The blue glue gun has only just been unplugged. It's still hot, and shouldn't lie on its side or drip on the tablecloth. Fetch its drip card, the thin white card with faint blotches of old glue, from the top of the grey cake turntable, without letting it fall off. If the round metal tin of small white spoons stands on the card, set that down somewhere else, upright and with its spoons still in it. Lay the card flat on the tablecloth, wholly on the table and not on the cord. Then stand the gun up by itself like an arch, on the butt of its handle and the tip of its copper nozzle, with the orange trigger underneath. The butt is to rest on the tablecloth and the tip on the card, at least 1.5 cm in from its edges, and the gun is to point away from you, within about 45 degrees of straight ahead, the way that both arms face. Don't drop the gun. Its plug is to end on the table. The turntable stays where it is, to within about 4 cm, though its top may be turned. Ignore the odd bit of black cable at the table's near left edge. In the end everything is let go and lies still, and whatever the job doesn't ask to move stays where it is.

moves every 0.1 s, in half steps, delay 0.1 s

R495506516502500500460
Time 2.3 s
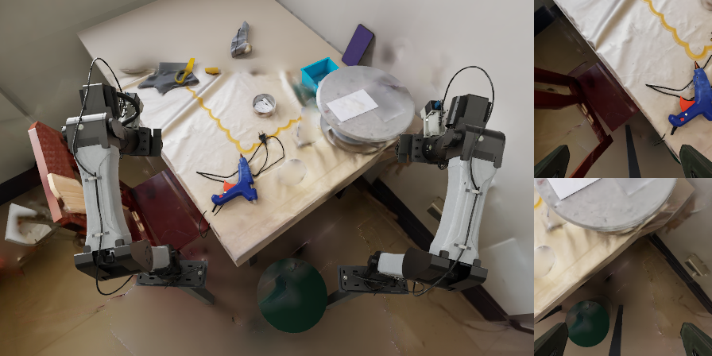C562 R600670364502587550600501495092 L422672368501588548600499499092

R491514531504500500460
R480530571508500499460
R470546598512502501460
R463558617512504501466
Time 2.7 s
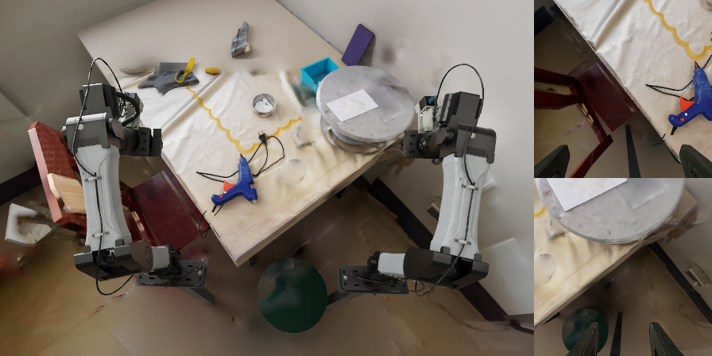C562 R598673372501584555600500499032 L422672368501588548600499499092

R462564619510506503485
R462564621512508501500
R464564622512508501500
R467564614510508501500
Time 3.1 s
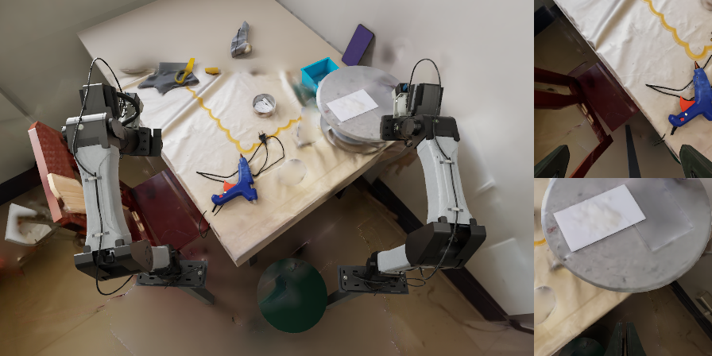C562 R591683395500578563600500501005 L422672368501588548600499499092

R471564608508508501500
R481566585506508500500
R489564565504506500500
R496560544500506500500
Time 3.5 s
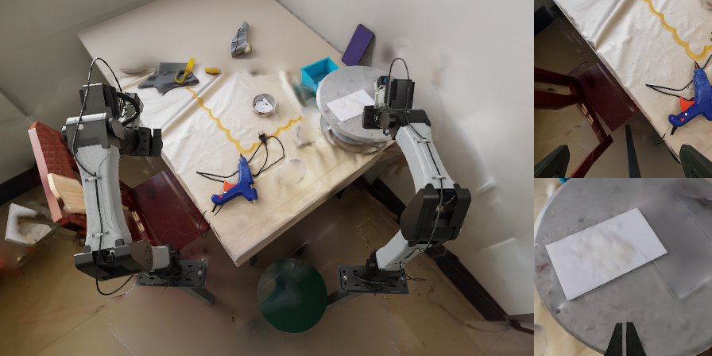C562 R586694413500574568600499500005 L422672368501588548600499499092

R499556534
R498548520
R499540512
R498530506
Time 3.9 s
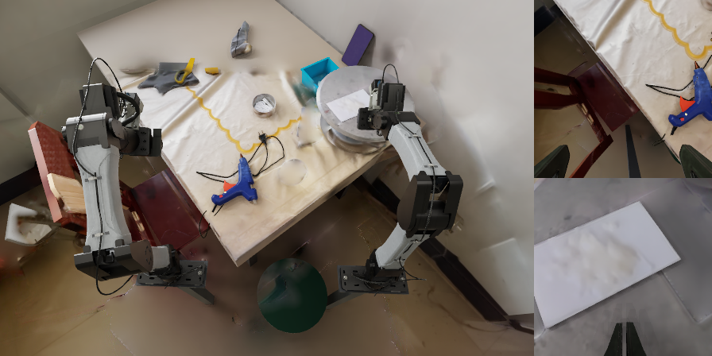C562 R586702418501574567600499499005 L422672368501588548600499499092

R498526506
R498526504
R498528504
R498528504
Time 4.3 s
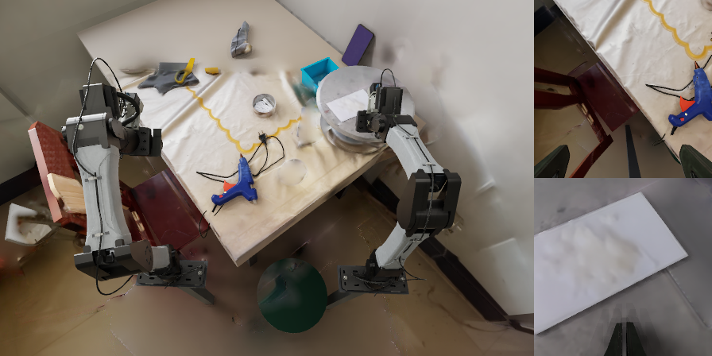C562 R586706418501574568600499499005 L422672368501588548600499499092

R498528502
R504532498
R510536495494504502500
R523536490492504501500
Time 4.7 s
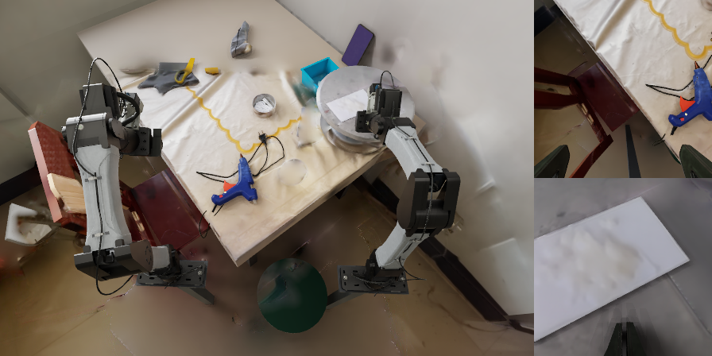C562 R586706420501571570600499499005 L422672368501588548600499499092

R531536486492502501500
R549536486490502501500
R565536487490502499500
R581536496490502499500
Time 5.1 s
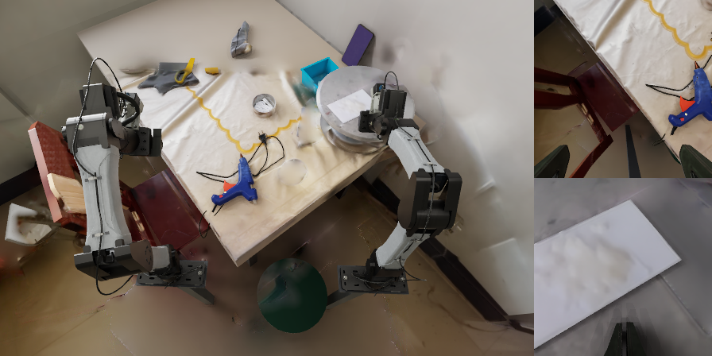C562 R590706420501570571600501498005 L422672368501588548600499499092

R586536507488500499500
R584534525488498499500
R579534536490496499500
R563534541490496499500
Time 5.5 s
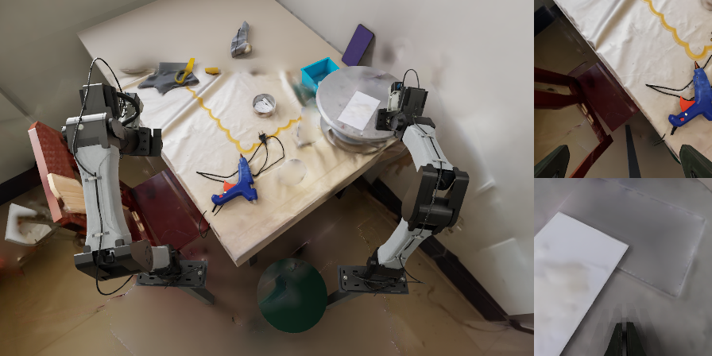C562 R604706423504571571600500495005 L422672368501588548600499499092

R547534540490494501500
R529534534490494501500
R522534530490496501500
R514530521490496503500
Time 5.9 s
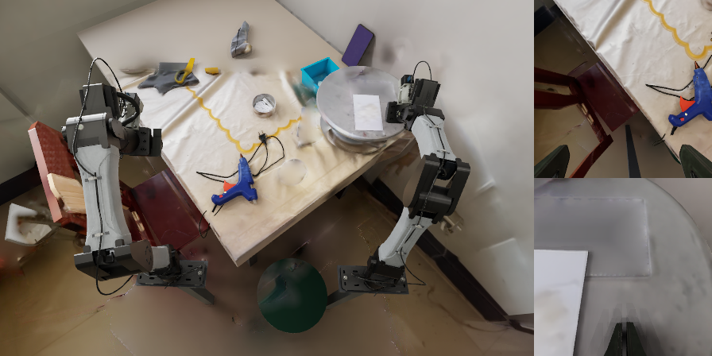C562 R612706430504571570600498496005 L422672368501588548600499499092

R511526517492496503500
R505512508492498503500
R504500504494498504500
R500474504494498502500
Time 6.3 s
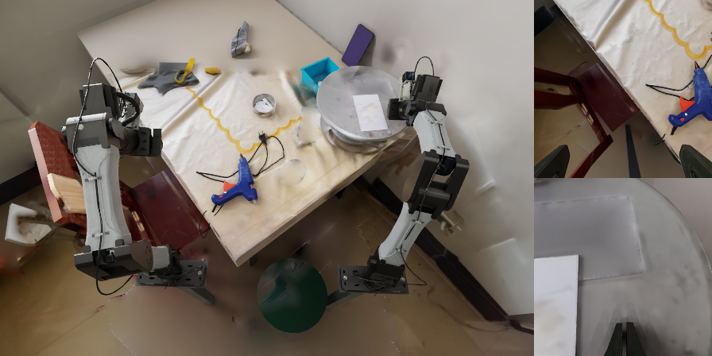C562 R614706432503573569600499497005 L422672368501588548600499499092

R497450508
R470434526500502500500
R445426540504504500500
R409444553500508500500
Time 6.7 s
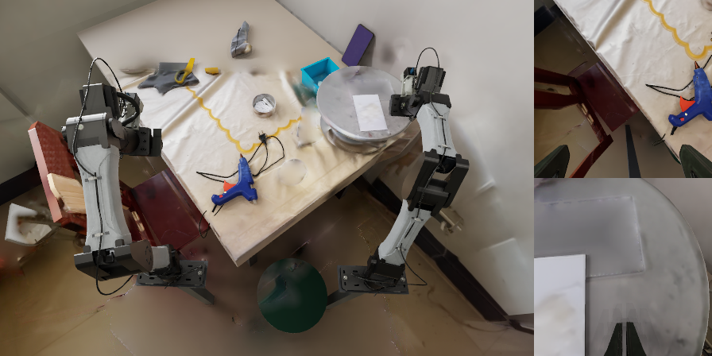C562 R612701431502577564600500497005 L422672368501588548600499499092

R385464559498512502500
R406480551498516502500
R439486539500518502500
R480484524502516500500
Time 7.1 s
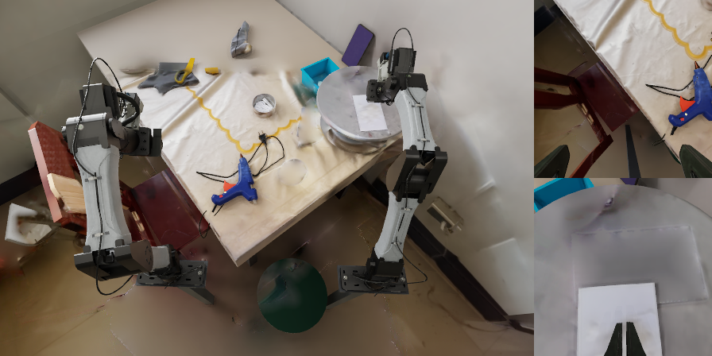C562 R592696439501579561600500498005 L422672368501588548600499499092

R505482516506514500500
R509484509506512500500
R507486507504508500500
R507486507504506500500
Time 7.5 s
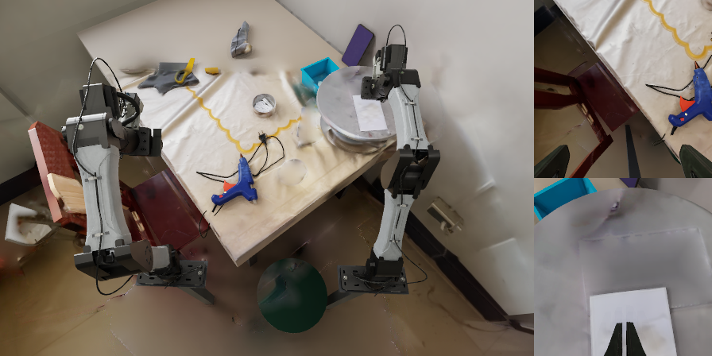C562 R591696440503580560600500494005 L422672368501588548600499499092

R505486508504506500500
R504492506
R504500502
R502504500
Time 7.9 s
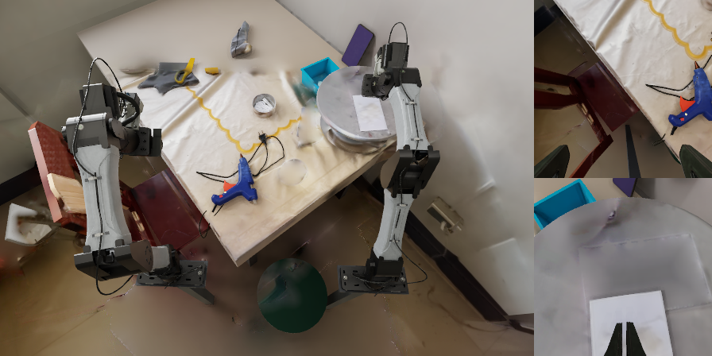C562 R591694441505578562600500492005 L422672368501588548600499499092

hold
hold
hold
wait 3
R501502508502496498540
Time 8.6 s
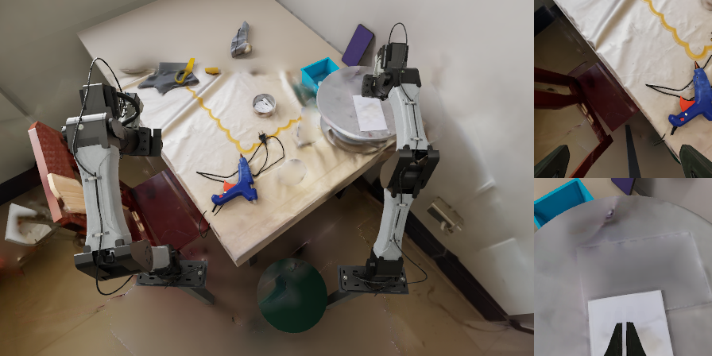C562 R591694441505579561600500491005 L422672368501588548600499499092

R503506518504494498540
R505518537510486499527
R510526553514478499508
R510540547510476499500
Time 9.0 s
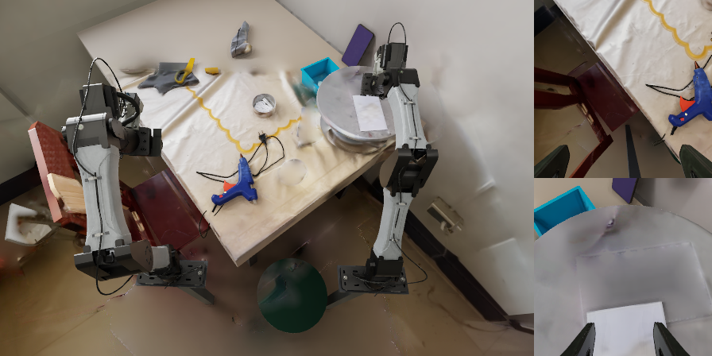C562 R592694445505575566600500493050 L422672368501588548600499499092

R507558537504476498500
R496558522500480500500
R492556505496484500500
R490550499496488502500
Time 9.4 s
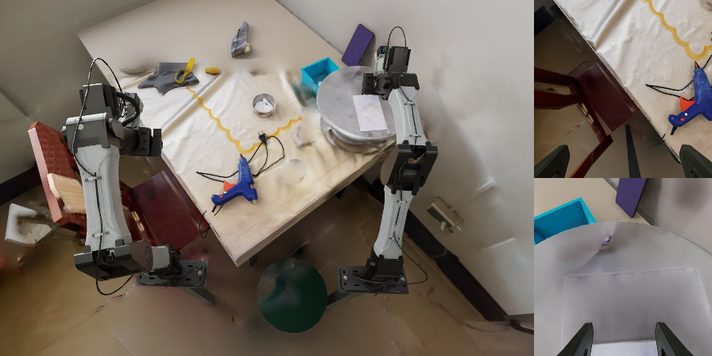C562 R594700452501571570600499500052 L422672368501588548600499499092

R492544495496490502500
R494534494496492502500
R494526494498492502500
R494522496500492502500
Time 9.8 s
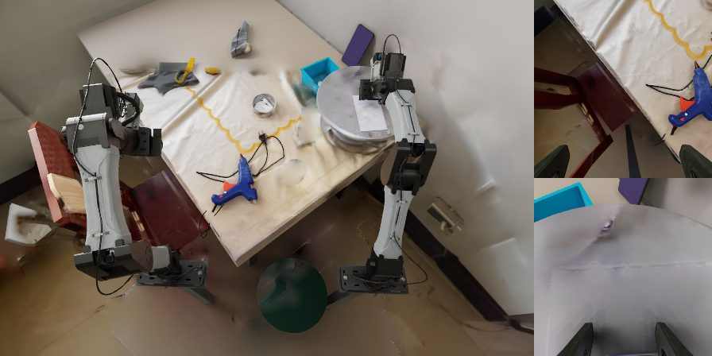C562 R594706453500572569600499501052 L422672368501588548600499499092

R495530490498494502500
R498534476492494501500
R499538468486494501500
R498538454480494500500
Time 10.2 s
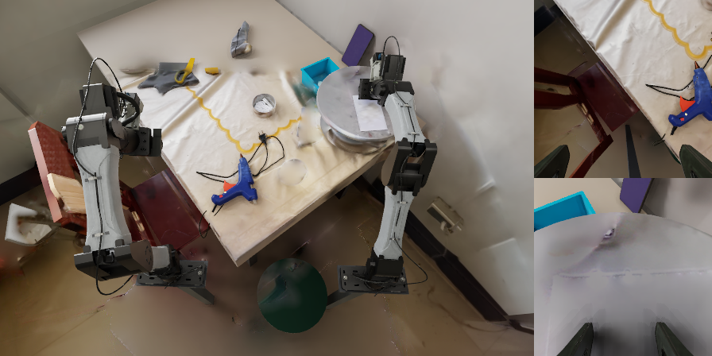C562 R594706454499570572600499502052 L422672368501588548600499499092

R498538444476494500500
R501536436474494500500
R501536436474494498500
R503536434474496500500
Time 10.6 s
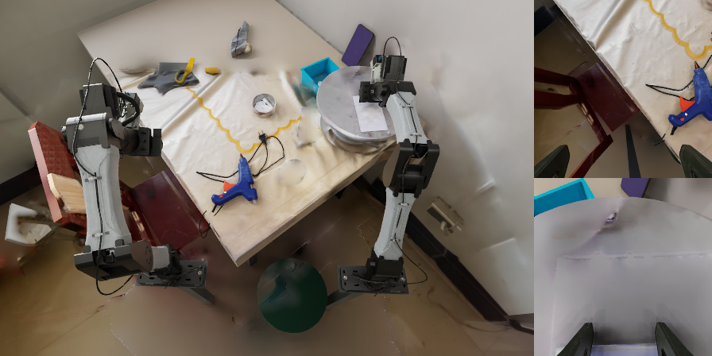C562 R593706449499574568600499503052 L422672368501588548600499499092

R503536434474496500500
R503536432472498500500
R505536432472498500500
R505536432472498500500
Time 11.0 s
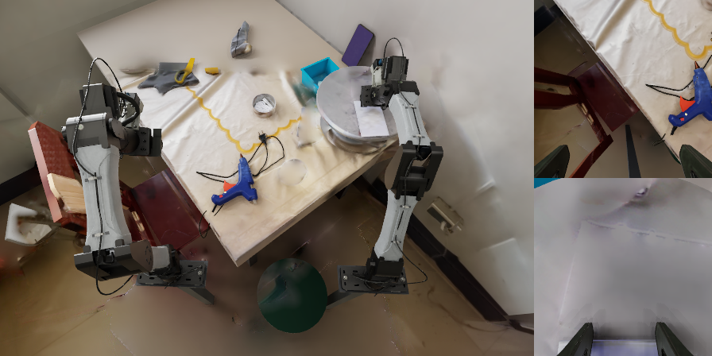C562 R593706442498579562600499504052 L422672368501588548600499499092

R505536432474498500500
R505534432474498500500
R507532432474498500500
R509522443476498500500
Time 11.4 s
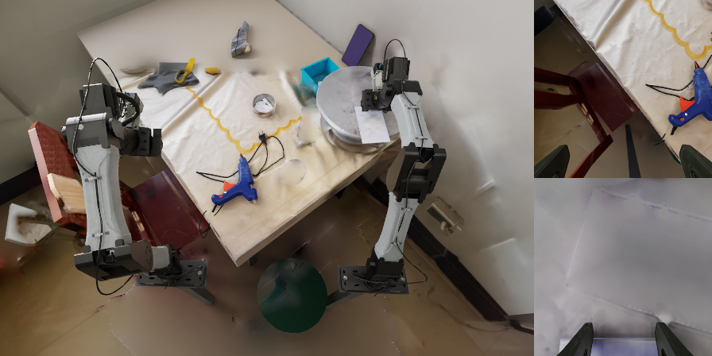C562 R593706436498583555600499504052 L422672368501588548600499499092

R508510450480500500500
R509486463484500499500
R508464473490500499500
R508446471503492488500
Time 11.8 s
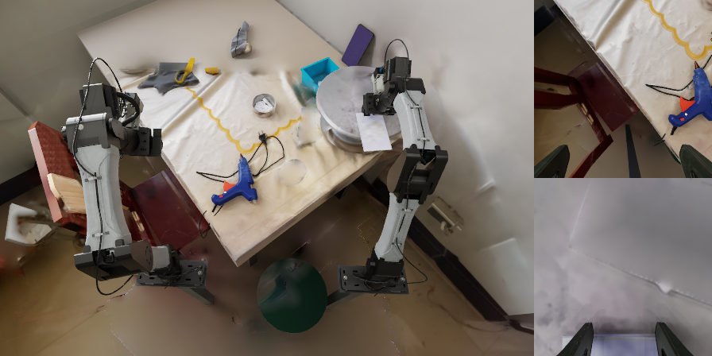C562 R593705428498589546600500505052 L422672368501588548600499499092

R509436465516482477500
R506438422525466458500
R505426390539454441500
R503424366542446429500
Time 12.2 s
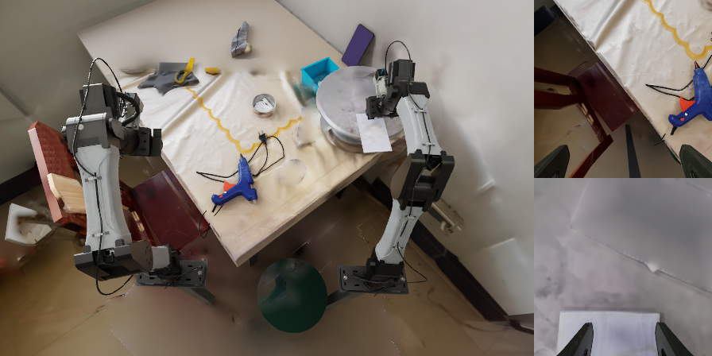C562 R595701422504585552599488511052 L422672368501588548600499499092

R499438359538442423500
R500468370535440419500
R504492380531442414500
R501512392529442412500
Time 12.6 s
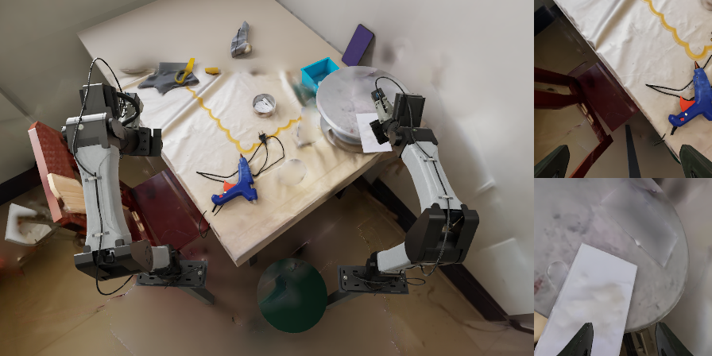C562 R596690403514563576582449527052 L422672368501588548600499499092

R498522402529442412500
R497528407529442412500
R495534411529440414500
R490548427524444422500
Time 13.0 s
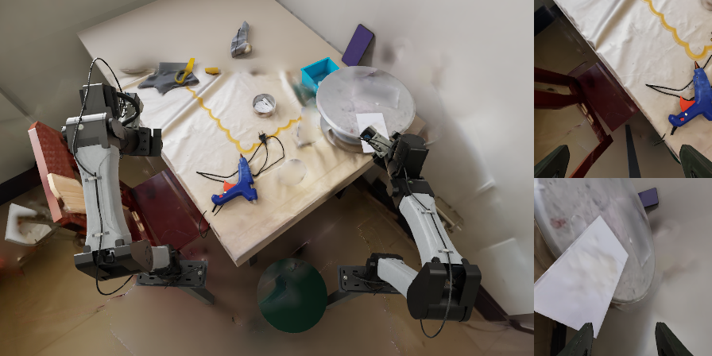C562 R597691388515538591546416528052 L422672368501588548600499499092

R481562442522444428500
R472576472515452443500
R470582494507460456500
R470566522500470472500
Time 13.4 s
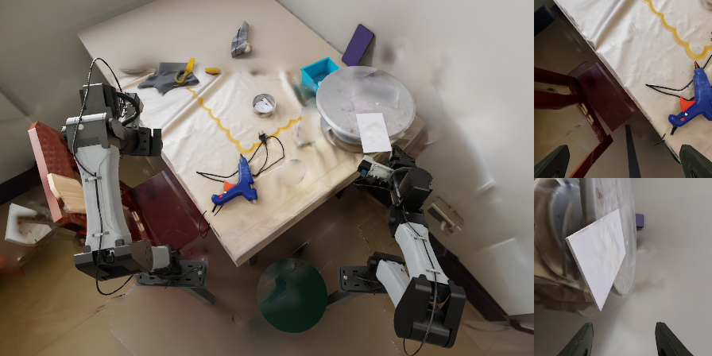C562 R598698381505519598510402519052 L422672368501588548600499499092

R475556538495480484500
R478534548497486492500
R482514555498490494500
R484492549504492494500
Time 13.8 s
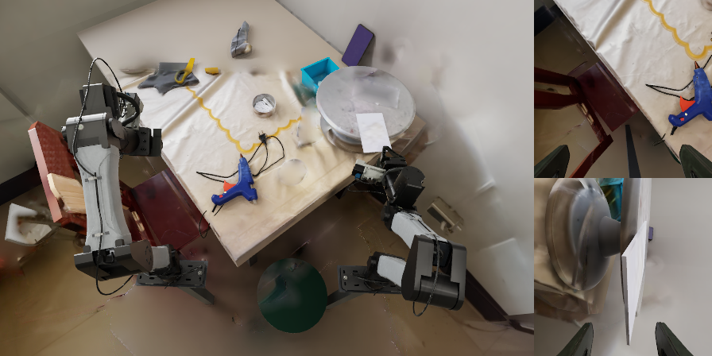C562 R597708388499523597502403523052 L422672368501588548600499499092

R489482537506494494500
R491486517506496496500
R491486507506498496500
R492486501506498496500
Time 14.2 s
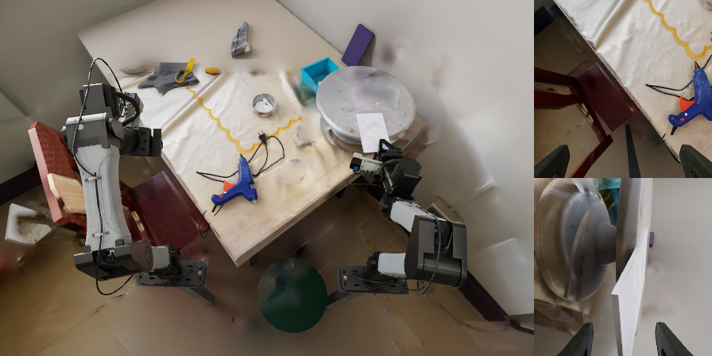C562 R596708394497522597501403522052 L422672368501588548600499499092

R494486500504498496500
R494486500504498496500
R494486500504498496500
R496488500504498496500
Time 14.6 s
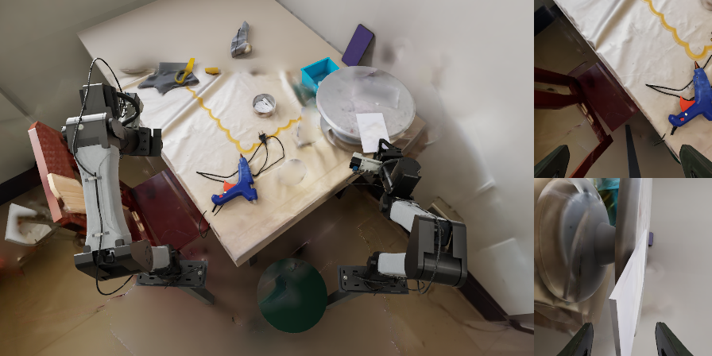C562 R595708394497522597501402522052 L422672368501588548600499499092

R498488500
R498488500
R498490498
R498490498
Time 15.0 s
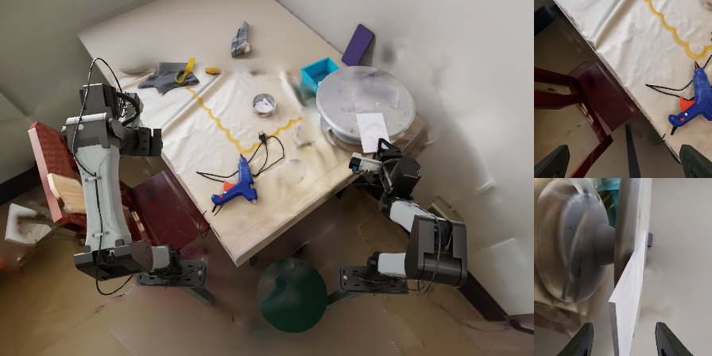C562 R595707394497522598500402522052 L422672368501588548600499499092

R500494500
hold
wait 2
R500498500500500500494
R500496500500500500494
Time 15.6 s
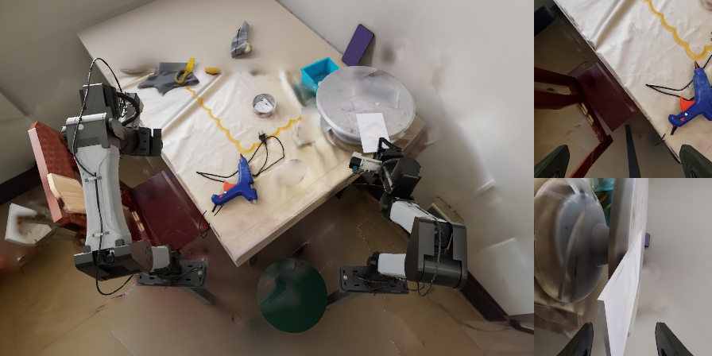C562 R595706394497520598499402520051 L422672368501588548600499499092

R500490500500500500488
R500484500500500500488
R500482498500500500488
R498480498500500500488
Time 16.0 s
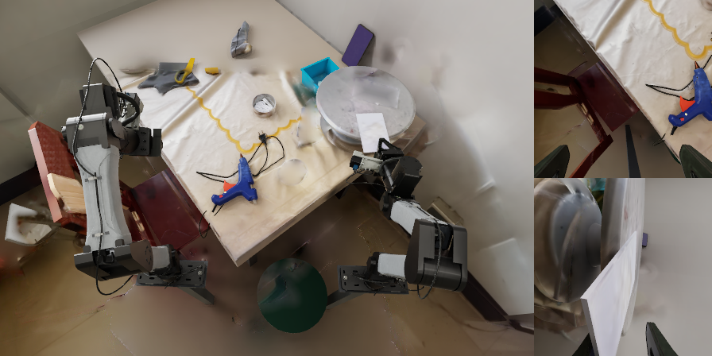C562 R595704395497520598499402520035 L422672368501588548600499499092

R500480498498500500488
R500476498498500500488
R500464498500500500488
R500452496500500500490
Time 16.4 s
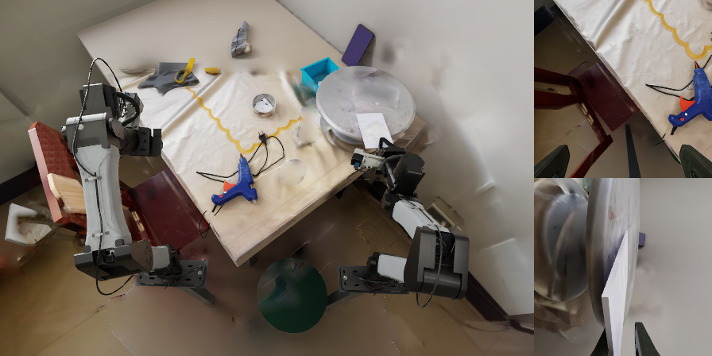C562 R595700394497520598499402520016 L422672368501588548600499499092

R486440495500496500492
R477434492502494500495
R439448491502488500500
R410466491500484500500
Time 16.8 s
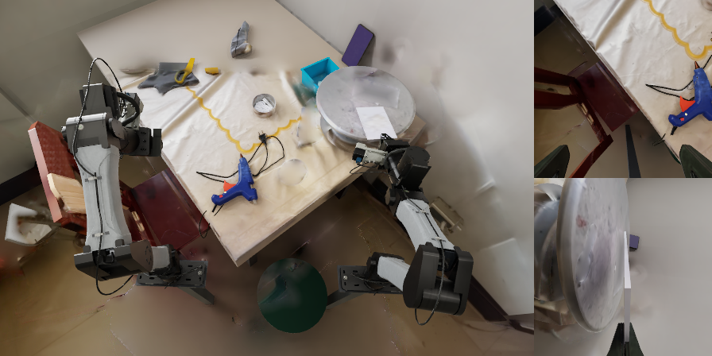C562 R592691393494520598498402520002 L422672368501588548600499499092

R380488490498480502500
R372500492496480502500
R366504491496480504500
R368506493494482504500
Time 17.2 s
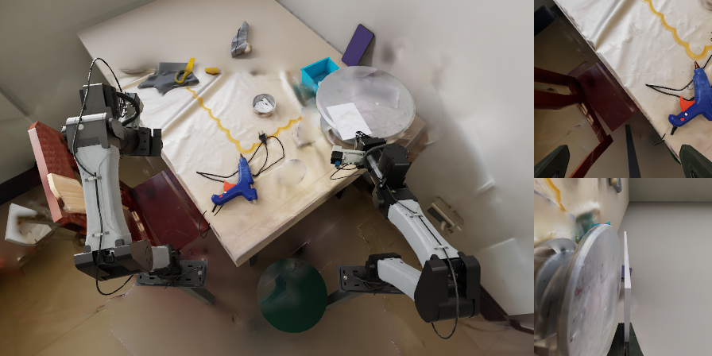C562 R569687391477519595493402518002 L422672368501588548600499499092

R384530501490488503500
R399546510488492501500
R438584523480500498500
R465610531476504496500
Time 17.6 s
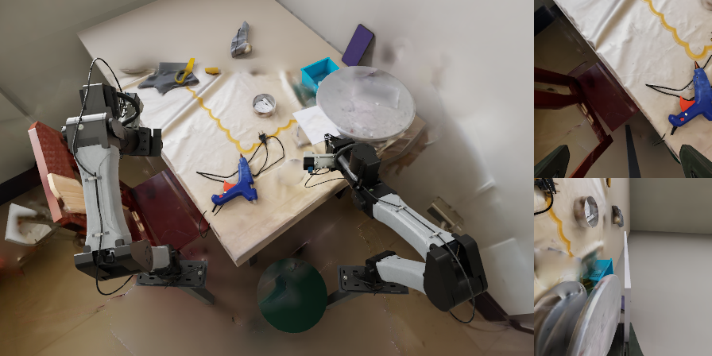C562 R547690390465522591490402520002 L422672368501588548600499499092

R491634539474510496500
R501646540472510494500
R511648535474508494500
R518642532476506496500
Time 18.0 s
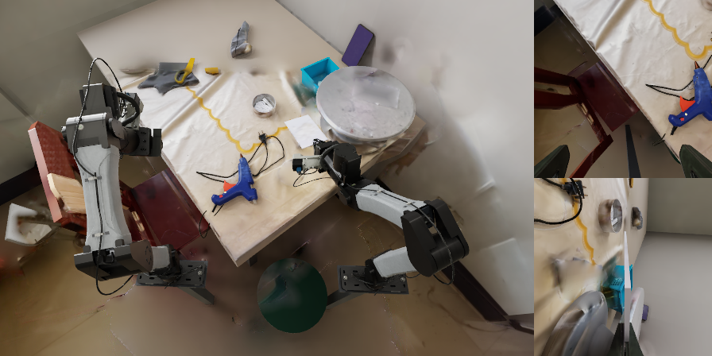C562 R542707397467531589488405529002 L422672368501588548600499499092

R520620524482504499500
R519610514482504499500
R512588503484500499500
R510576497486500499500
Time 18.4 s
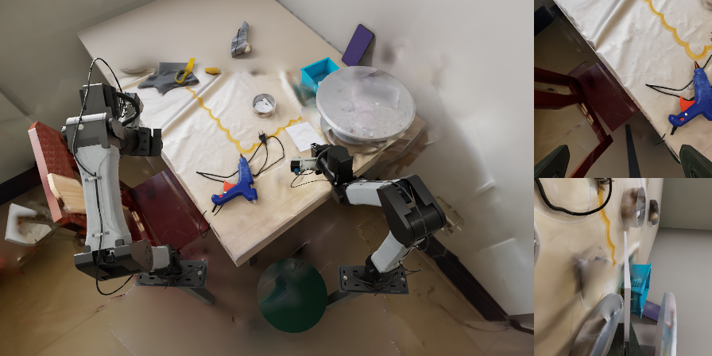C562 R544721403470535589487406533002 L422672368501588548600499499092

R509560493488498501500
R509554491488498501500
R509548489488500499500
R509546487488500499500
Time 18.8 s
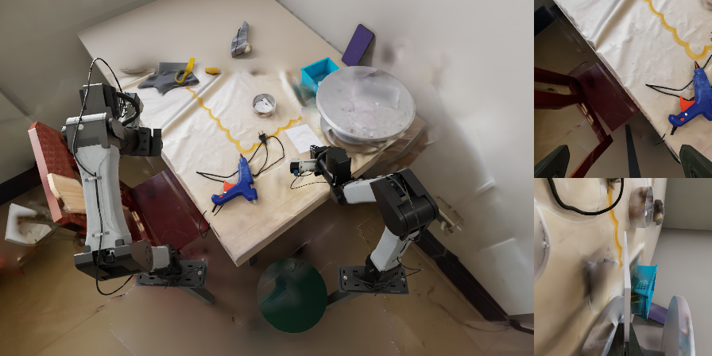C562 R544725404470536589487407533002 L422672368501588548600499499092

R509542487488500499500
R509540487488500499500
R509542487488500499500
R509542487488500499500
R509536487490500499500
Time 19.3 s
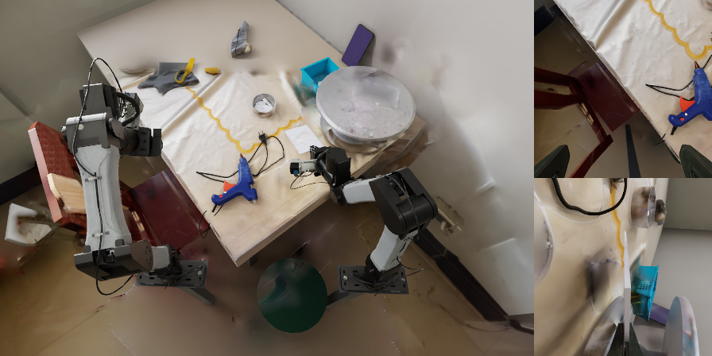C562 R544727404470537588487407534002 L422672368501588548600499499092

R507524491492500501500
R502510496
R500504498
R500504498
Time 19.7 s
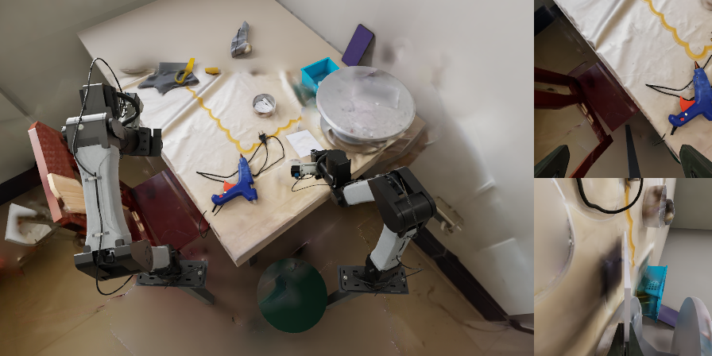C562 R545730403470540587487408537002 L422672368501588548600499499092

R502504498
R502504498
R502504498
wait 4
R500500500500500500540 L508506503500510504478
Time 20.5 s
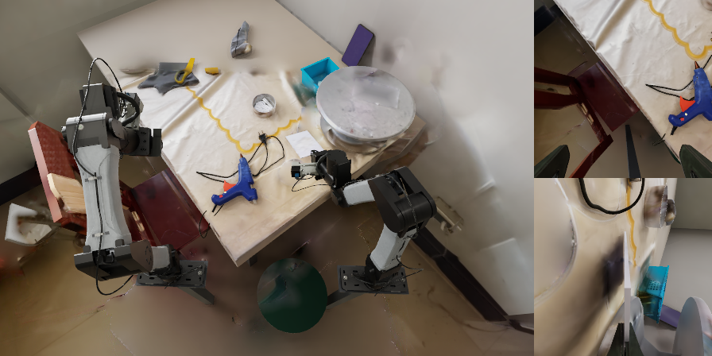C562 R545730402470540586487408538002 L422672368501588548600499499092

R500500500500500500540 L518512503497520508478
R500500500500500500540 L541528509497546516489
R500500500500500500539 L559538515496566524500
R500500500500500500529 L573552516495586532500
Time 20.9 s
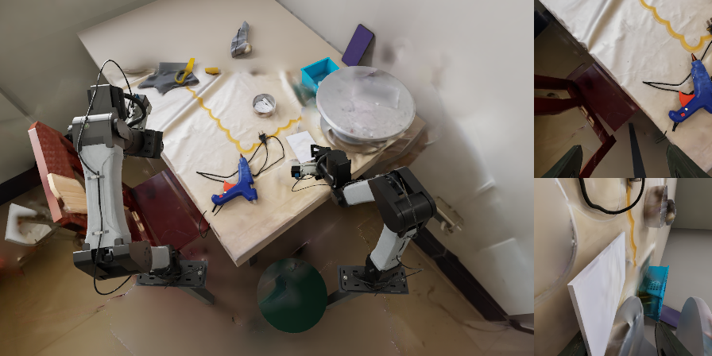C562 R545730402470540586487408538061 L426675369504589546599502486071

R500500500498500498510 L577554516495598538500
R502502494486500495500 L581560517495604540500
R503500488477500492500 L581562519495606542500
R503470484471500492500 L581562519495608542500
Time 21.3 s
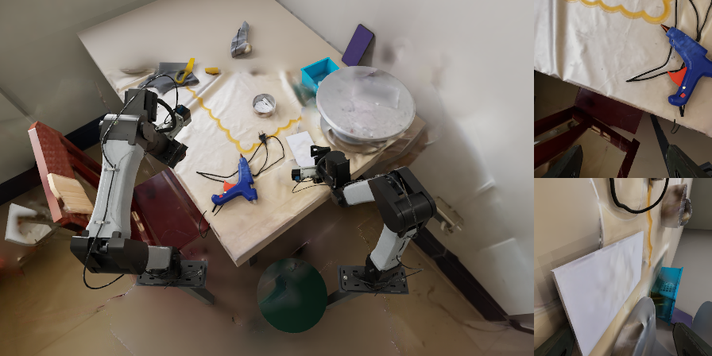C562 R546735400472550582484413547080 L440684372512592538578515440071

R508462473465500489500 L581562519495608542500
R513430463475500492500 L581562519497610542500
R513398461486500497500 L581562519497610542500
R528358470504506504500 L579562518497610542500
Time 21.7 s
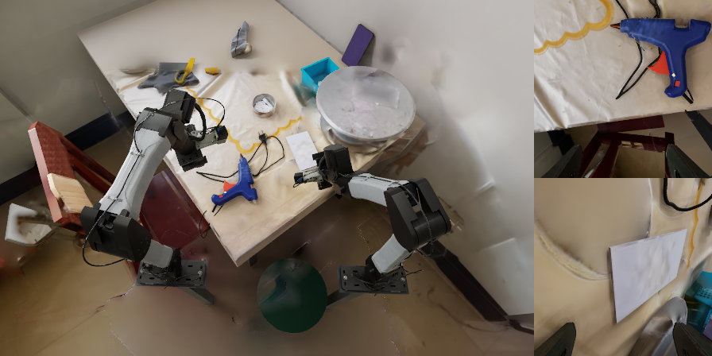C562 R550736390479574564475433570080 L455695374512596527530522407071

R542332479517512509500 L579560520497610540500
R572336480519520510500 L580554524499610538500
R592348477517526507500 L582546531501612534500
R604358476518530505500 L580550534503608532500
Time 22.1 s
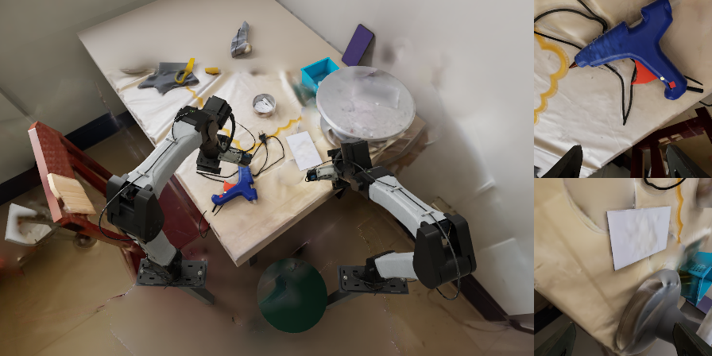C562 R561718382484576564481435573080 L468708376505599514472515405071

R608362475518530503500 L575558536504604530500
R602368476518528503500 L565566535502592528500
R596374476518524501500 L559566535502584526500
R568398483516514499500 L544548530502566520500
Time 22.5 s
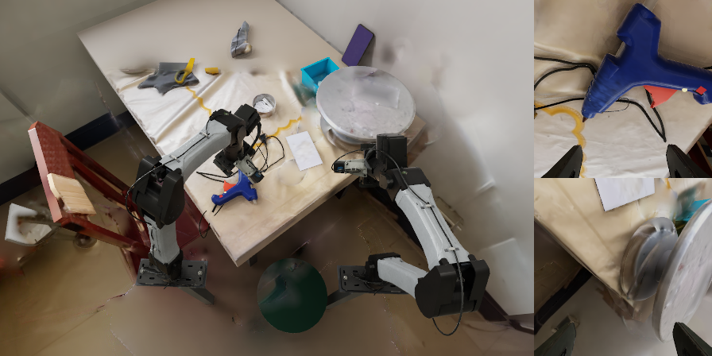C562 R581701375497575566497434575080 L480720379497599511428505431071

R545416490516506497500 L532532523503550514500
R518442497512500497500 L520508520506530506500
R506454500512496497500 L517496517506518502500
R498460502512494499500 L513490515506510500500
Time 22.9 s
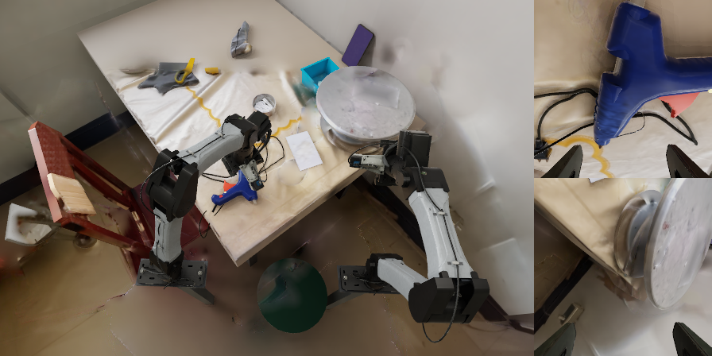C562 R589694373502574568503432574080 L483727381492599510414498450071

R498460502512494497500 L513492513506508498500
R498460502512494497500 L513494511504506498500
R498460502512496497500 L511494509504504498500
R498466502510496499500 L509494507
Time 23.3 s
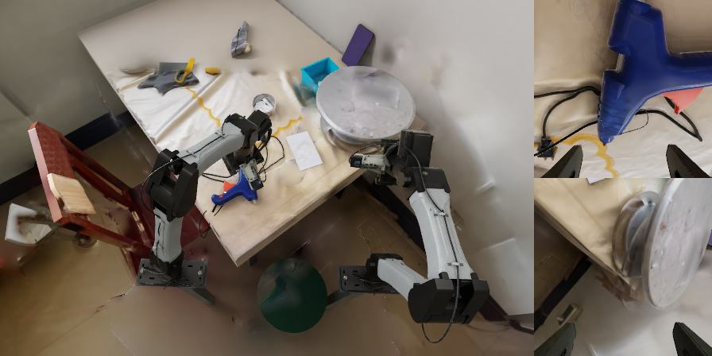C562 R589692373501572569503431572080 L484726382493599511412499452071

R498482500 L506498504
R500494500 L504498504
hold
hold
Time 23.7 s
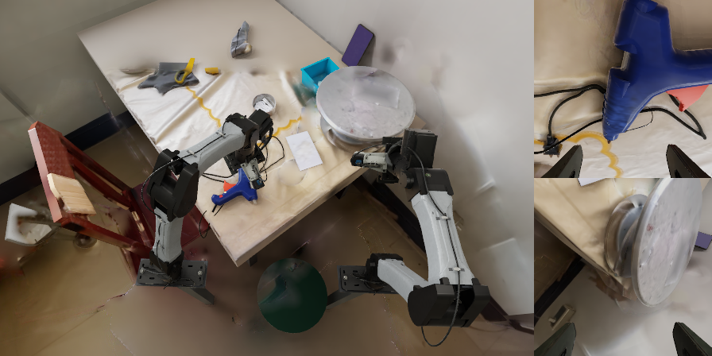C562 R589689373501570571501429570080 L485726383493599512412500453071

hold
hold
L500510500
L498518500
L494542498
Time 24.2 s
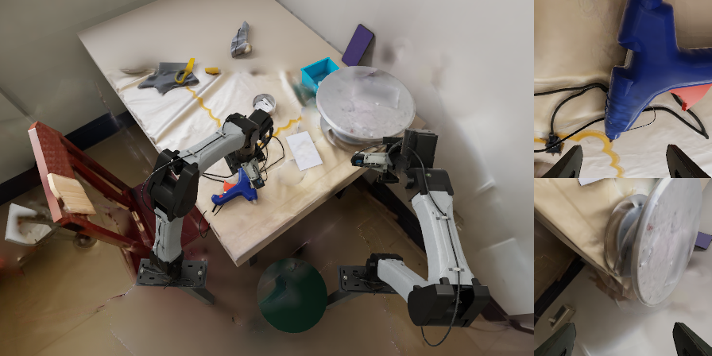C562 R589689373501570572501428570080 L486726384494599514412502453071

L487564493496500504500
L479580488491500507500
L477582488491500507500
L477566490492488505500
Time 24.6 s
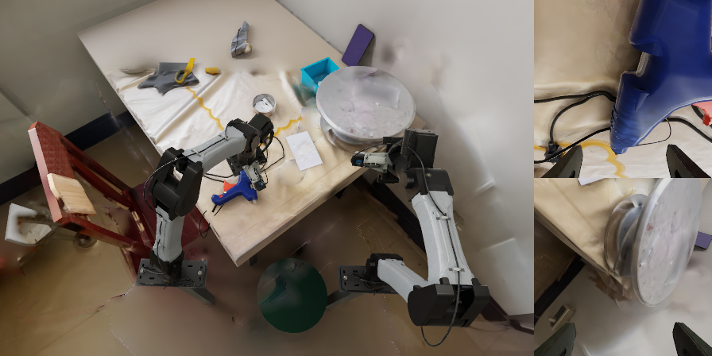C562 R589689373501570572501428570080 L487733385496599516412504454071

L477554488492478505500
L477546488490450503500
L477546486490428503500
L479546484488410501500
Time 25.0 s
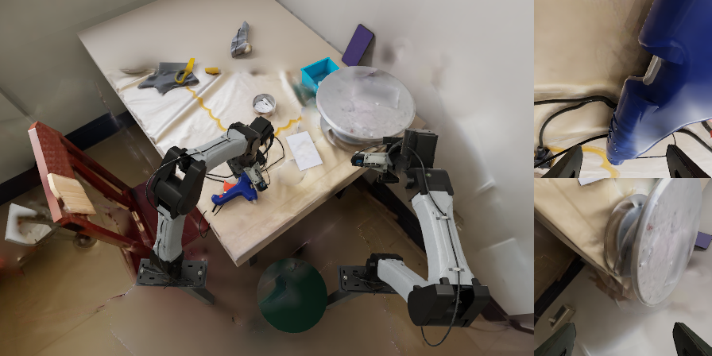C562 R589689373501570572501428570080 L486736386493598517417504445070

L482546478486400499500
L488546475484414497500
L494546471484430495500
L501548468482474495500
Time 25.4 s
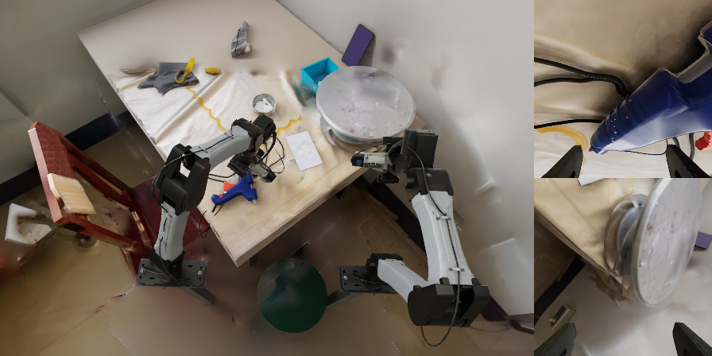C562 R589689373501570572501428570080 L484735388486598516444506417070

L503548464480512496500
L509548459480548500500
L511548457480572500500
L509548457480568502500
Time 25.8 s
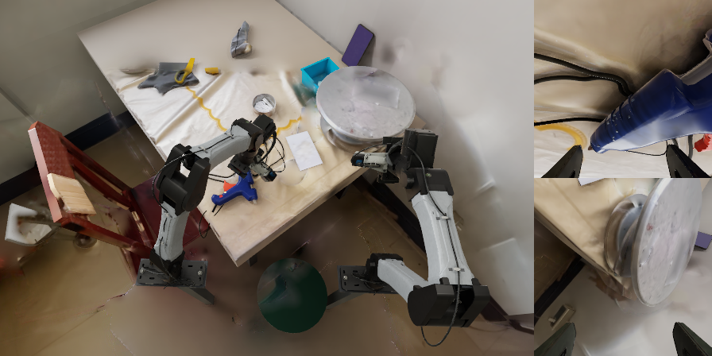C562 R589689373501570572501428570080 L485735388487598518440507420070

L503548458480558504500
L497548460480538504500
L493548463480522502500
L491548465482510503500
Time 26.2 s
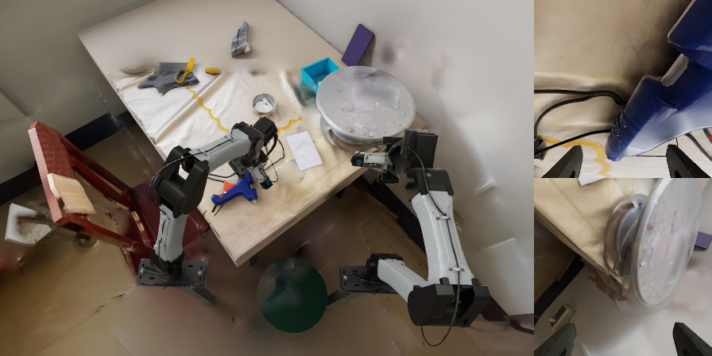C562 R589689373501570572501428570080 L487736387491598520421505439070

L489548465482504501500
L489548465482502501500
L489548465482502501500
L489548465482502501500
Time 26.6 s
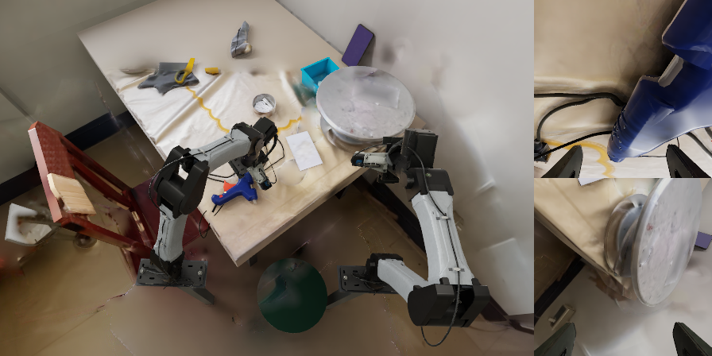C562 R589689373501570572501428570080 L487736387491598520419505441070

L489548465482500501500
L490540471484500501509
L490534475486500501509
L491518483490500501505
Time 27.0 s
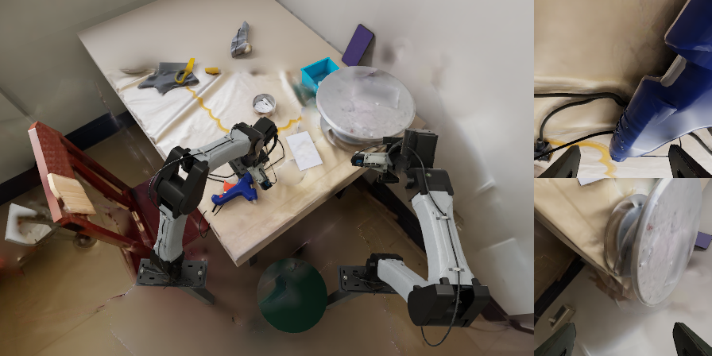C562 R589689373501570572501428570080 L488735388492598521419506442076

L493502491494502502500
L491488489492508503500
L487476489488516503500
L483478485488520501500
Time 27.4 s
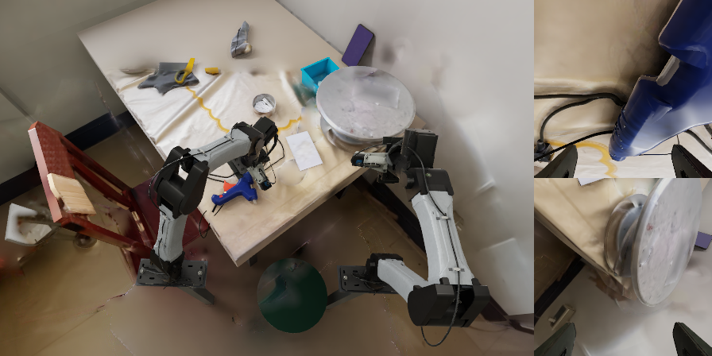C562 R589689373501570572501428570080 L488734387491598519417503444079

L482486478488520499500
L480496478490514499500
L479500482492508497500
L481514484494504498500
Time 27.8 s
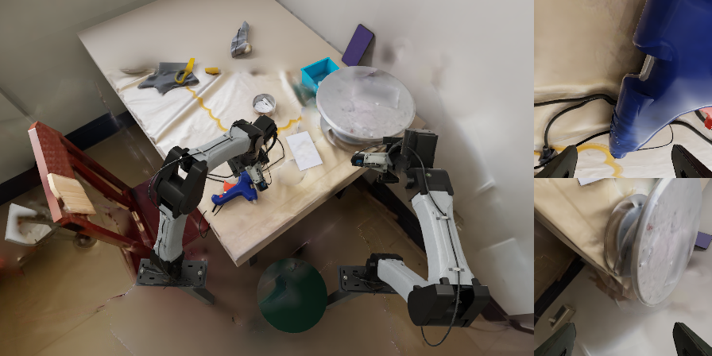C562 R589689373501570572501428570080 L487734385491598516412500452079

L481524490494500498500
L482530495
L483538493494498498500
L481538488492498499500
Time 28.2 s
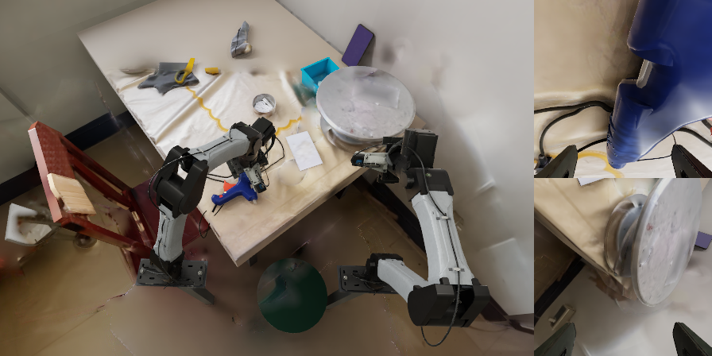C562 R589689373501570572501428570080 L487737386492598517412501453079

L481536486490498499500
L481528486490498499500
L481522484492498501500
L483520485492498501500
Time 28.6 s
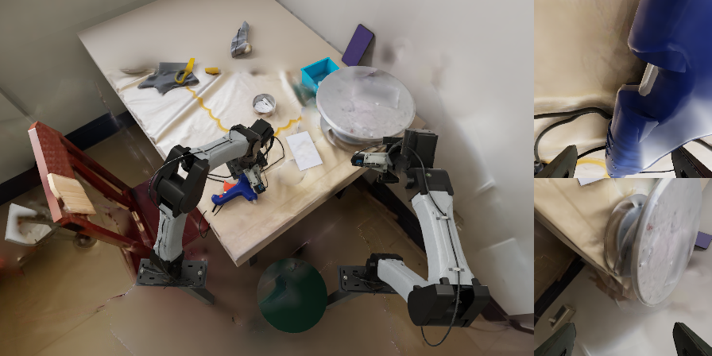C562 R589689373501570572501428570080 L486739386493598517411502454079

L483518485492498501500
L485518485492498501500
L485516485492498501500
L487512489494498500500
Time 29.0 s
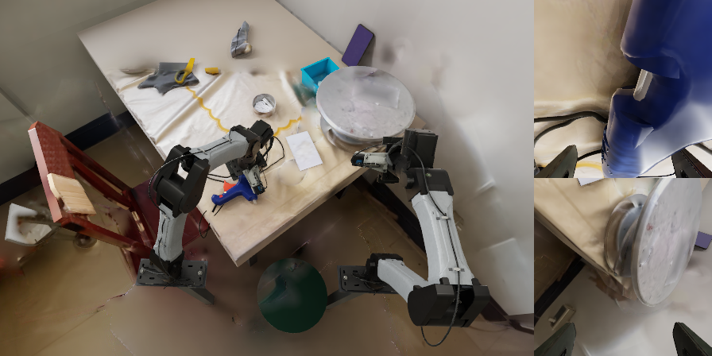C562 R589689373501570572501428570080 L485740386492598516411500454079

L493508493
L496504496
hold
hold
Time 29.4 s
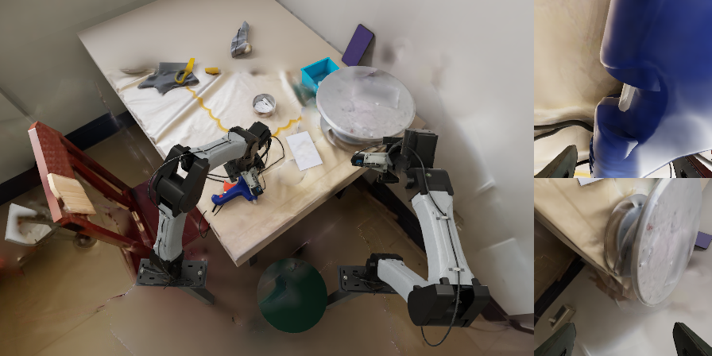C562 R589689373501570572501428570080 L484742384492599513412499453079

hold
L500498500500488500485
L500498500500476500485
L500496502500448500493
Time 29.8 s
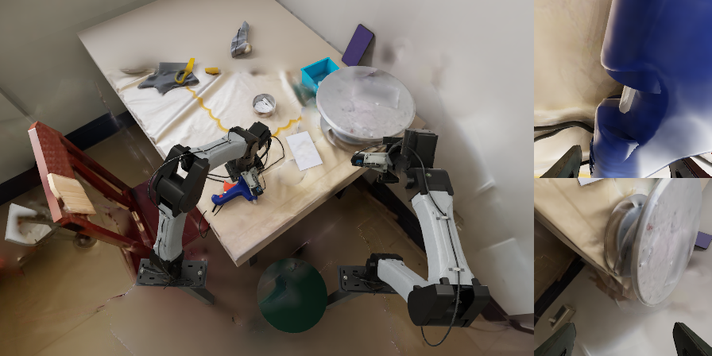C562 R589689373501570572501428570080 L484742384492599513413500451068

L500496504500426498500
L504496506502412498500
L506496506502404498500
L507496507504420498500
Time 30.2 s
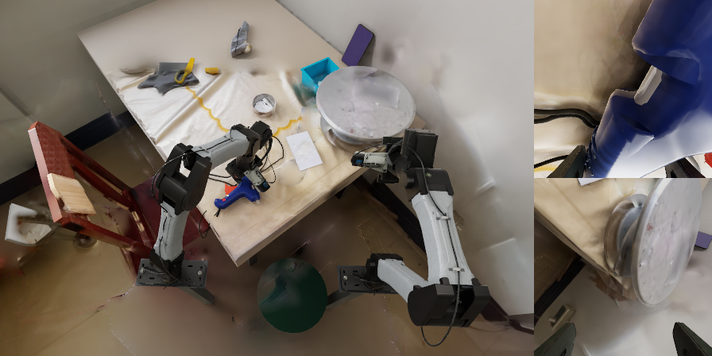C562 R589689373501570572501428570080 L483742384488599508432498427065

L509496509506438498500
L511496507506480498500
L516496505506514498500
L518496499504548500500
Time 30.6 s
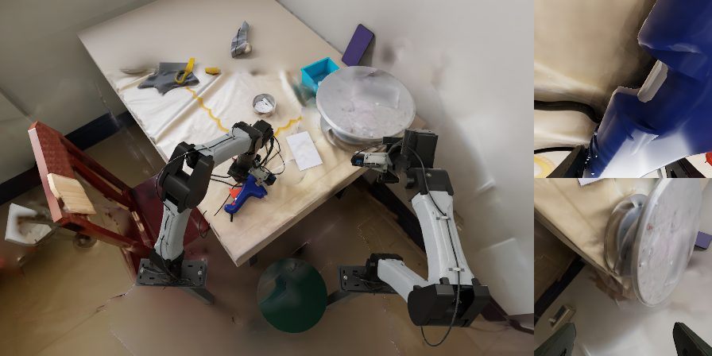C562 R589689373501570572501428570080 L483742384486599506451498413065

L518496495504572500500
L519490491504572502500
L517480489504564500500
L517478491504544500500
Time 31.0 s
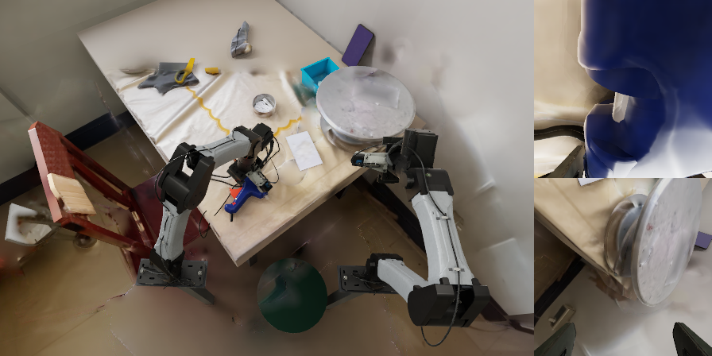C562 R589689373501570572501428570080 L484744384488599509429498429065

L514478495502526498500
L514478497504516498500
L512478497504510496500
L512478497504506496500
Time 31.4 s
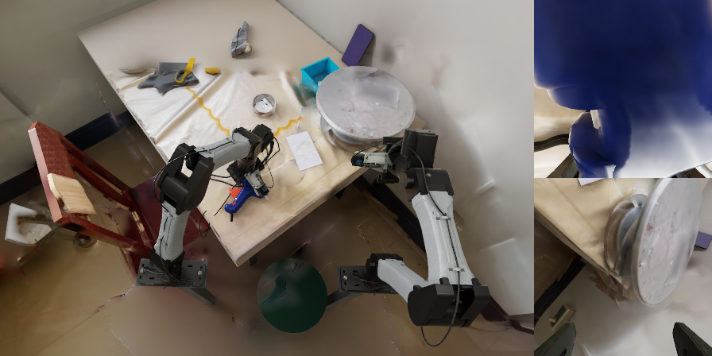C562 R589689373501570572501428570080 L484744383489599510421497439065

L512478497504504496500
L512480497504504496500
L508486499
L502492500
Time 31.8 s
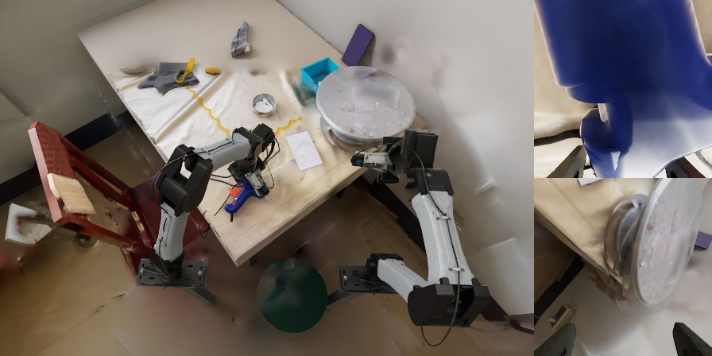C562 R589689373501570572501428570080 L486742383491599512419499441065

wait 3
L500500496500504502500
L500500494500510502500
L501500490500514502500
L503500488500516500500
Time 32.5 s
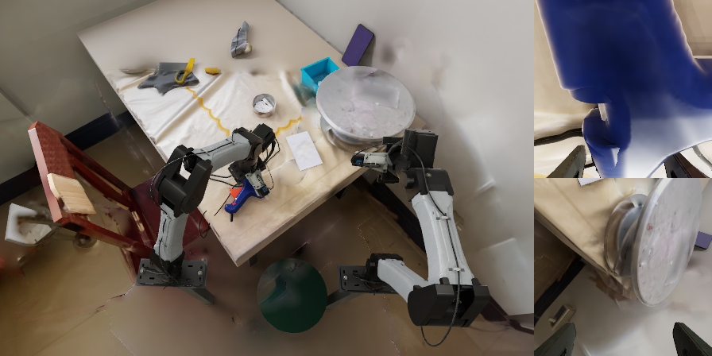C562 R589689373501570572501428570080 L486742382491599512418499443065

L504498494502512500500
L504498498502508500500
hold
hold
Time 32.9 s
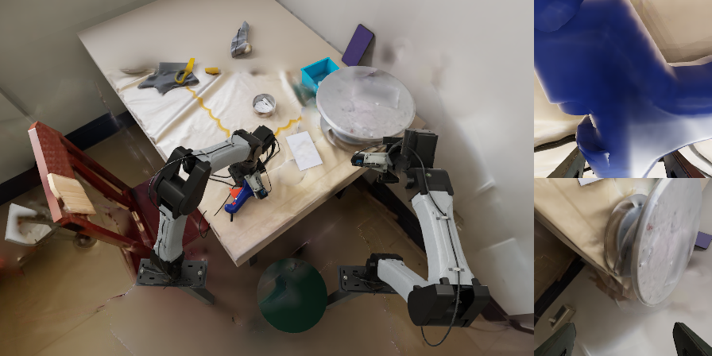C562 R589689373501570572501428570080 L486742381491599512415499448065

hold
L502500502500500500460
L502500500500500500460
L502500500500500500460
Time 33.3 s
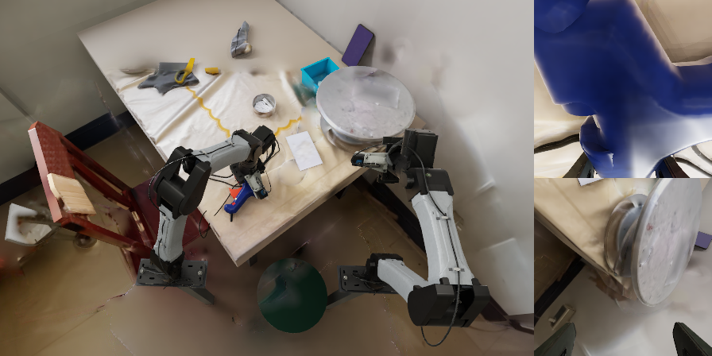C562 R589689373501570572501428570080 L486742381492599512414499448049

L500500500500500500460
L500500500500500500460
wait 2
L500494500
L500488500
L500466502
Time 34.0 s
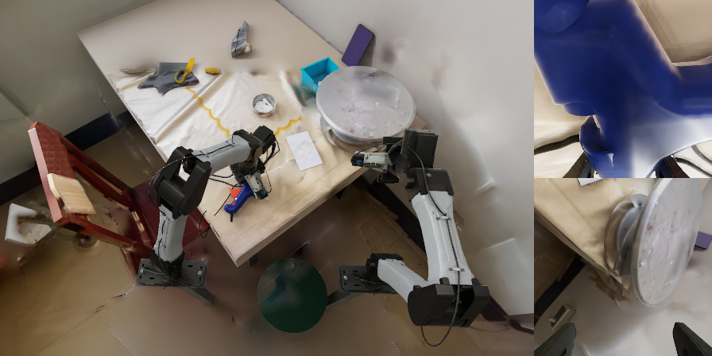C562 R589689373501570572501428570080 L487742381492599512414499448049

L502444502
L511418509501498484490
L526396522505496468490
L542392525502494446490
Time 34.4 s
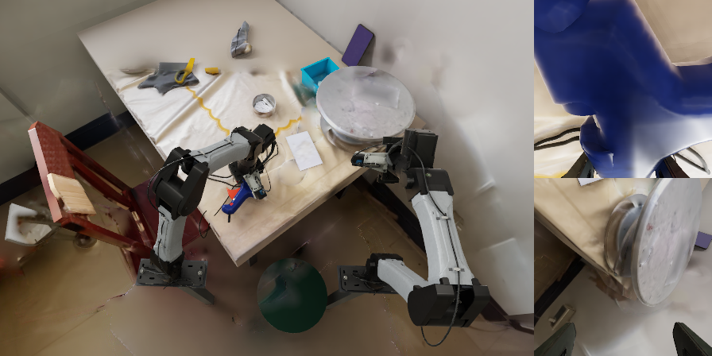C562 R589689373501570572501428570080 L486737379491599509414497449049

L548398526495490431490
L562416523490492419490
L580426522487498409490
L603438520488506403490
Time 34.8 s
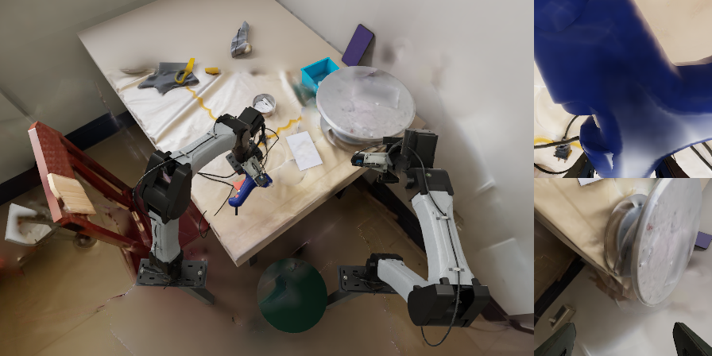C562 R589689373501570572501428570080 L492725383522597508420522444049

L609448511484512402490
L614456501480518402490
L615462497476520402490
L613474495472522403490
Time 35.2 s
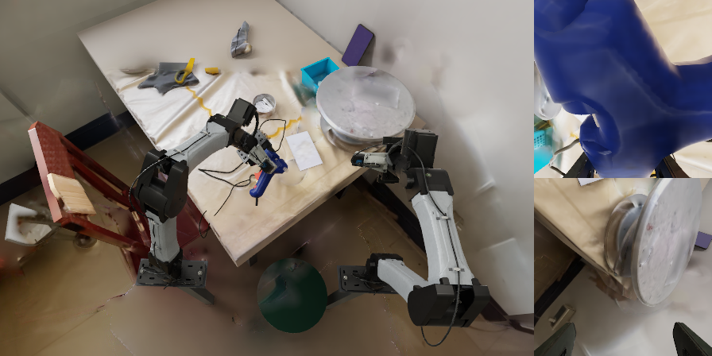C562 R589689373501570572501428570080 L509717389565575508437560450049

L605490490465524409490
L587504485460524421490
L574514480455524432490
L556536474454522452490
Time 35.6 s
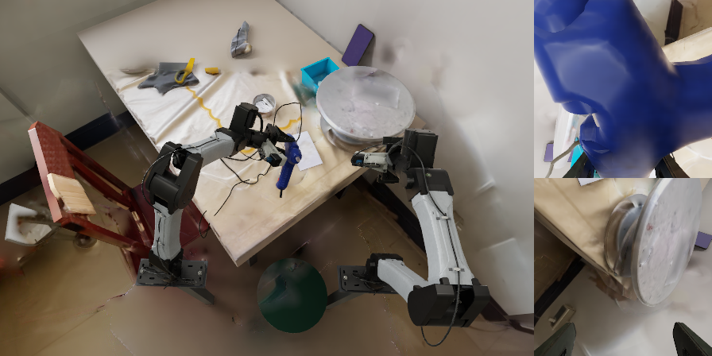C562 R589689373501570572501428570080 L526713396594534503470586459049

L544556473452520470490
L532568478457518483490
L527568488465512487490
L519554493471510492490
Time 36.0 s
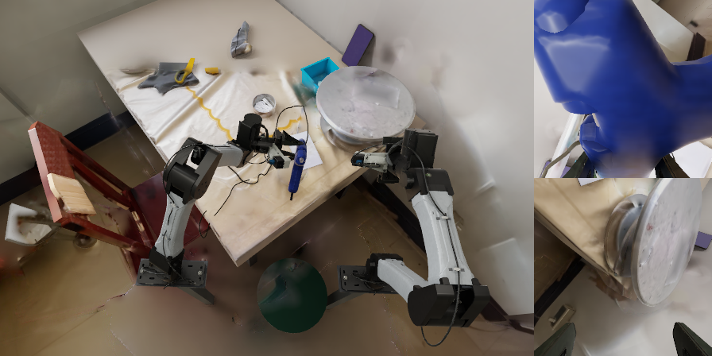C562 R589689373501570572501428570080 L534719394599514493485586452049

L514538495476508496490
L510518499484506497490
L510502503490504495490
L508498503494504498490
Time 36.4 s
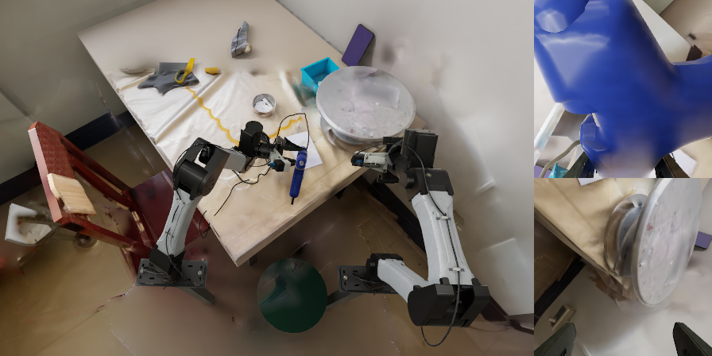C562 R589689373501570572501428570080 L535725393599511491486582445049

L508502503494504498490
L508502503496504498490
L508502503496504498490
L506502502
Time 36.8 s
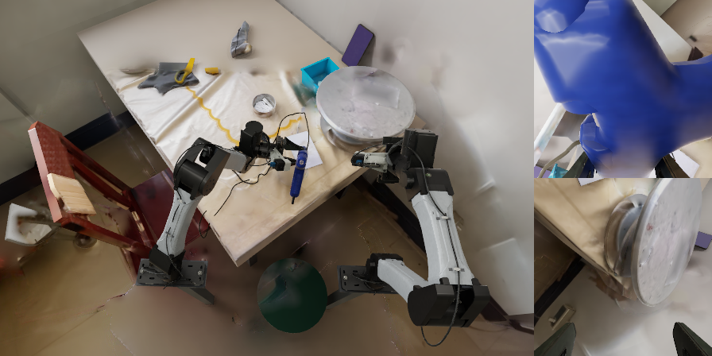C562 R589689373501570572501428570080 L536725393599510490486581444049

hold
hold
hold
hold
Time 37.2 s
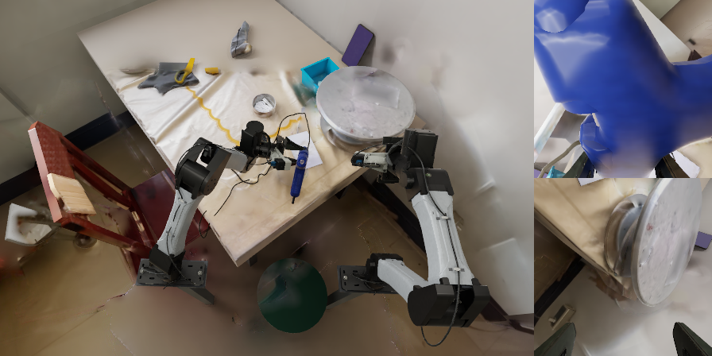C562 R589689373501570572501428570080 L536725394599509489486581443049

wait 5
L500506500
L500510500
L500516500
L500520500
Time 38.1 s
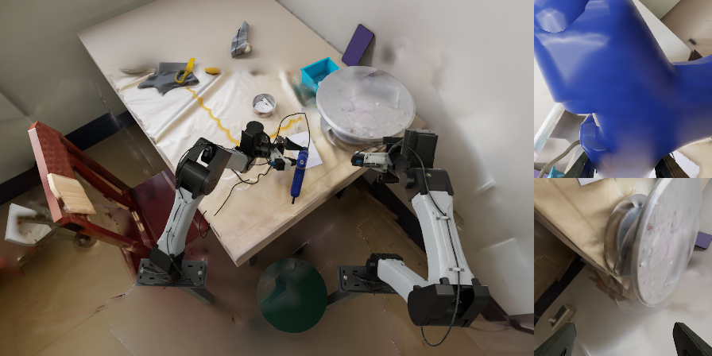C562 R589689373501570572501428570080 L536726394599509489486581443049

L500514500
L500514500
L500512502
L500512502
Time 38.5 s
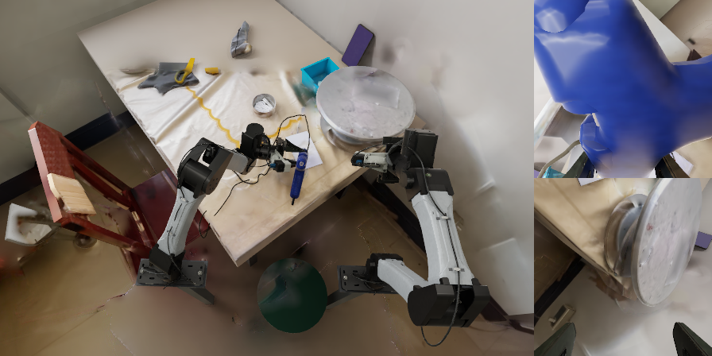C562 R589689373501570572501428570080 L536728394599509489486581443049

L500514500
L500514500
L500512500
L500516500
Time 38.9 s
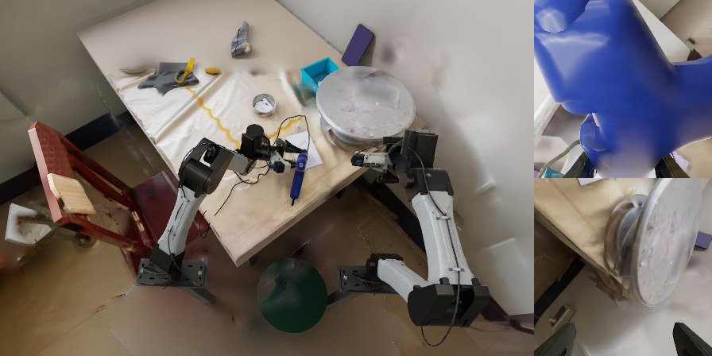C562 R589689373501570572501428570080 L536730394599509488486581443049

L500522500
L498522500
L498522502
L498522502
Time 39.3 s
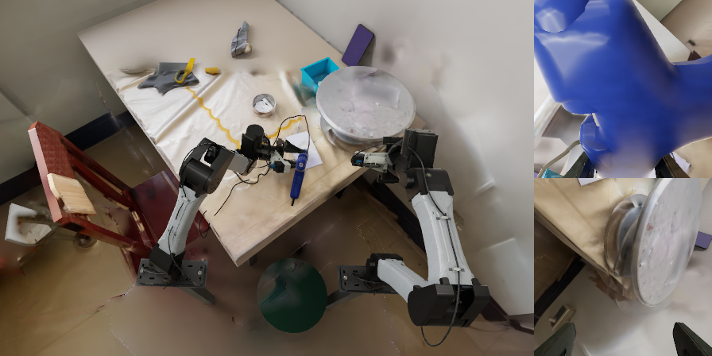C562 R589689373501570572501428570080 L537730394599508488486581443049

L498520502
L498522502
L498520502
L498520502
L500500500500500500490
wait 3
L500500500500500500517
L500500500500500500517
L500498500500500500515
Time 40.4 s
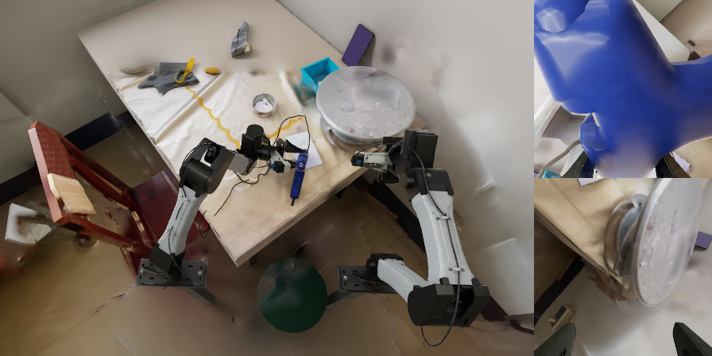C562 R589689373501570572501428570080 L537730394599508487486581443057

L500492500
L500492500
L500492500
L500492500
L500492500
L500492500
L500492500
L500492500
L500492500
L500492500
L500492500
L500494500
L500494500
L500494500
L500494500
L500494500
L500494500
L500494500
L500494500
L500494500
hold
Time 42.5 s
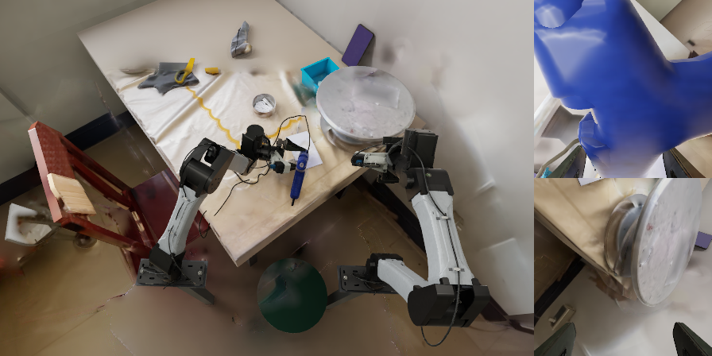C562 R589689373501570572501428570080 L537730394599508487486581443065

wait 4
L494502502
L488502501
L472498504
L456498504
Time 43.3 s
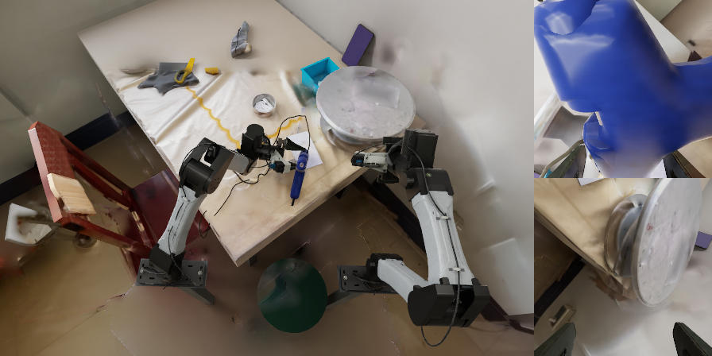C562 R589689373501570572501428570080 L537729394599508487486581444065

L433486505
L419476510
L409446507
L407420505
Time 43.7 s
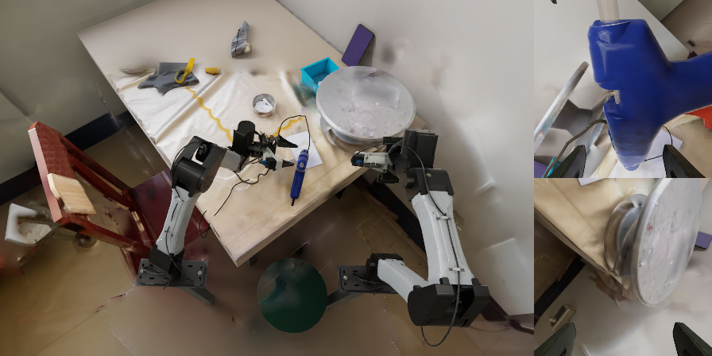C562 R589689373501570572501428570080 L528725395599509489486580441065

L407392503506506498500
L409378503508506497500
L421366508514506495500
L434356519517506493500
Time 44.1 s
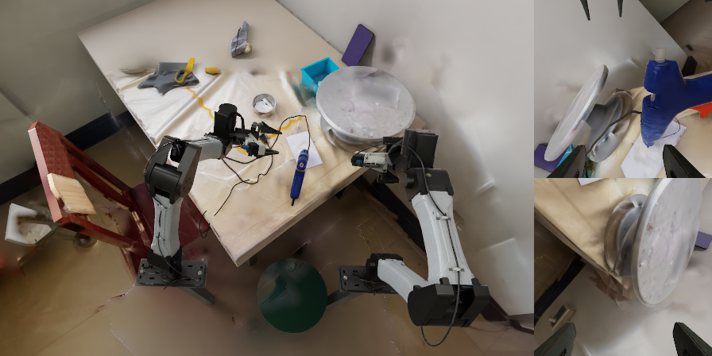C562 R589689373501570572501428570080 L514708397599510489485576436065

L449350530521506492500
L457348533523506492500
L468382528521506492500
L476412522523506492500
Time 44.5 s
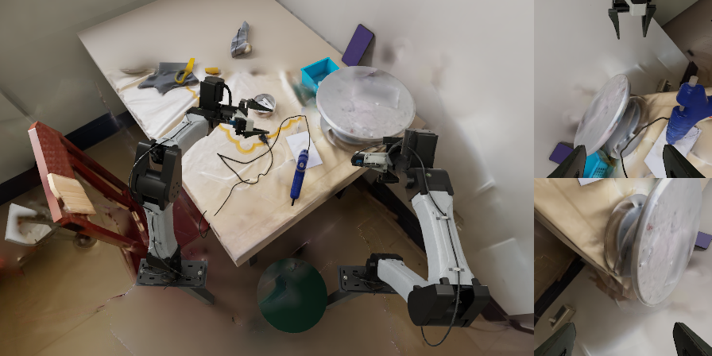C562 R589689373501570572501428570080 L506685401599510489485576436065

L483454513517506493500
L487482511513504493500
L489502511508502495500
L489510509
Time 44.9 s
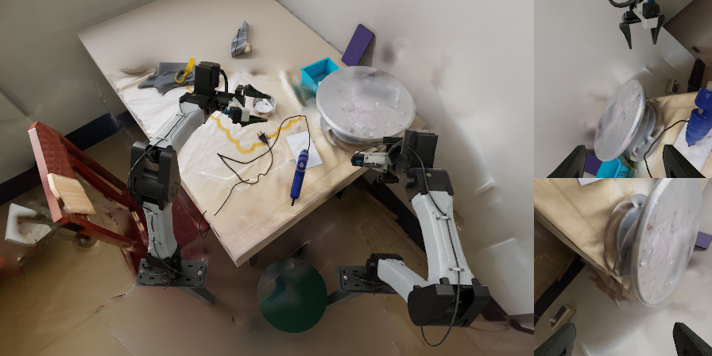C562 R589689373501570572501428570080 L505675402599509488486581443065

L489514507
L489514507
L491514507
L496516506
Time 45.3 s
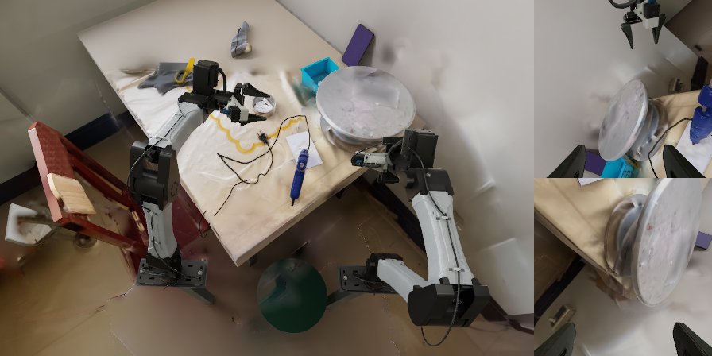C562 R589689373501570572501428570080 L504674403599508488487582445065

L498518504
L500518504
L502516506
L502512504
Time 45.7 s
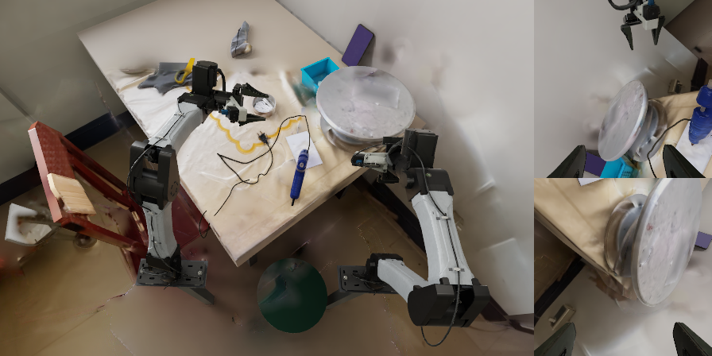C562 R589689373501570572501428570080 L504675403599507487487582444065

L500508504
hold
hold
hold
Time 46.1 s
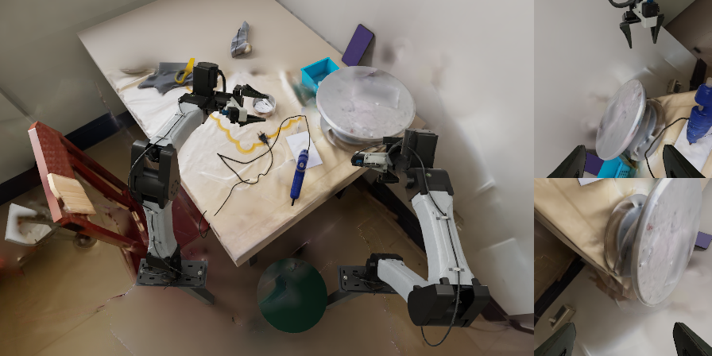C562 R589689373501570572501428570080 L504676403599507487487581443065

hold
hold
hold
hold
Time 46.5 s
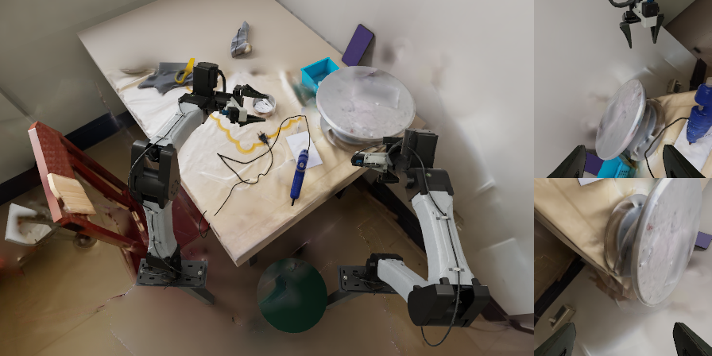C562 R589689373501570572501428570080 L504676403599507487487581443065

hold
hold
hold
hold
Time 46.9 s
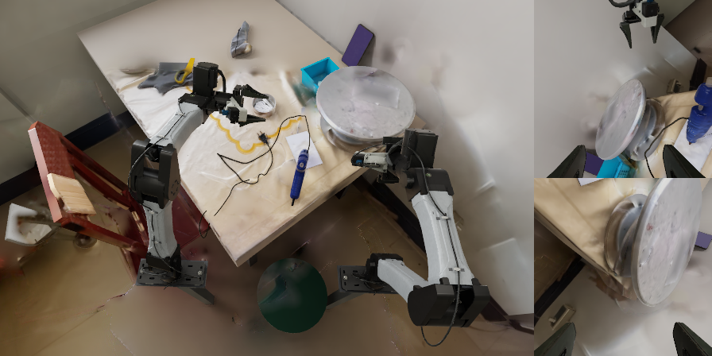C562 R589689373501570572501428570080 L504676403599508487487581443065

hold
hold
hold
hold
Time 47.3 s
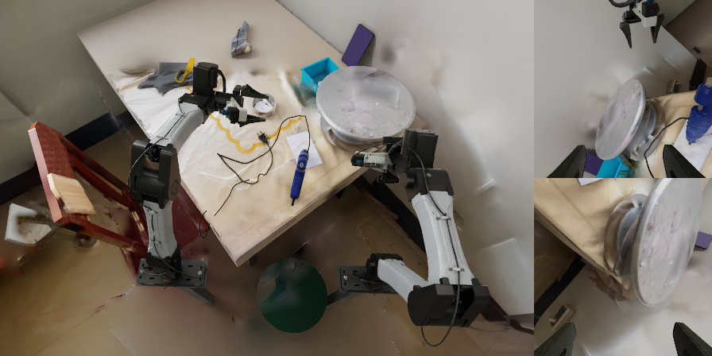C562 R589689373501570572501428570080 L504676403599508487487581443065

done
